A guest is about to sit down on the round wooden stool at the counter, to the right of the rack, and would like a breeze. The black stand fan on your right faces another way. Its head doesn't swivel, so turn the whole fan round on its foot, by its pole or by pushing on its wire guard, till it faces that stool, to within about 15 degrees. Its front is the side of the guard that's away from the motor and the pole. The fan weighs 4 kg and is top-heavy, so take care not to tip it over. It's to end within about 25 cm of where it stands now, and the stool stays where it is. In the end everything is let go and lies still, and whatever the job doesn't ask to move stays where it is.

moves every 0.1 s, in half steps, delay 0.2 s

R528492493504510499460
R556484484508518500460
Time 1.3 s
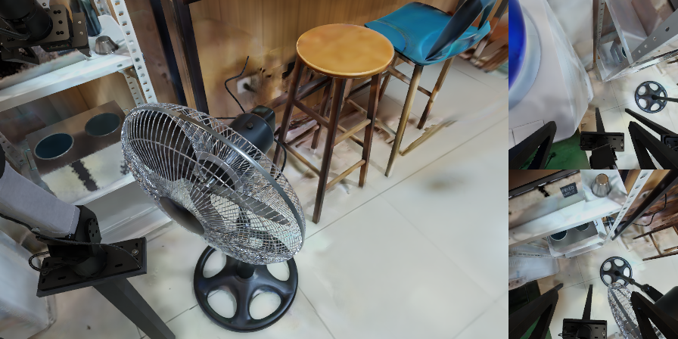C550 R406582391487586549597501523092 L294582345488587548597500524092

R580476477511526498460
R558476477511516498460
R547474468511512498460
R550474463513514498476
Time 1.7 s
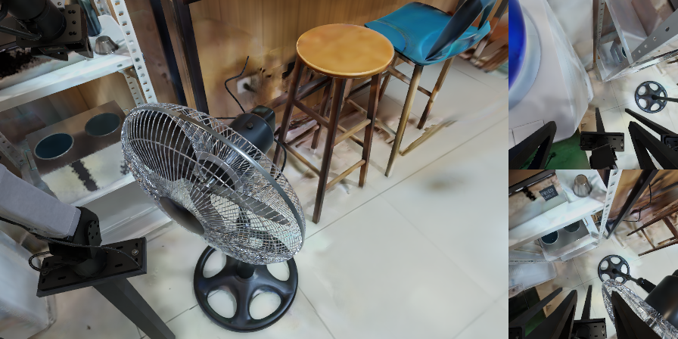C550 R417580390496585553600500508024 L294582345488587548597500524092

R566470456513520498495
R542476461511512498500
R535480458509510498500
R536482452509512498500
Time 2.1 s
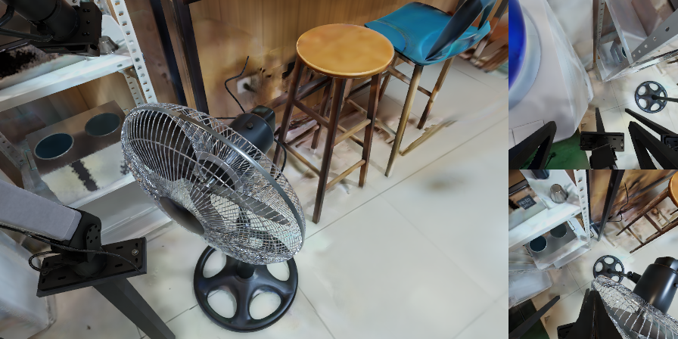C550 R427577386504582557600498496000 L294582345488587548597500524092

R550480441511520498500
R548480432511522496500
R540482428509520494500
R531486435507516495500
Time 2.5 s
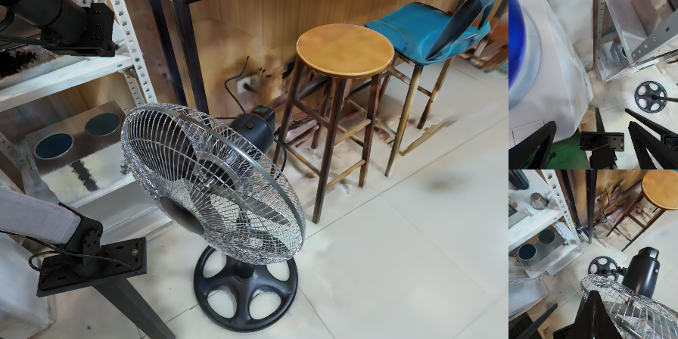C550 R438573378516578561598495480000 L294582345488587548597500524092

R529490432507518495500
R528492430509520496500
R518494438507516495500
R514494438509518494500
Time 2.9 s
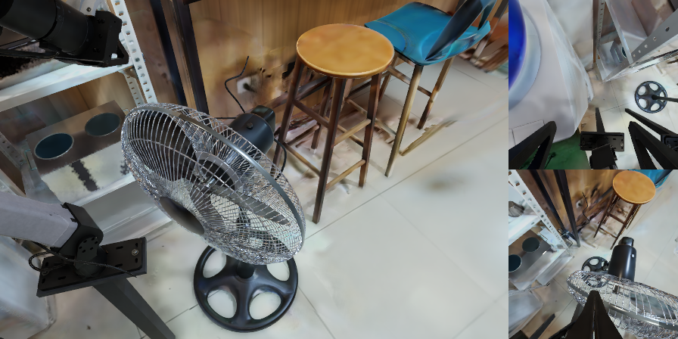C550 R448571366530574560592493462000 L294582345488587548597500524092

R512496437510518492500
R508500447507516493500
R510500449508516491500
R512504449510516492500
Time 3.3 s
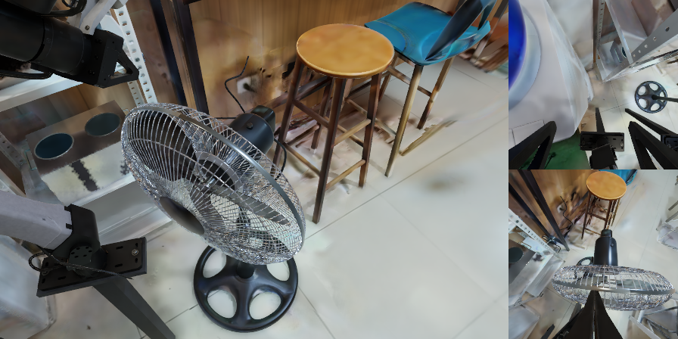C550 R454570353545570555583490444000 L294582345488587548597500524092

R512506458509514494500
R516508460512512490500
R521510463512510488500
R526508462512514488500
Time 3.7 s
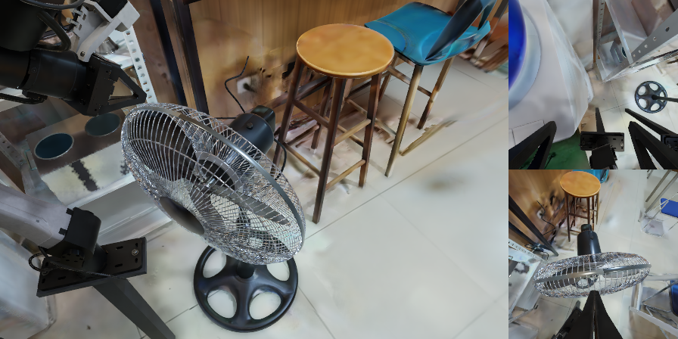C550 R458572344554568549574490433000 L294582345488587548597500524092

R537506466513510484500
R545508466514508482500
R553516457516512483500
R539504475512504482500
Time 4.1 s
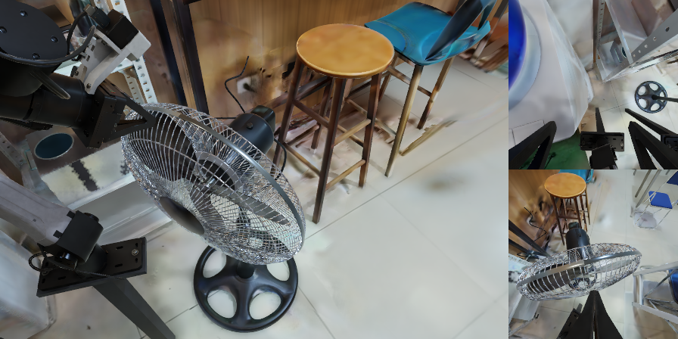C550 R463577335561566544562494422000 L294582345488587548597500524092

R541504477512502482500
R546510472514502482500
R555524458517508485500
R540512471513502486500
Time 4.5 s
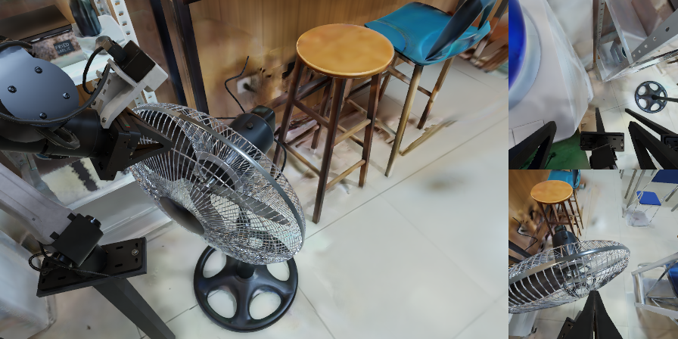C550 R469582328567561542555497416000 L294582345488587548597500524092

R542516474513500486500
R545522470513502486500
R550540463516506489500
R538520475512502488500
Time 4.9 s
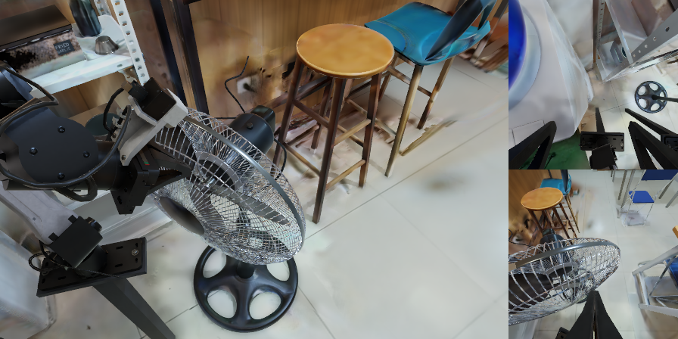C550 R476589321569559541549503413000 L294582345488587548597500524092

R539522475515502487500
R540528473517504487500
R543550468522506492500
R533532476518504493500
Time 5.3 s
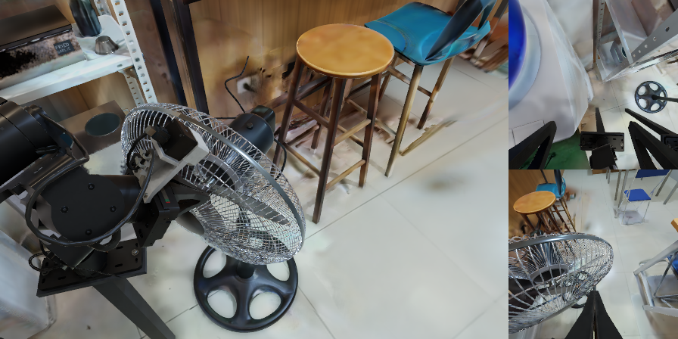C550 R480596316572556541546507411000 L294582345488587548597500524092

R532530480518502491500
R530536481518502489500
R532556480524504492500
R525540487520504494500
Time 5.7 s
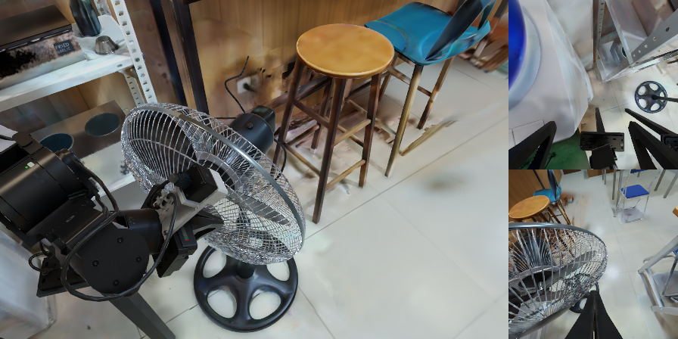C550 R485605312573554542542514410000 L294582345488587548597500524092

R524538490518502493500
R524540492518502491500
R522558492523504496500
R517546495519504496500
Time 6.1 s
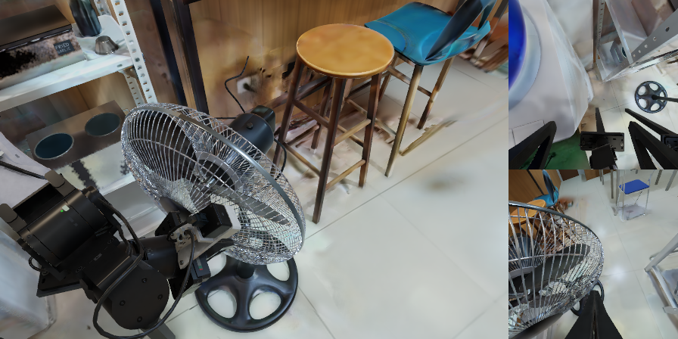C550 R488617309573552545538524411000 L294582345488587548597500524092

R515530499516502493500
R512518502514500491500
R509522504516500493500
R505522505515500495500
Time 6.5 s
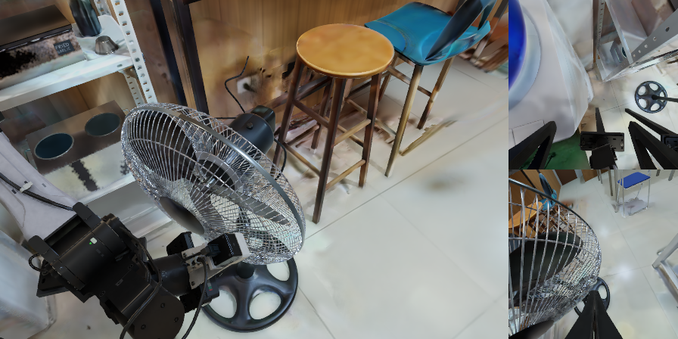C550 R489626308573551546534531411000 L294582345488587548597500524092

R505516505513500494500
R505508505511500494500
R505508507511498494500
R503506507511498496500
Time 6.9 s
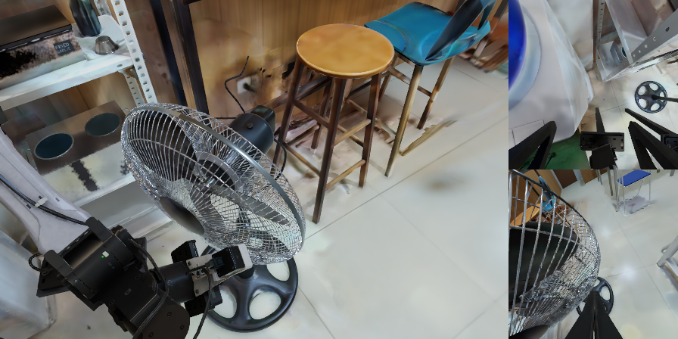C550 R490631308573550547532535412000 L294582345488587548597500524092

R502508509511498496500
R502508509511498496500
R500504508511498496500
R500498508509496496500
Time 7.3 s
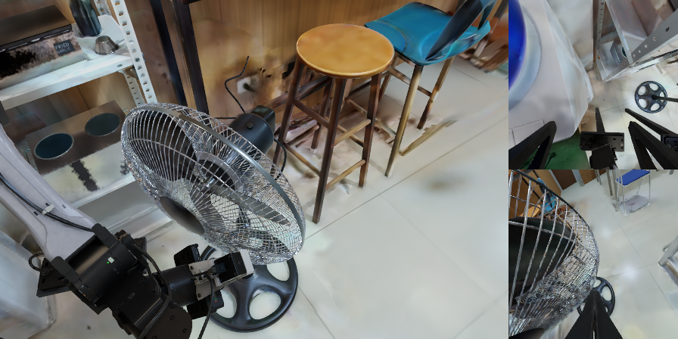C550 R490634308573549547531537413000 L294582345488587548597500524092

R500494508509496494500
R500492508507496493500
R500494508507496495500
R498494510507496495500
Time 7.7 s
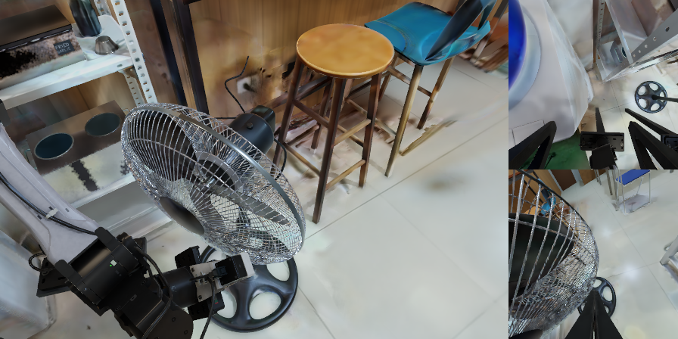C550 R490634308573549547531538413000 L294582345488587548597500524092

R498494508507498495500
R499496506507498497500
hold
hold
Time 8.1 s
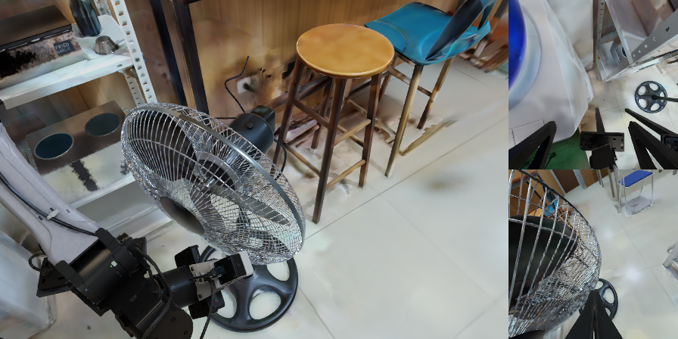C550 R490634310574546550533540414000 L294582345488587548597500524092

hold
hold
hold
R507502516
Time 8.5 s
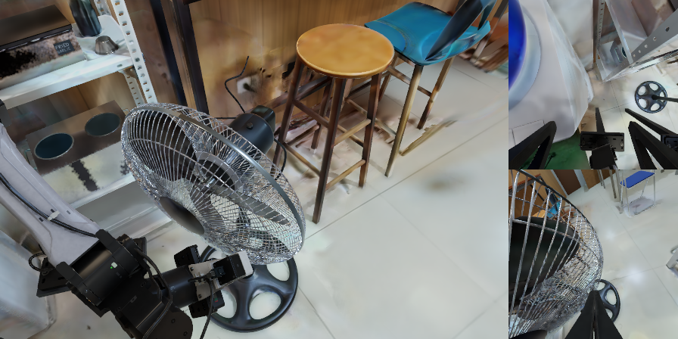C550 R490634310574545551533541415000 L294582345488587548597500524092

R514504533
R518506544
R522504545
R527496530490506498500
R531492518491508496500
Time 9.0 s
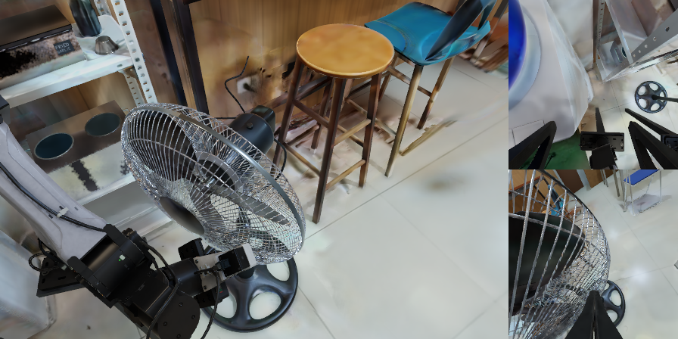C550 R491636317572544554535545418000 L294582345488587548597500524092

R529492516491504496500
R530492514493498495500
R531494518495492495500
R534494525497484493500
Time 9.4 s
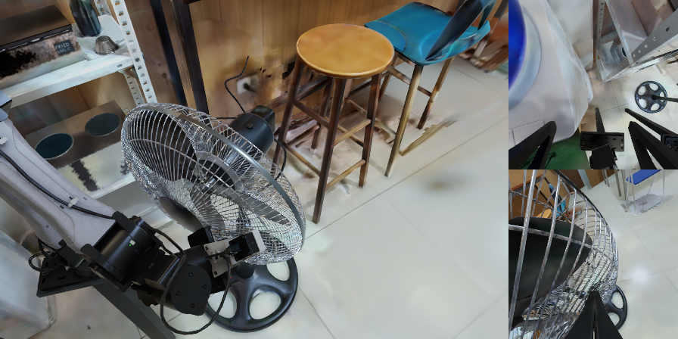C550 R495635320572544553535543417000 L294582345488587548597500524092

R539490532500480492500
R541484539502474490500
R542482545502470488500
R541480551502468488500
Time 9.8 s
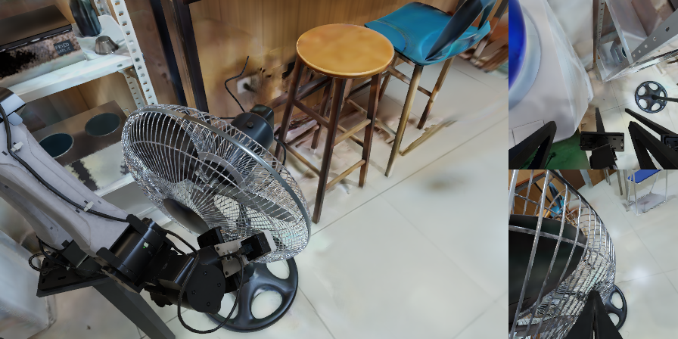C550 R499636321570544556537544418000 L294582345488587548597500524092

R540478555503468486500
R540478559503470486500
R543478561503468486500
R545478564503468486500
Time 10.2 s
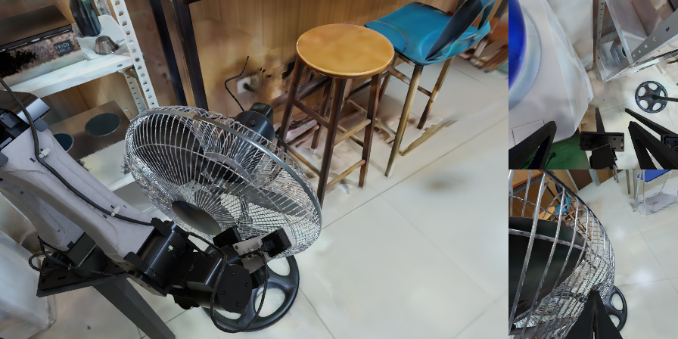C550 R505637322567543561543544421000 L294582345488587548597500524092

R548480566503466486500
R548482568503466486500
R545482570503466486500
R543484570502466488500
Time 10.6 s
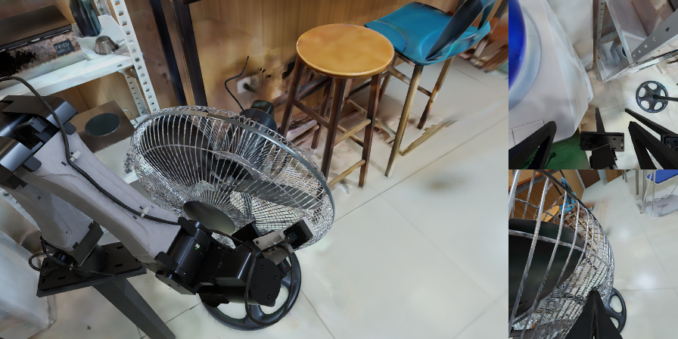C550 R513636326563542565550543425000 L294582345488587548597500524092

R543484572504466489500
R543486574504466491500
R538488575505468493500
R534490576505468495500
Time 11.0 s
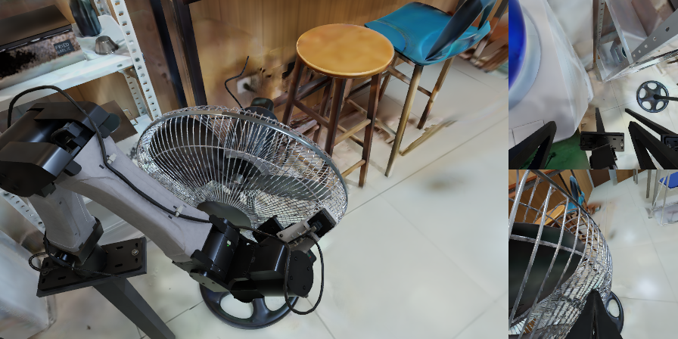C550 R523636330558539571559539430000 L294582345488587548597500524092

R531492579505468495500
R531492579505468497500
R529494583505466497500
R526496585505466497500
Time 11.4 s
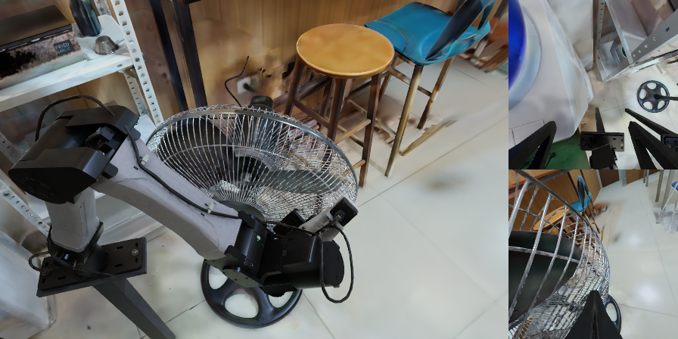C550 R532635335554537576566537435000 L294582345488587548597500524092

R524498586507466497500
R522500588506468499500
R521500590506468501500
R519502589506468501500
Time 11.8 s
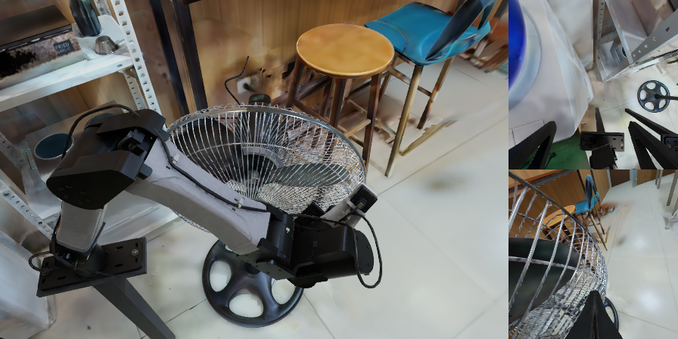C550 R539635340548535580573535441000 L294582345488587548597500524092

R517502591506468501500
R515504592506468501500
R512504594506468501500
R512504596506468503500
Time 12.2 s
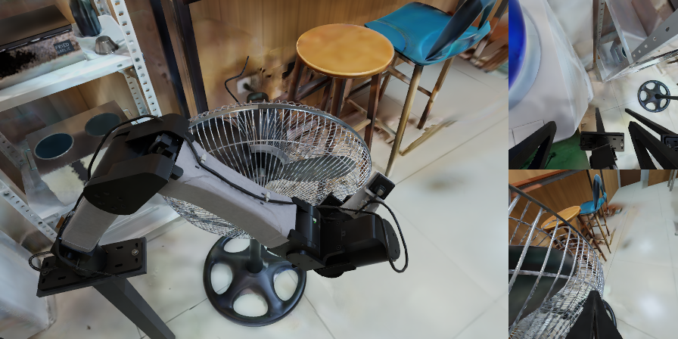C550 R546635345543534584578534447000 L294582345488587548597500524092

R496506583505472505500
R493508580505474505500
R489510577505476507500
R494514572504478509500
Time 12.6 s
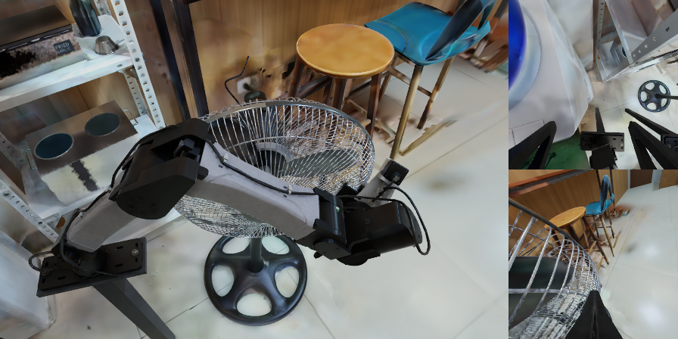C550 R552633352537531588584530454000 L294582345488587548597500524092

R485518564504480511500
R482520560504482513500
R481520557504482513500
R482520560502482513500
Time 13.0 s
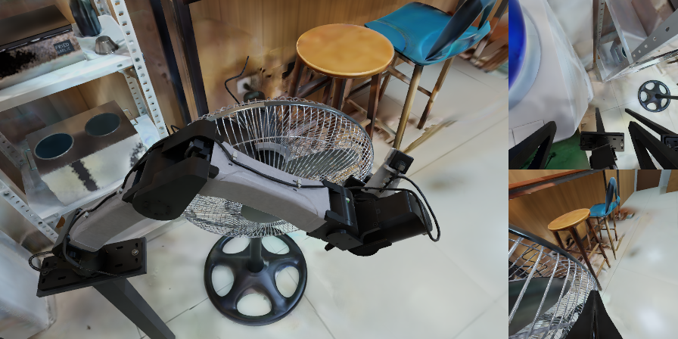C550 R555633356534530589586529458000 L294582345488587548597500524092

R484520560502482511500
R482520560502482511500
R482522560502482511500
R479522555502484513500
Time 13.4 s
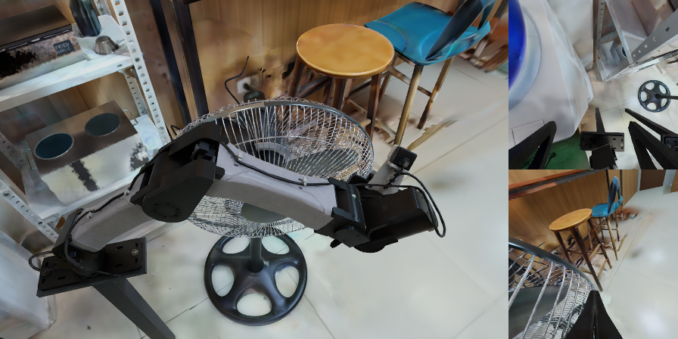C550 R557633358531530590587529460000 L294582345488587548597500524092

R476522548502486513500
R473522546501488515500
R473522544502488513500
R473522544501488515500
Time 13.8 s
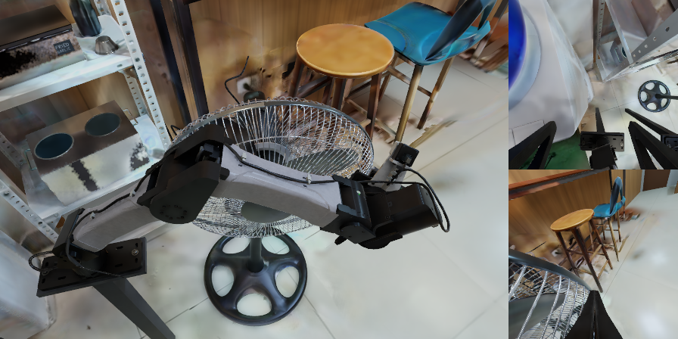C550 R558633360529529591588528462000 L294582345488587548597500524092

R473524544501488515500
R474522542502488513500
R474522540501490515500
R472522537501490515500
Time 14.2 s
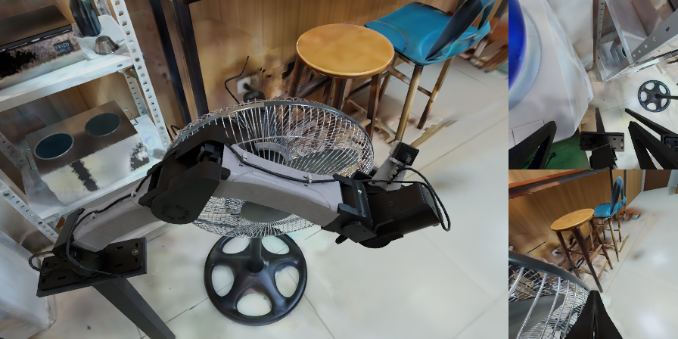C550 R558633360529529591589527463000 L294582345488587548597500524092

R473522535501490515500
R482518507499498514500
R490514478496506511500
R493514474496506511500
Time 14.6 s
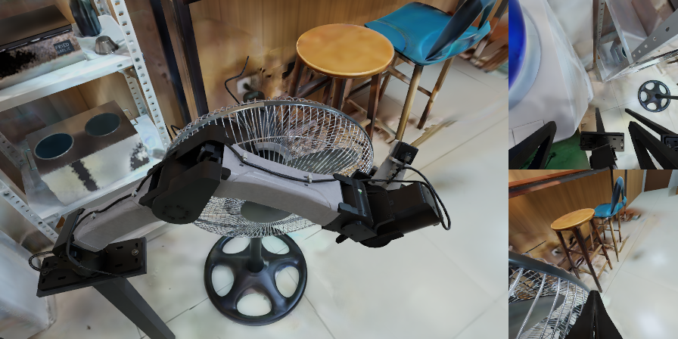C550 R558633360529529591589527463000 L294582345488587548597500524092

R492512446493512513500
R492510417491516515500
R493506419491516513500
R481504407493514513500
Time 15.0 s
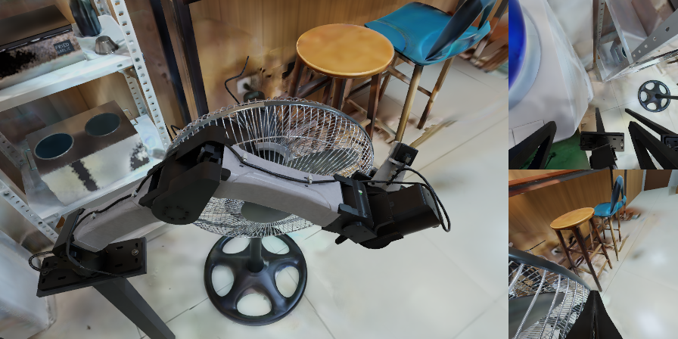C550 R557634358529531591588529462000 L294582345488587548597500524092

R472498401493510513500
R472492415494508509500
R451486429495506505500
R433480444494504497500
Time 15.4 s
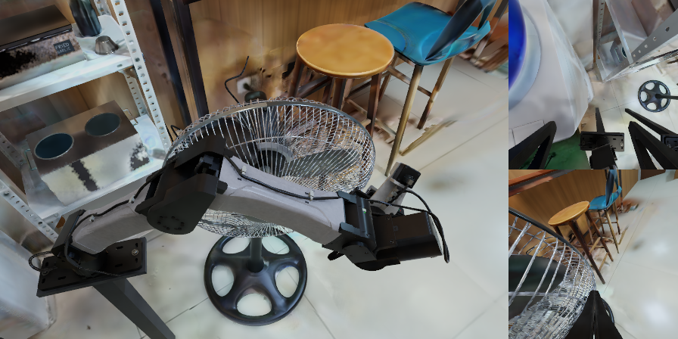C550 R554638347529535589583537458000 L294582345488587548597500524092

R437474459495502495500
R449456478496502489500
R463448493495504485500
R470452506497504485500
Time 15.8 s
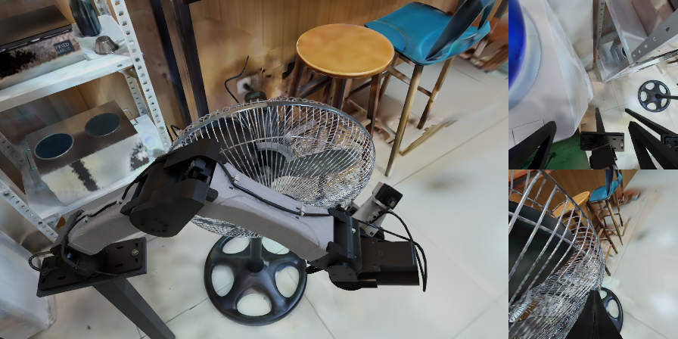C550 R544641344527537589581541459000 L294582345488587548597500524092

R489452512495506483500
R507452518496504481500
R510456520497504485500
R511456525502498490500
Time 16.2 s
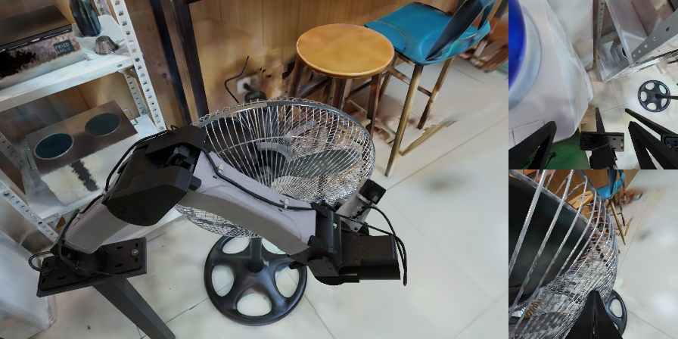C550 R538640347527537589581541459000 L294582345488587548597500524092

R507456536505492493500
R507456546511486498500
R507458558516482501500
R502468574517480507500
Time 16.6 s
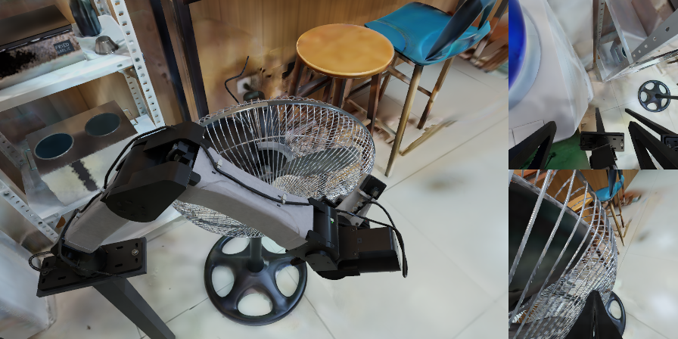C550 R541638348528536589582539458000 L294582345488587548597500524092

R492480584518480512500
R490482592517480516500
R489484596519480518500
R493488597519480518500
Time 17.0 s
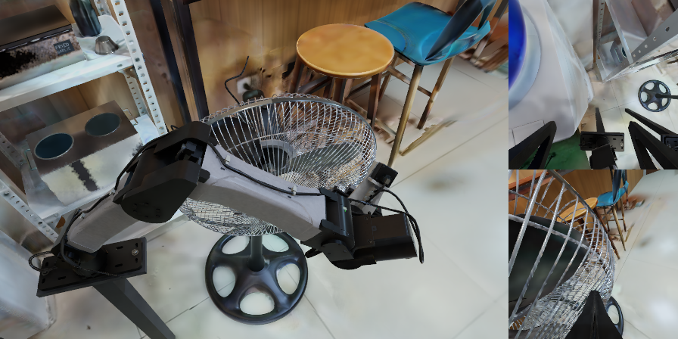C550 R545636353524533591584539463000 L294582345488587548597500524092

R493488597519480520500
R487490579517482518500
R485490575517484520500
R482490570515484519500
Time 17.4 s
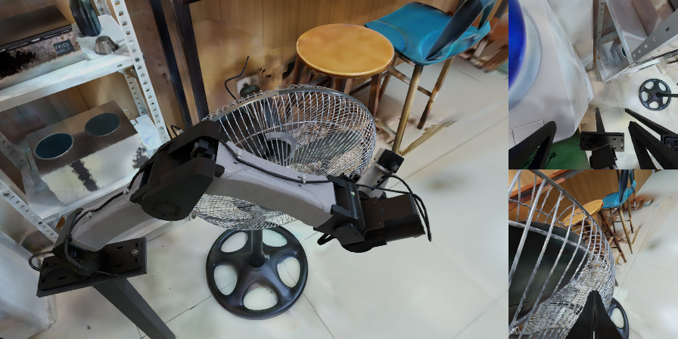C550 R549635362519530593585543469000 L294582345488587548597500524092

R484492570515484519500
R481490564513484515500
R476490562513484517500
R476492561511484516500
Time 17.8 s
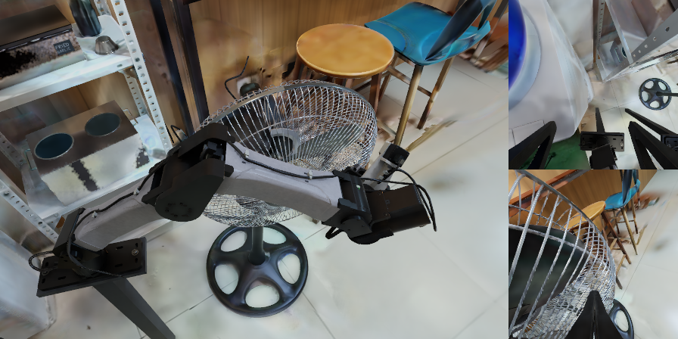C550 R550635365517528594584546471000 L294582345488587548597500524092

R476492561511486516500
R476492561511484514500
R476492562511484514500
R478492563512484512500
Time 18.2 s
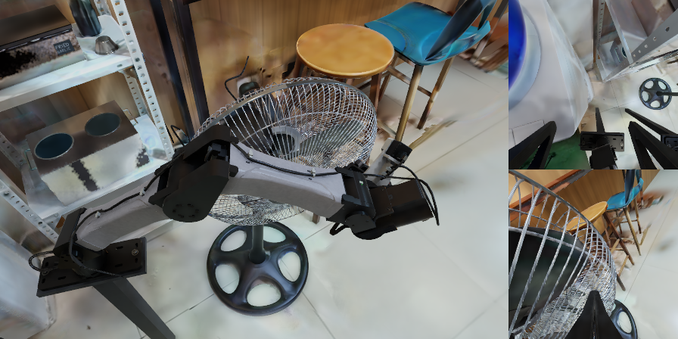C550 R551635368515527595583549473000 L294582345488587548597500524092

R474492558509486514500
R471492553510486512500
R472494550508486512500
R472494548508486510500
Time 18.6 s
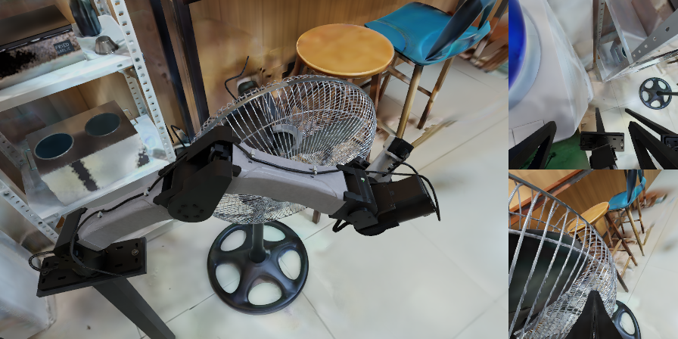C550 R552635370513526596582551475000 L294582345488587548597500524092

R471494545508486510500
R471494545508488510500
R471494543508488510500
R471494543508488510500
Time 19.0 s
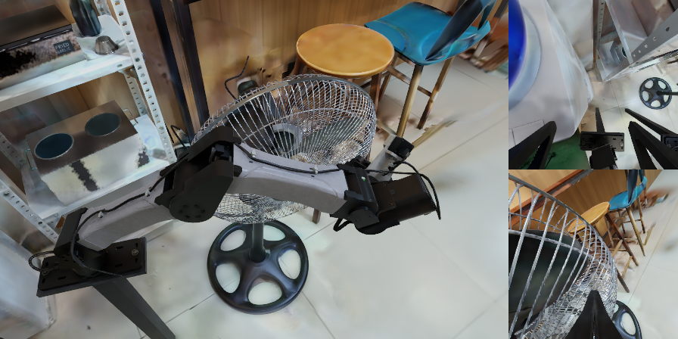C550 R552635371513526596582551475000 L294582345488587548597500524092

R469496543506488509500
R479492514503496507500
R489490486499504504500
R498488459496510499500
R502480460496512497500
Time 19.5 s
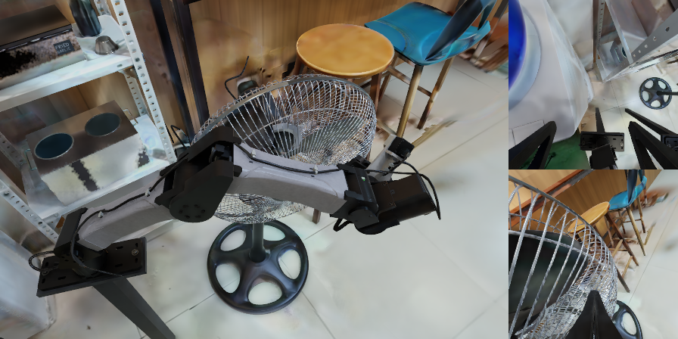C550 R552636371512526596582552475000 L294582345488587548597500524092

R513430441488522489500
R524386427481530482500
R529338424472540478500
R529358432476536477500
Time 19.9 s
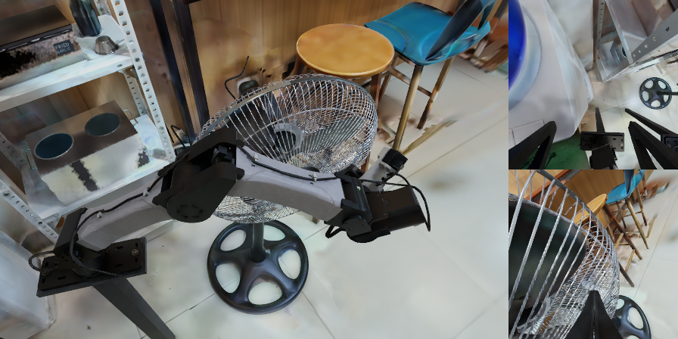C550 R549638368514529595577557472000 L294582345488587548597500524092

R520360439471540484500
R506372450469544490500
R497368453464550495500
R477350459464554495500
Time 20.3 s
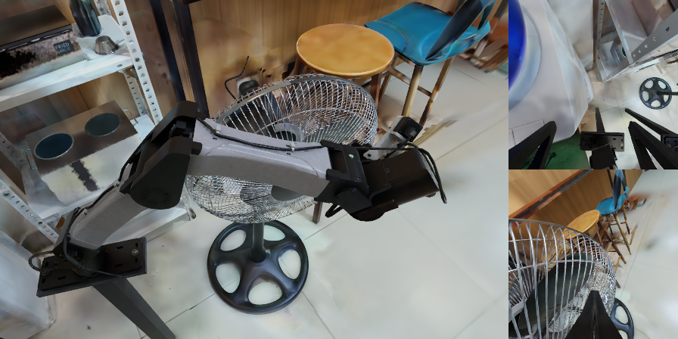C550 R551619364527534590579546459000 L294582345488587548597500524092

R465336469465556493500
R447344481466558495500
R436362483468560498500
R424384483469562500500
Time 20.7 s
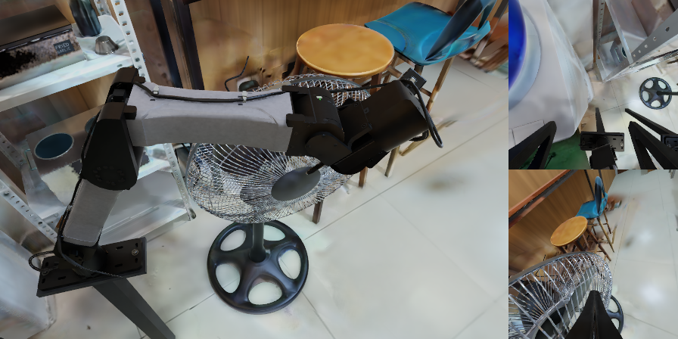C550 R546594364545546576570535437000 L294582345488587548597500524092

R416400482469566502500
R419424478473564503500
R426438473477562502500
R433450467480560500500
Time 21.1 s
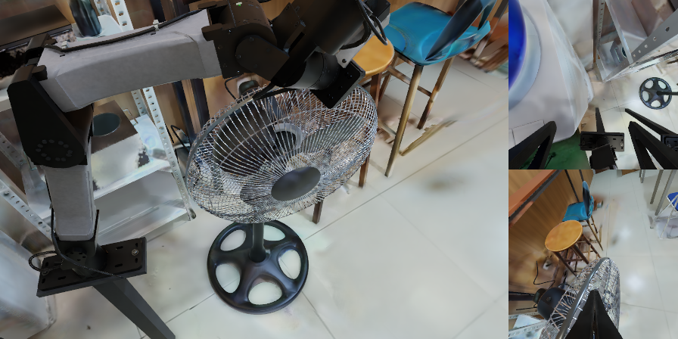C550 R531577371557555561557526422000 L294582345488587548597500524092

R460464455484552499500
R457470459484550497500
R448472461484550497500
R430470472483552495500
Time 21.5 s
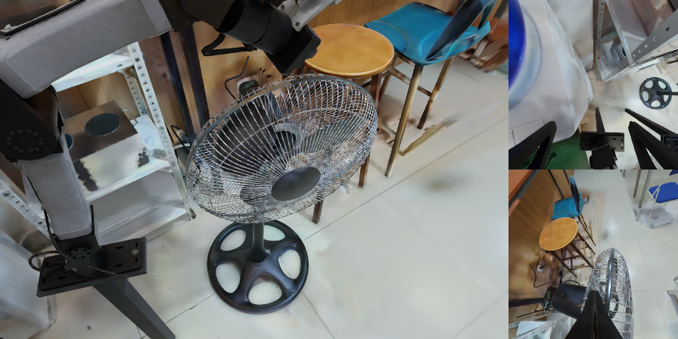C550 R521574375563562547544522413000 L294582345488587548597500524092

R445462467487544491500
R450472462488548489500
R453486460485550491500
R443498469483554493500
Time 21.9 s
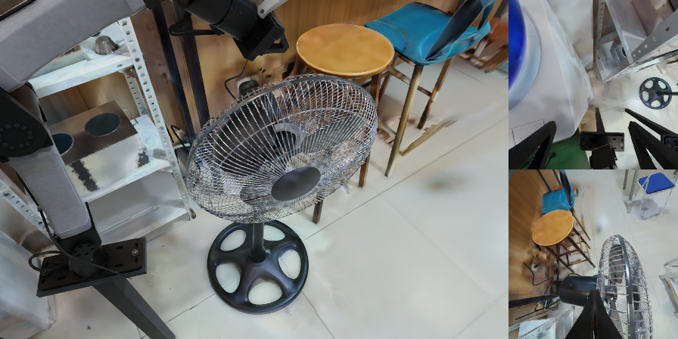C550 R509574380565567537535517408000 L294582345488587548597500524092

R457490467487546491500
R465496461486548489500
R468504455484550487500
R460516464480550486500
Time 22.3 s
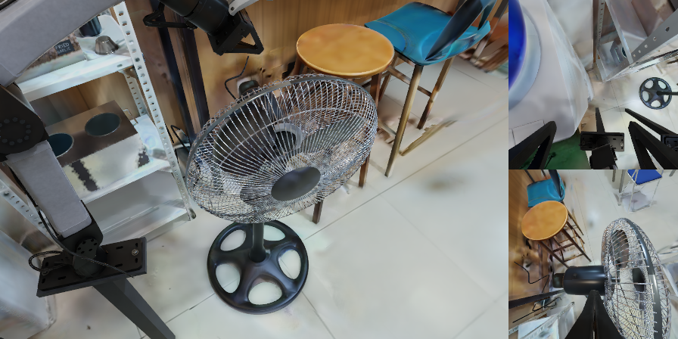C550 R500578386565571526526511404000 L294582345488587548597500524092

R470506466485542485500
R479510459485542483500
R485522460481544482500
R480540468477546481500
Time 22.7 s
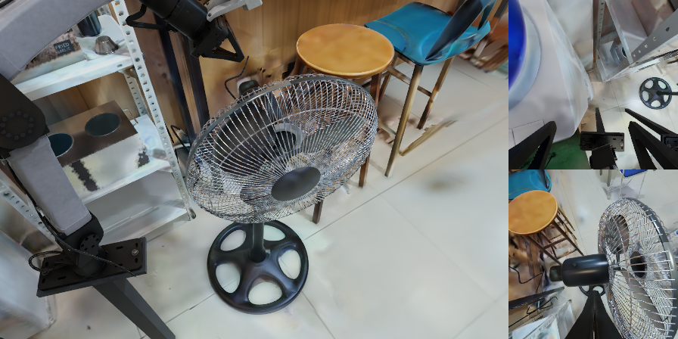C550 R490584389566574513515504401000 L294582345488587548597500524092

R487526471481538482500
R492536466480538480500
R495538462476538477500
R488548465472538474500
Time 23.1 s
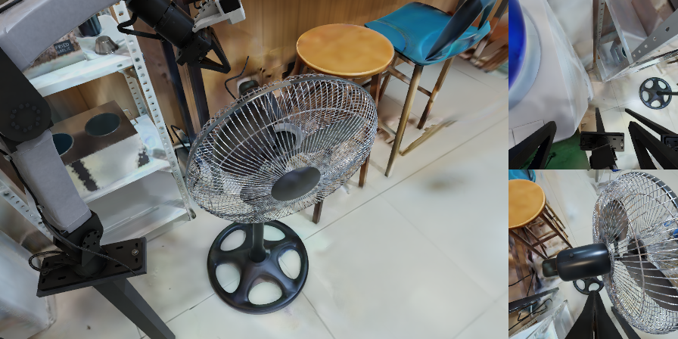C550 R483593392567575501506496400000 L294582345488587548597500524092

R496532471476532475500
R499534461477532473500
R501534453477532469500
R495546454474532466500
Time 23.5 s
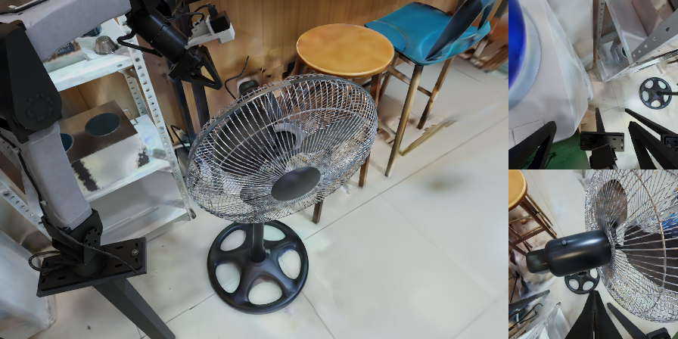C550 R478604393567573488497487401000 L294582345488587548597500524092

R499532461476526469500
R504532456476524467500
R506530448476524465500
R503536444472524464500
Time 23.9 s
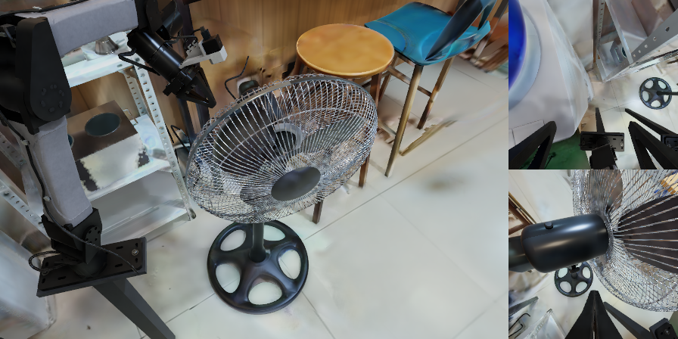C550 R474614392568569476488478403000 L294582345488587548597500524092

R507524453474518466500
R511514453476516467500
R513502452478514467500
R515498452478512467500
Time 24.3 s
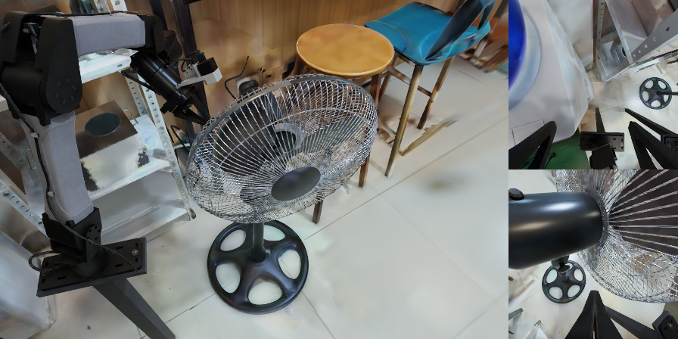C550 R470626388568563463477470407000 L294582345488587548597500524092

R515498454477508471500
R516492458479504471500
R517484463481502474500
R519480465480500476500
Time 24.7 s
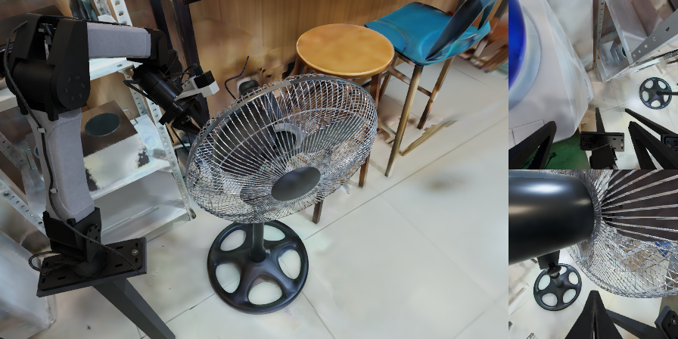C550 R469632385569558456470468410000 L294582345488587548597500524092

R519480467480500476500
R519482467478500477500
R519482467478500477500
R518478469478498479500
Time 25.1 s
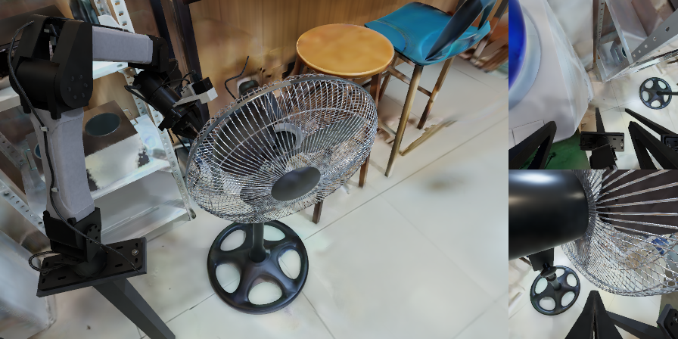C550 R468634383569556453466468412000 L294582345488587548597500524092

R520472471480496480500
R521466476481494480500
R523466476481494480500
R523466476481492482500
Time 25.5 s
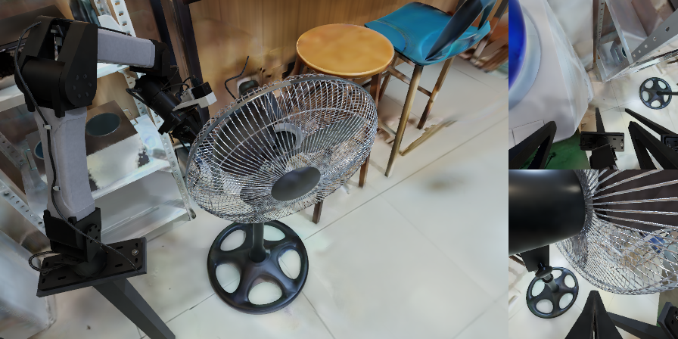C550 R468635383568554451464467413000 L294582345488587548597500524092

R521466476481492482500
R520468480483494482500
R521468488489494486500
R517474495492496486500
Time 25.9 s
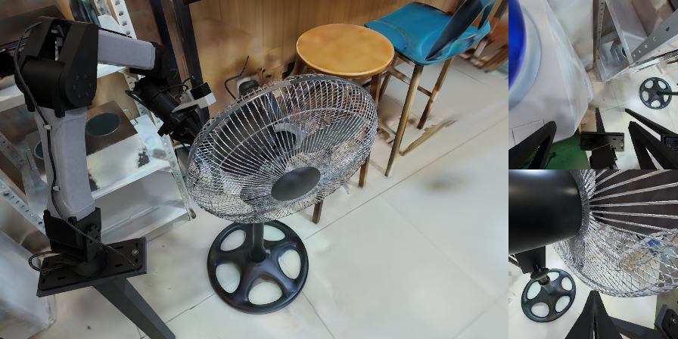C550 R468635380570550450465463414000 L294582345488587548597500524092

R513482498496496491500
R510488500499498494500
R506494501
R504498501
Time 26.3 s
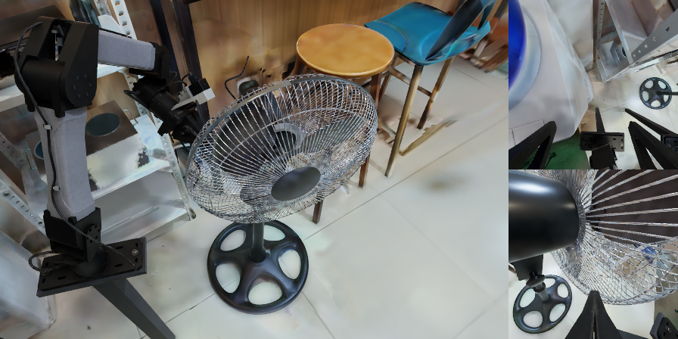C550 R470632380574544450465462415000 L294582345488587548597500524092

hold
hold
hold
hold
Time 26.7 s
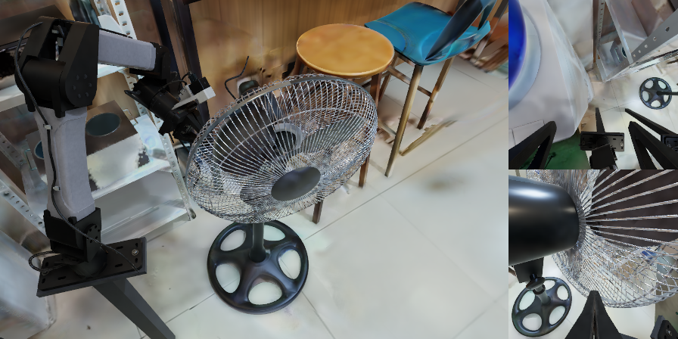C550 R470631380575544450465462415000 L294582345488587548597500524092

hold
R506504481500504498500
R512508458499510496500
R516510448497512493500
R517504452502510490500
R513498466506506489500
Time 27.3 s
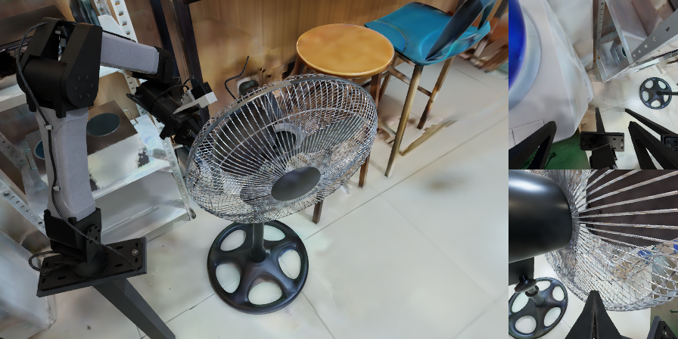C550 R471633375573542446462458417000 L294582345488587548597500524092

R509496473508504489500
R508496471508506491500
R507496463501506494500
R509496455499508496500
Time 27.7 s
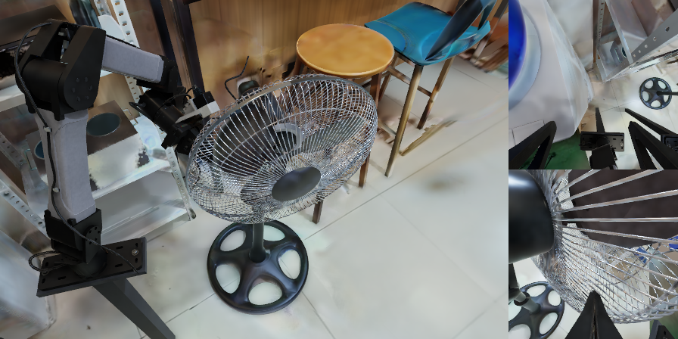C550 R473634370573540444459460418000 L294582345488587548597500524092

R508496449496508497500
R507496444496508497500
R505496444496506497500
R505496444500504498500
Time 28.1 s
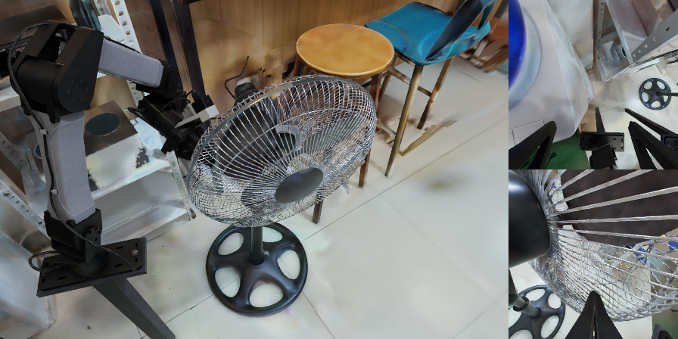C550 R473634366573538443457461419000 L294582345488587548597500524092

R505496444501502496500
R507496442503500494500
R511498445503498494500
R513498443505496493500
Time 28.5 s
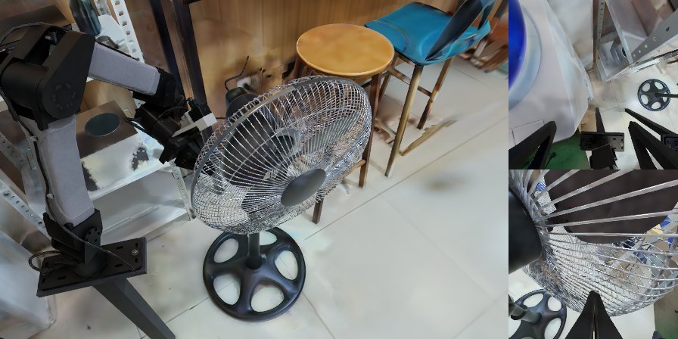C550 R474633359574537444456464418000 L294582345488587548597500524092

R516498448506496491500
R520500451508494489500
R525500456506492489500
R528498461509490487500
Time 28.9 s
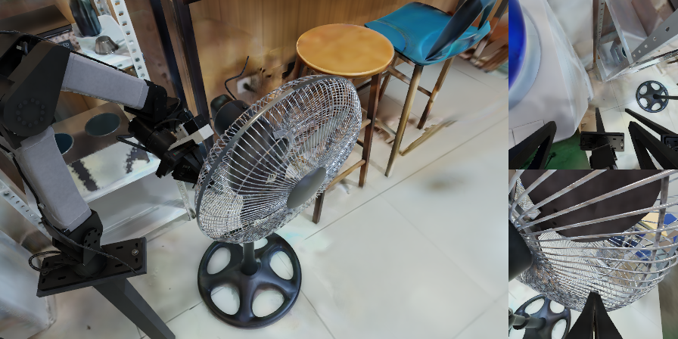C550 R474633350577536447456469416000 L294582345488587548597500524092

R531498465511490488500
R534496470512488488500
R539494475512488488500
R542492482516484489500
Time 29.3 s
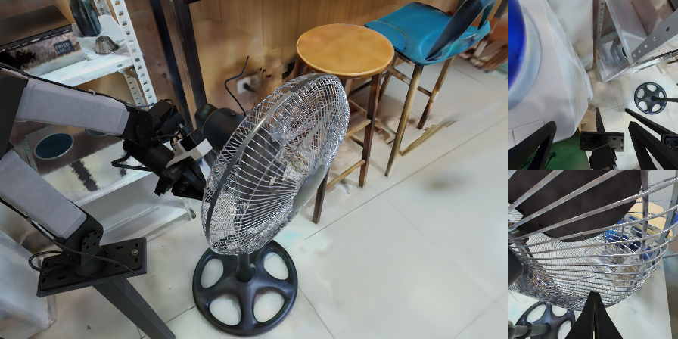C550 R476633342580536451459474413000 L294582345488587548597500524092

R545490486518480489500
R551486492521474488500
R553482498521470486500
R558476503521468484500
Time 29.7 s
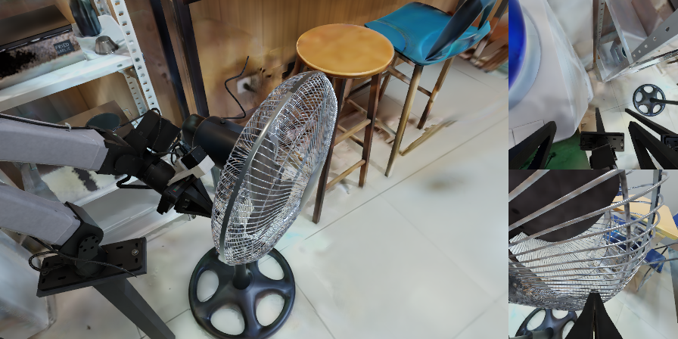C550 R479634334582536456462477410000 L294582345488587548597500524092

R560472508520464481500
R561466512520460480500
R562460514521458476500
R564454517521454474500
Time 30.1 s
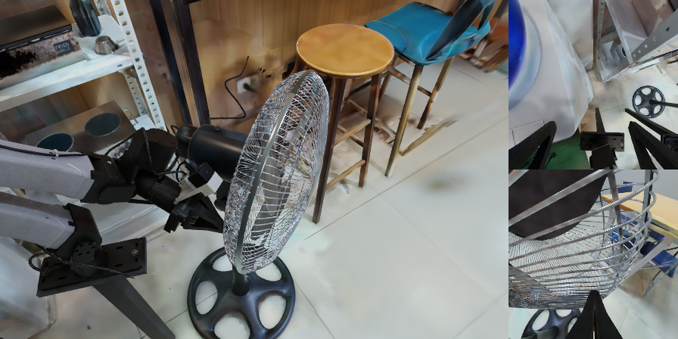C550 R484637326585540465469482406000 L294582345488587548597500524092

R566448519519452473500
R567444523518450471500
R568442526516448471500
R556442535512456470500
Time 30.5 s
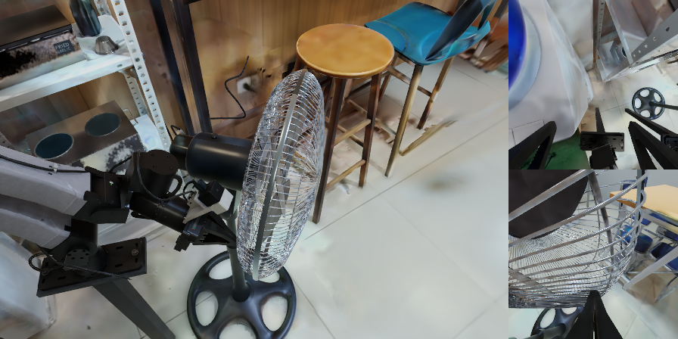C550 R488638322587542475478489403000 L294582345488587548597500524092

R554436537510456467500
R554428535510458467500
R557426530511458465500
R553422531507464465500
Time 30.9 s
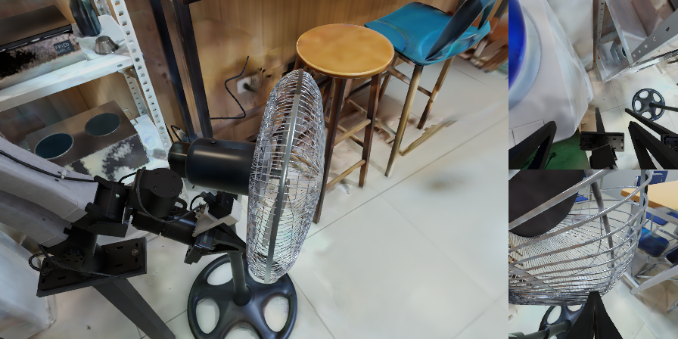C550 R492640320589545489490495401000 L294582345488587548597500524092

R555414531505466462500
R557408530504468460500
R562406524504468460500
R565404523504468460500
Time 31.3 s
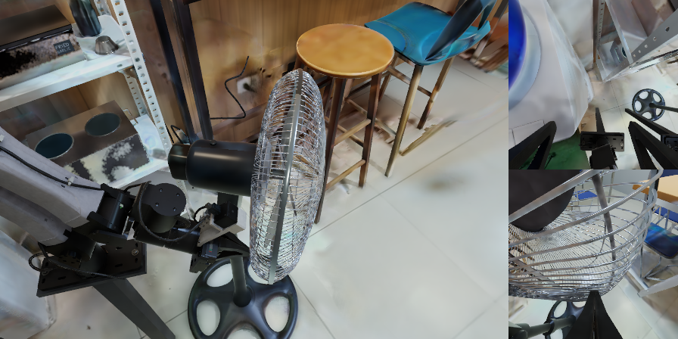C550 R493642319588547498498499400000 L294582345488587548597500524092

R563404520502468460500
R557402521500474459500
R553404522498478459500
R548404524498480459500
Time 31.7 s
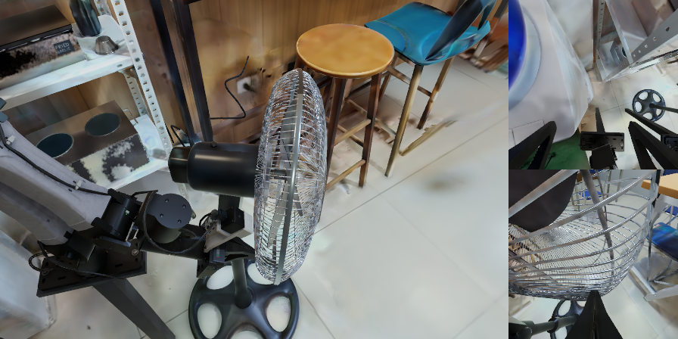C550 R496643319588548505504503400000 L294582345488587548597500524092

R548404524498480459500
R548404524498482459500
R549404522498482459500
R547406521498484459500
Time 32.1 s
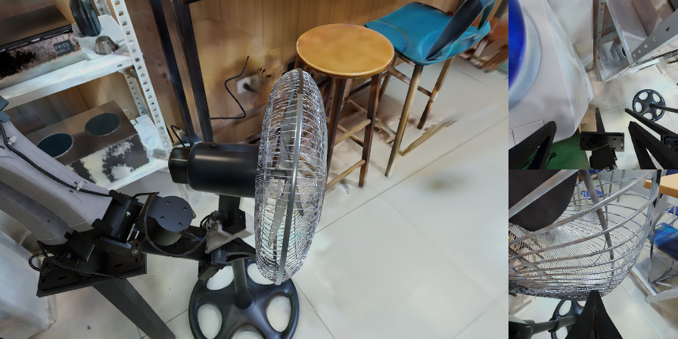C550 R496643319588548506506503400000 L294582345488587548597500524092

R543406519498484459500
R540410516497486461500
R535418509497492463500
R529428506496494467500
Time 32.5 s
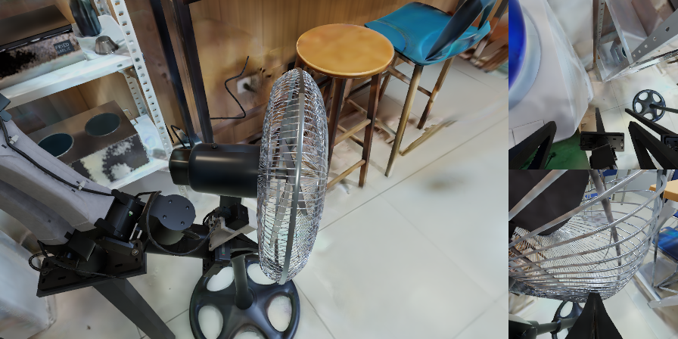C550 R498640321589545511511504401000 L294582345488587548597500524092

R526434501496498469500
R523440496495500473500
R521446496497500475500
R522448494496502477500
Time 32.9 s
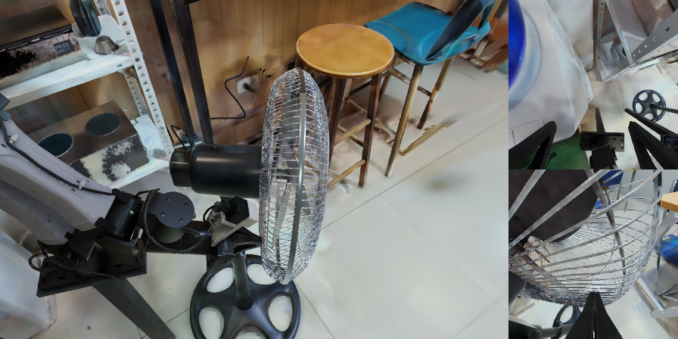C550 R499637322590541513513503401000 L294582345488587548597500524092

R520450494496502477500
R517456495498502481500
R513464494497502483500
R509474494498502487500
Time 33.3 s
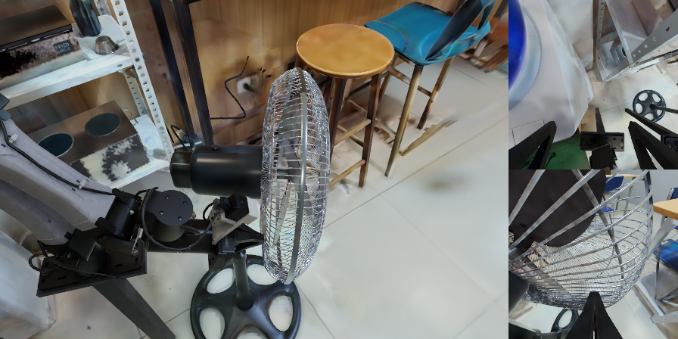C550 R501634322592537514514502401000 L294582345488587548597500524092

R507480495498502489500
R503488496499502494500
R500494498
hold
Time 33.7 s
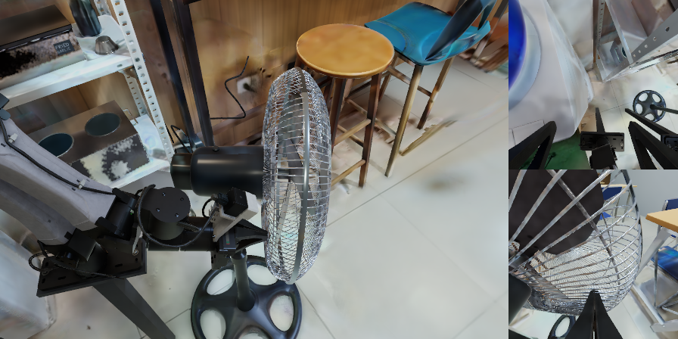C550 R502631322594532514514501401000 L294582345488587548597500524092

hold
hold
R498504498
R498504498
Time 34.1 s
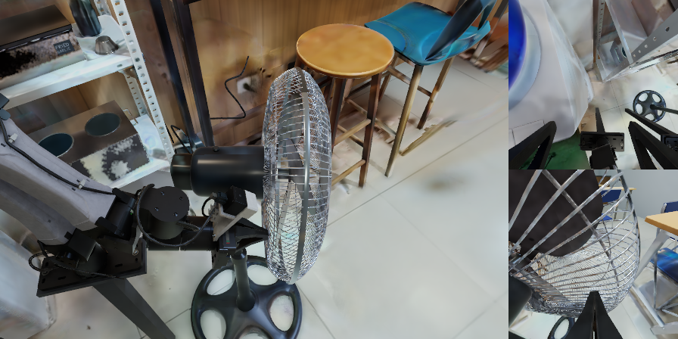C550 R502631322594531514514500401000 L294582345488587548597500524092

R492514470500508498500
R485528442501512496500
R480536435503514496500
R487548428502514500500
R494558436506510503500
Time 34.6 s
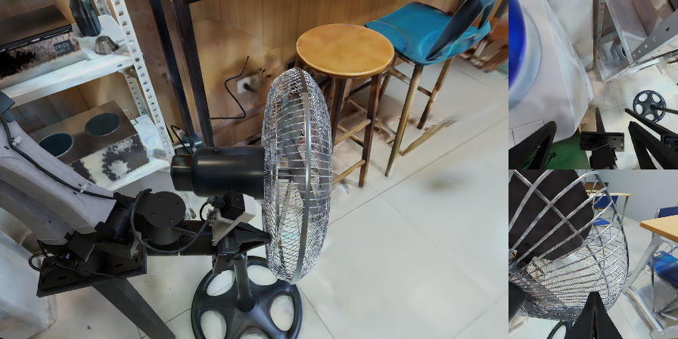C550 R503629317596526510510500401000 L294582345488587548597500524092

R494564448506504509500
R519554467507502507500
R547534487505500505500
R554532496507500505500
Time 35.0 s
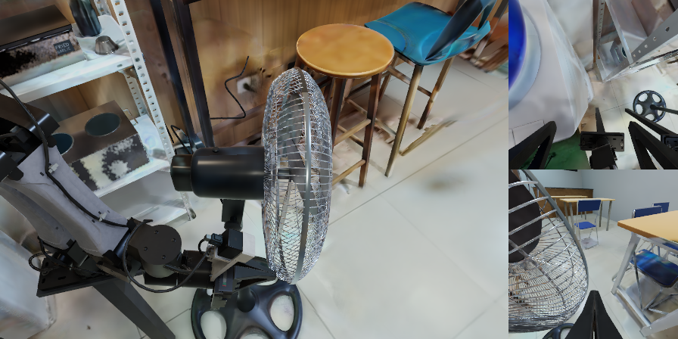C550 R505633303598521499499499400000 L294582345488587548597500524092

R551540518510498510500
R546548535511496514500
R541554549513496519500
R534556554512496521500
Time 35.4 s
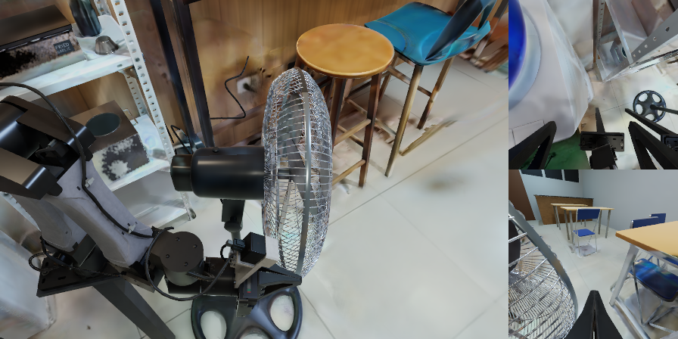C550 R516630302599514501501497400000 L294582345488587548597500524092

R533560551512488523500
R538566558511476525500
R546572576511466527500
R552576588511462529500
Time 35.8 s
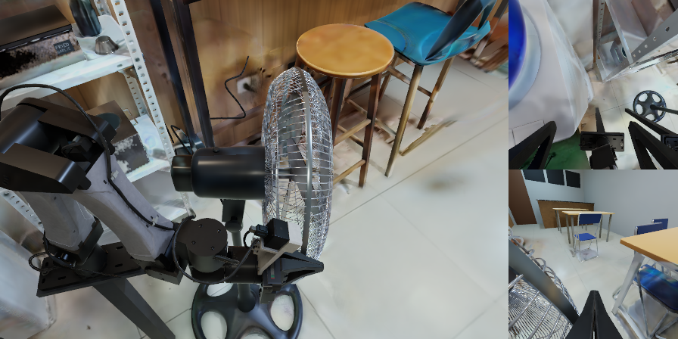C550 R525627306599510502502497400000 L294582345488587548597500524092

R554582598510458533500
R553588606509456536500
R529594593509462538500
R524600598508462540500
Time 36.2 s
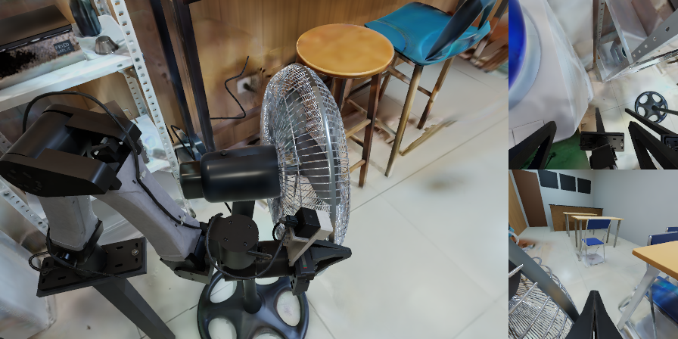C550 R538624312599506513514495401000 L294582345488587548597500524092

R524606605508458542500
R516608597510462543500
R499610587510466543500
R498614595510464545500
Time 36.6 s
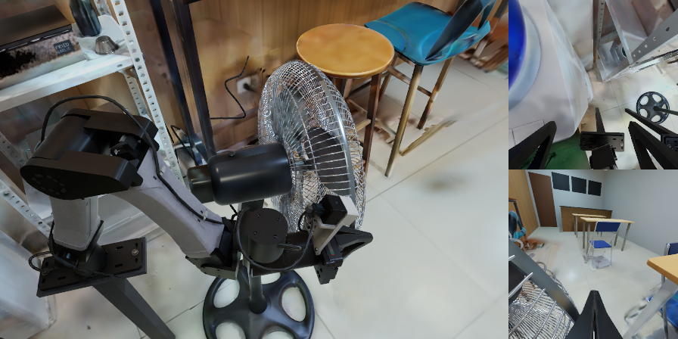C550 R547623318597505522523494403000 L294582345488587548597500524092

R493616588510466545500
R508616605508460544500
R495616597508464544500
R487618589508468544500
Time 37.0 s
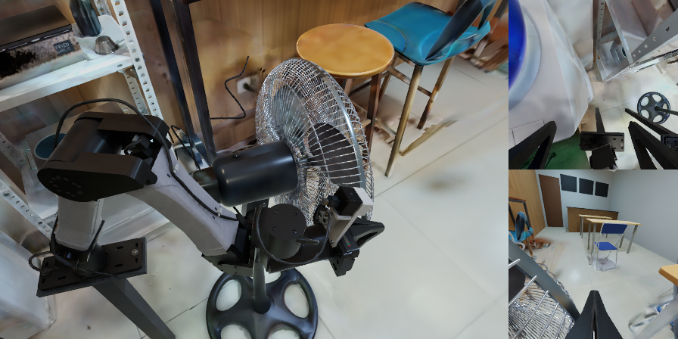C550 R550623321596505527527493404000 L294582345488587548597500524092

R473620578509472547500
R470620572509474547500
R488622595507466546500
R488622595507466546500
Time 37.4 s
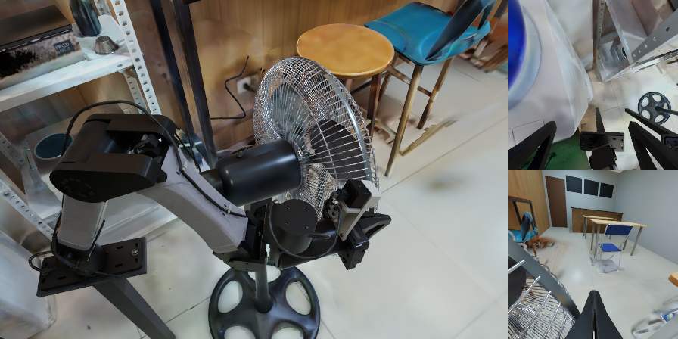C550 R553622324595505530531492405000 L294582345488587548597500524092

R484622593507468546500
R472622580509472549500
R465624573509474549500
R466624571509474549500
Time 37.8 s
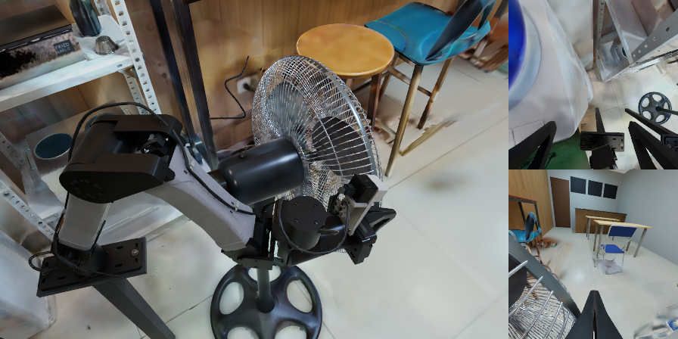C550 R556622327594505534534491406000 L294582345488587548597500524092

R466624571509474549500
R466624571509474549500
R466624571509474549500
R466624571509474549500
R466624571509474549500
R466624571509474549500
R466624571509474549500
R466624571509474549500
R500500500500500500500
hold
R499504504
R497522506502498509500
R497526506502498511500
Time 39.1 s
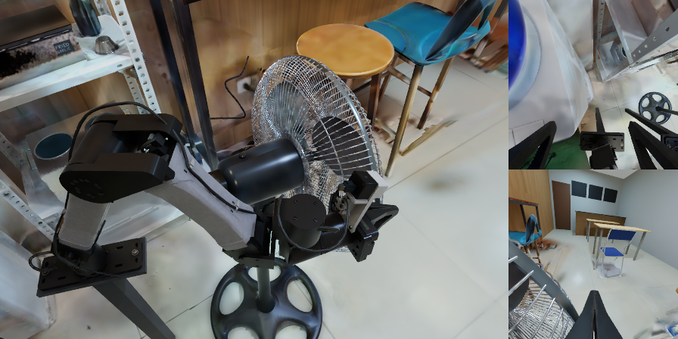C550 R556619327594501534534490407000 L294582345488587548597500524092

R497528506502498513500
R497530506502500513500
R497530506502500513500
R494554489513500525500
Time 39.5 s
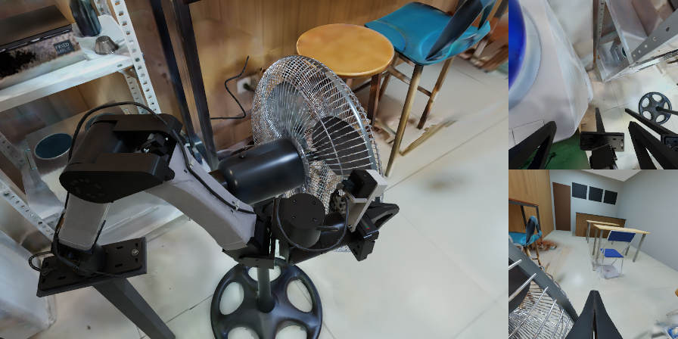C550 R556619327594500534534489407000 L294582345488587548597500524092

R489580473523498537500
R486608465532498547500
R483630464536498554500
R483624472531498549500
R480630490531496551500
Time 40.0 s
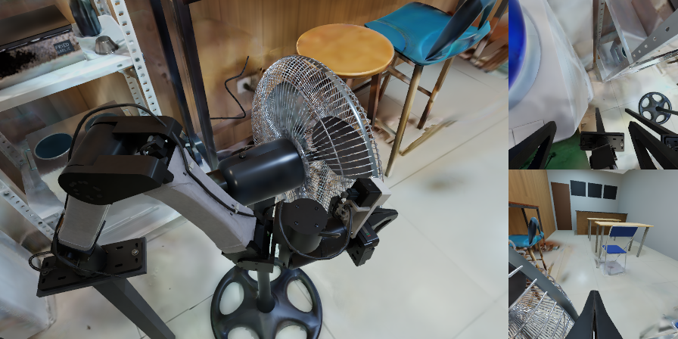C550 R556623323594505534534501406000 L294582345488587548597500524092

R477626504533496551500
R476618518534496554500
R476612528534498554500
R481594543530494547500
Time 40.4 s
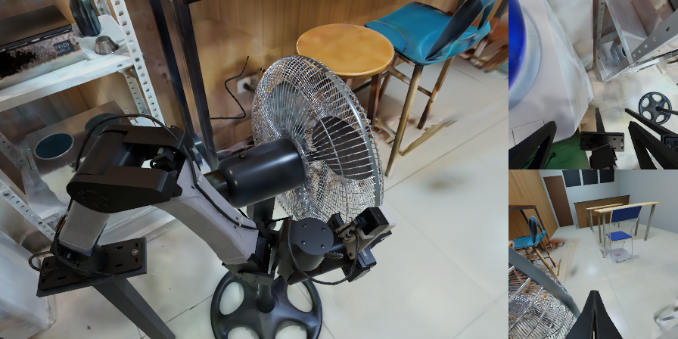C550 R555632322592514536534516407000 L294582345488587548597500524092

R486580552525492539500
R492572564518482532500
R494568572515472529500
R497566591513464525500
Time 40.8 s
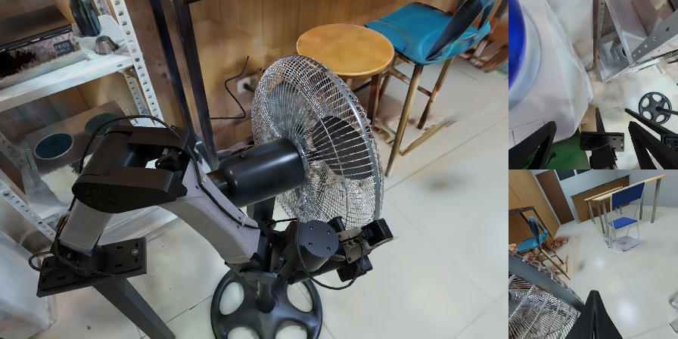C550 R555638324590522537530531410000 L294582345488587548597500524092

R495562607511460525500
R495558621510460522500
R495558631510458522500
R496558636510458522500
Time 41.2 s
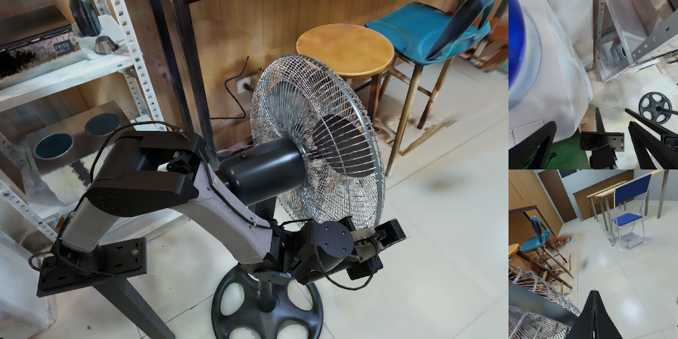C550 R559639327588523542533533412000 L294582345488587548597500524092

R496560638510458522500
R494562637510456524500
R490564637510456524500
R488566634507456526500
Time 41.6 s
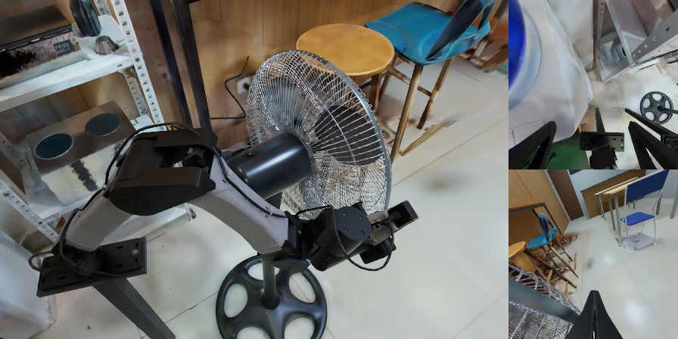C550 R566639338584522550541533415000 L294582345488587548597500524092

R487566632507458526500
R484566633507458526500
R479566637507458526500
R477568638505458525500
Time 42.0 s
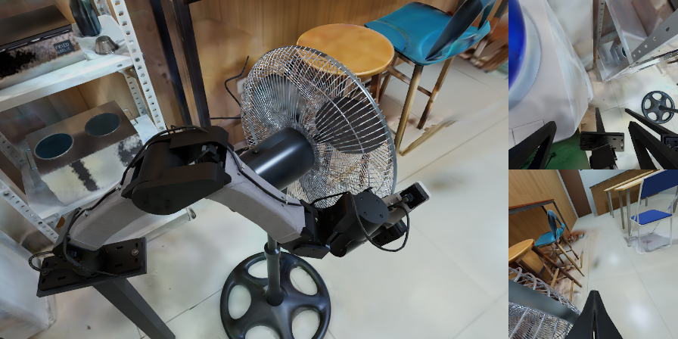C550 R572639347579522557549534419000 L294582345488587548597500524092

R475568640505458525500
R473570639505458525500
R469570639505458525500
R465572638503458527500
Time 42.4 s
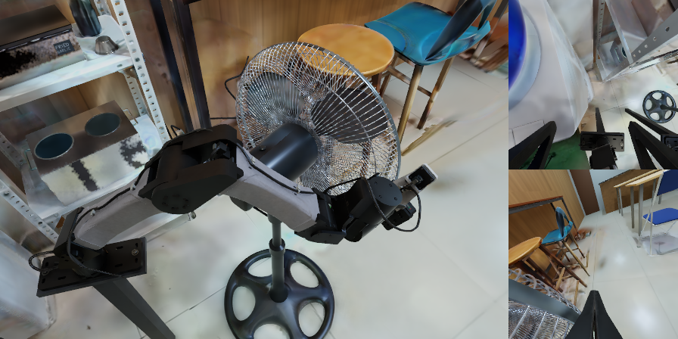C550 R576639358574522564556534424000 L294582345488587548597500524092

R461572637503458527500
R455572616503462527500
R449572594503468527500
R449572594503468527500
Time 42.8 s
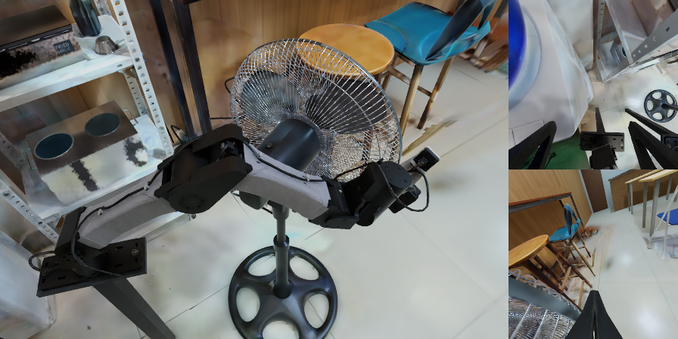C550 R579639367569522569561534428000 L294582345488587548597500524092

R452574599503466527500
R455572603503466525500
R451572596501468525500
R447572596501468525500
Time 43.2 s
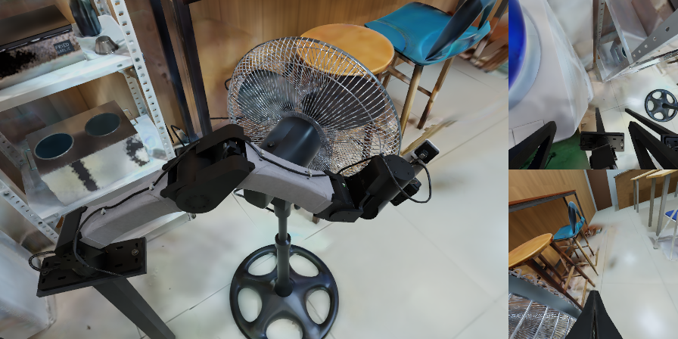C550 R580639372566522572564534431000 L294582345488587548597500524092

R447572592501470527500
R448572590501470527500
R448572588501470525500
R449572586501470525500
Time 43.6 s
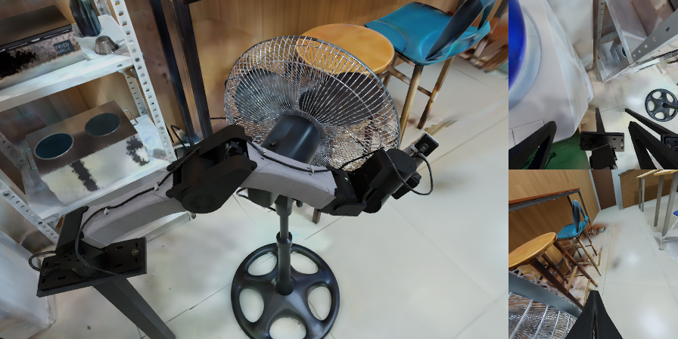C550 R580639376563522574566535434000 L294582345488587548597500524092

R449572586501470525500
R447572583501472525500
R446572577501472525500
R445572571501474525500
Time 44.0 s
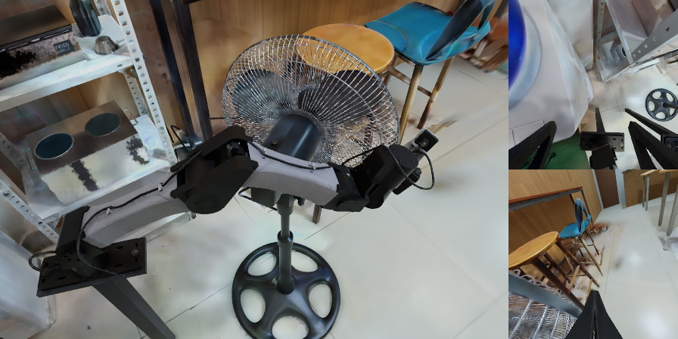C550 R581639379561522576568535435000 L294582345488587548597500524092

R448572567499476524500
R447572565499476524500
R447572565499476524500
R447572563499476524500
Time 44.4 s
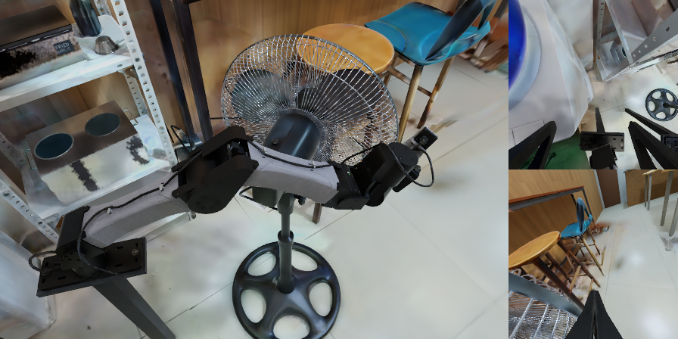C550 R581639380560522577568535436000 L294582345488587548597500524092

R449570561499476524500
R450568556500478522500
R456560546500482522500
R465546532500486518500
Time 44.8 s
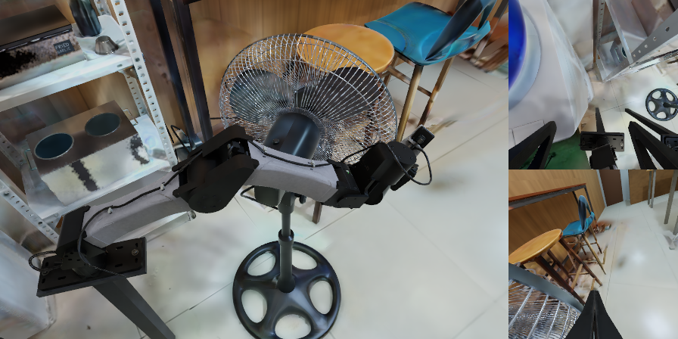C550 R579641383558523578570536438000 L294582345488587548597500524092

R474534519501490515500
R480528508502494513500
R487524502500496510500
R488522500500496508500
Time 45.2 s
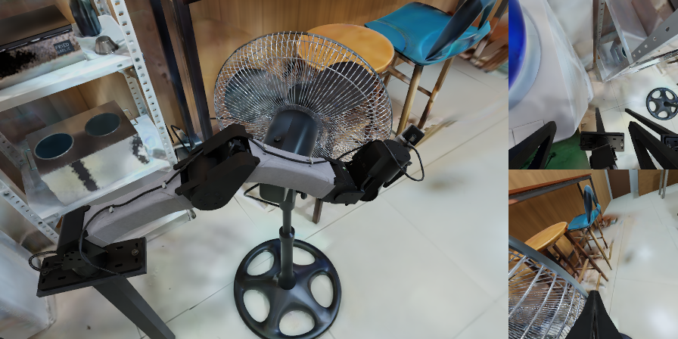C550 R576645388552526581571539442000 L294582345488587548597500524092

R490522498500496508500
R492518498501498506500
R492518498501498506500
R494514497
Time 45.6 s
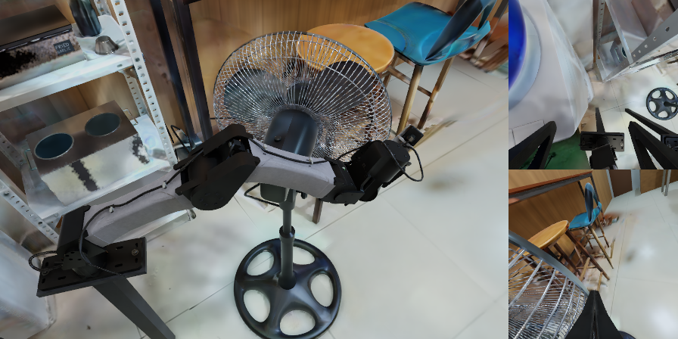C550 R575646389551526582571540443000 L294582345488587548597500524092

R497512495
R497512495
R499510496
R499508496
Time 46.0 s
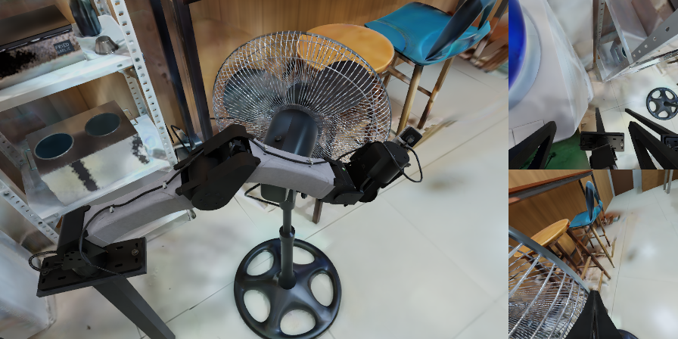C550 R574647389549527583572542444000 L294582345488587548597500524092

R501504496
R503502494
R505498495
R505496495
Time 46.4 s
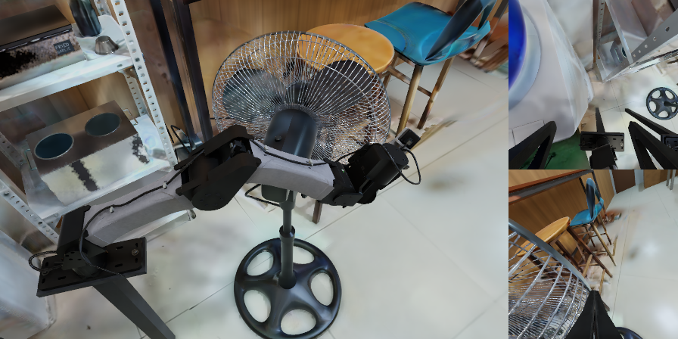C550 R573648389548528583571543445000 L294582345488587548597500524092

R507496495
R514470470496516497500
R522444447494528497500
R530410420491538494500
R541374426493534484500
R555350435495530473500
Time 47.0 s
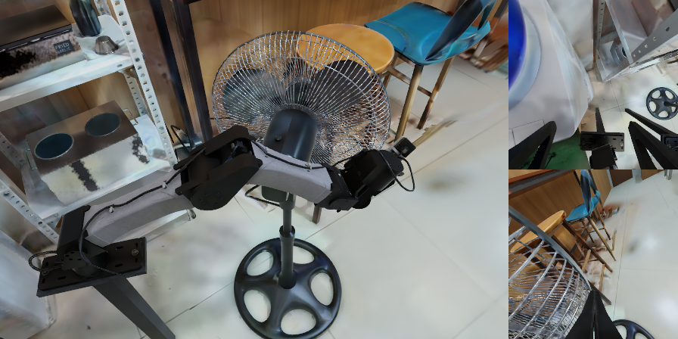C550 R569657387547535581564549441000 L294582345488587548597500524092

R561358440498526469500
R554382443498524471500
R560366412493534472500
R560366414493534472540
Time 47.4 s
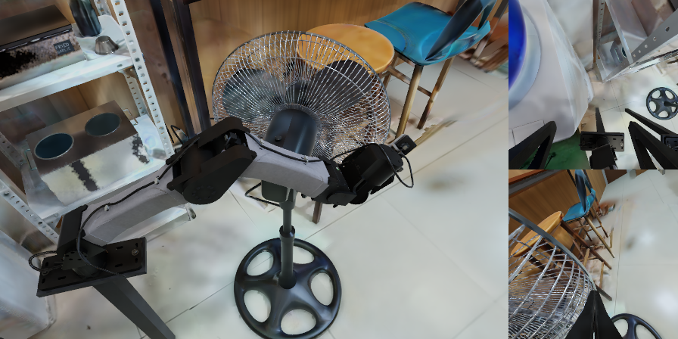C550 R570651387550536579563548439000 L294582345488587548597500524092

R553374425495530473540
R549370404493536474540
R538368389490542478540
R536380401492538480540
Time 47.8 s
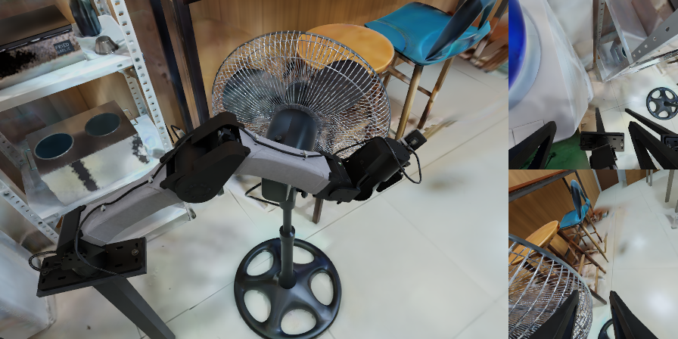C550 R574642380557534574560544433047 L294582345488587548597500524092

R538388418492532478526
R533380405492536476510
R527376383490544480500
R526384389489542482500
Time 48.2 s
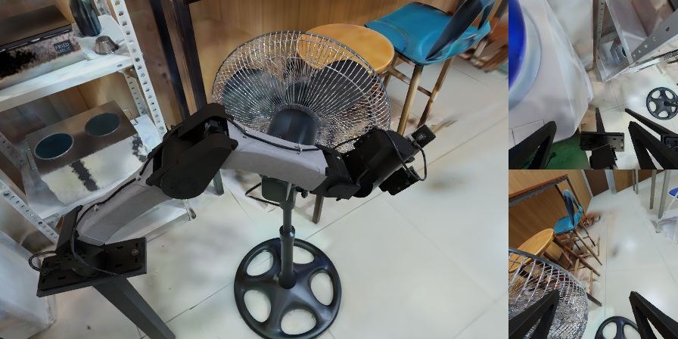C550 R574635375564535568555541427092 L294582345488587548597500524092

R531386404492534478500
R525382395490538478500
R512382378487546481500
R510394388489542484500
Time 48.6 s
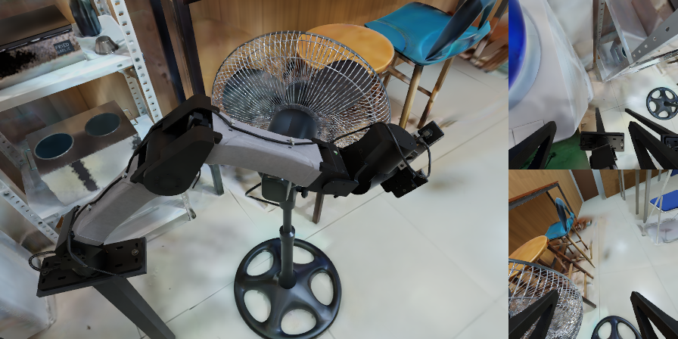C550 R574627367570536562549538422092 L294582345488587548597500524092

R517396401492536480500
R523412425494528478500
R520436441493522482500
R519442445495520485500
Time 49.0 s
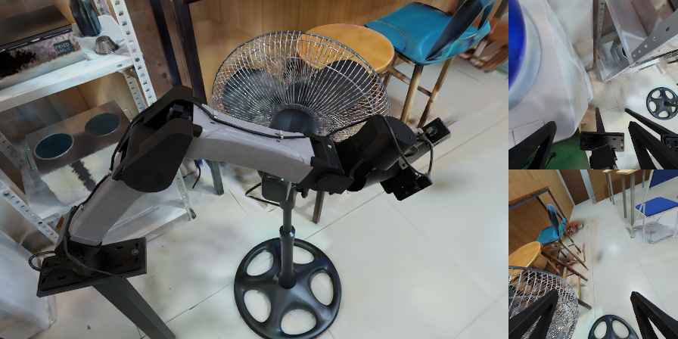C550 R574620360576536553542535416092 L294582345488587548597500524092

R519440445495520485500
R516440450495518485500
R514444462497514485500
R508458479498508489500
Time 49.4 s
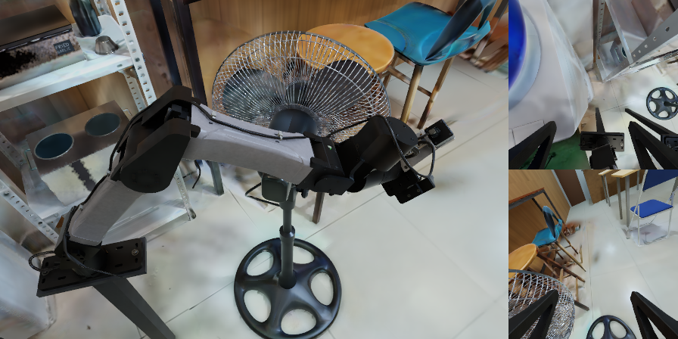C550 R575618355580536549538533413092 L294582345488587548597500524092

R505482497499502494500
R506496503
R505500505
R505500505
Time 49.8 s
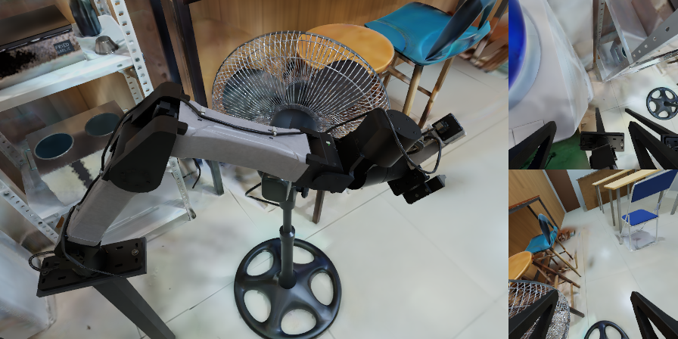C550 R576613352583534545535531412092 L294582345488587548597500524092

R503500505
R503502505
R503504505
R503504505
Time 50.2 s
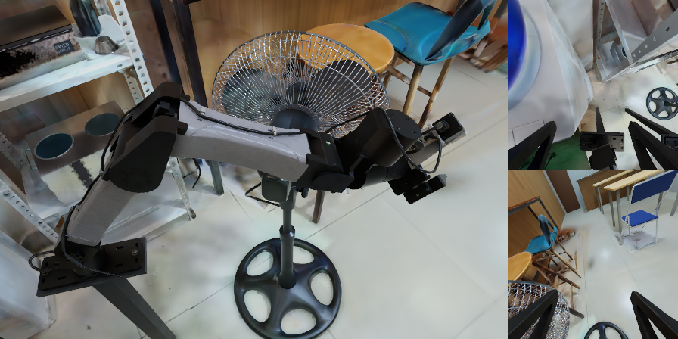C550 R576613352583533545536530412092 L294582345488587548597500524092

R504504503
R502506500
R502512500
R500514502
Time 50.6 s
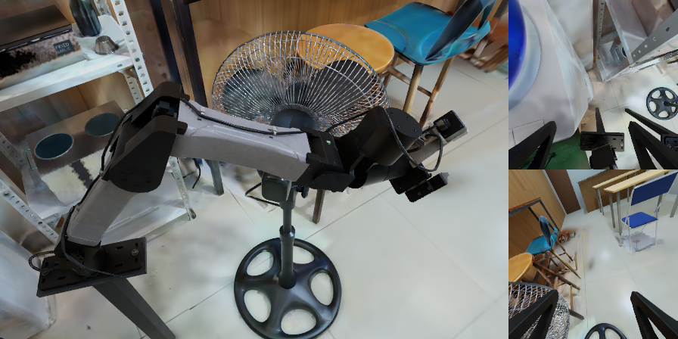C550 R576611352584532545536530412092 L294582345488587548597500524092

R500514502
R500514502
R500514500
R500514500
R500514500
R500512500
R500508500
R500504502
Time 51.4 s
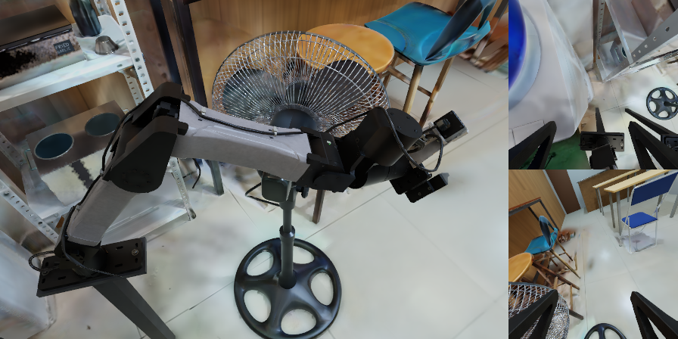C550 R576612352583532545536530412092 L294582345488587548597500524092

hold
hold
hold
hold
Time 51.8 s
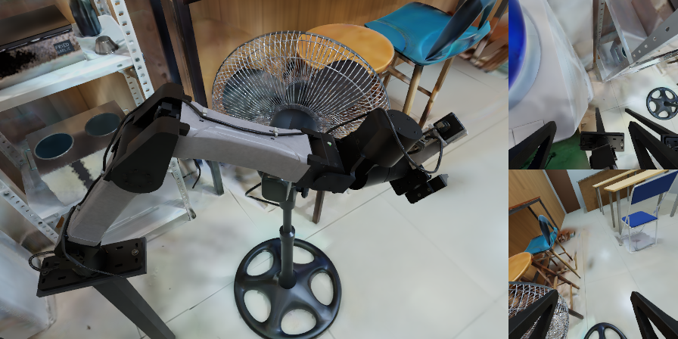C550 R576613352583532545536530412092 L294582345488587548597500524092

hold
hold
hold
hold
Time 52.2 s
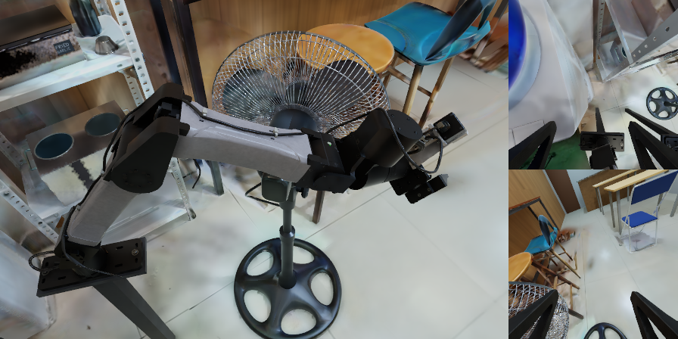C550 R576613352583532545536530412092 L294582345488587548597500524092

done
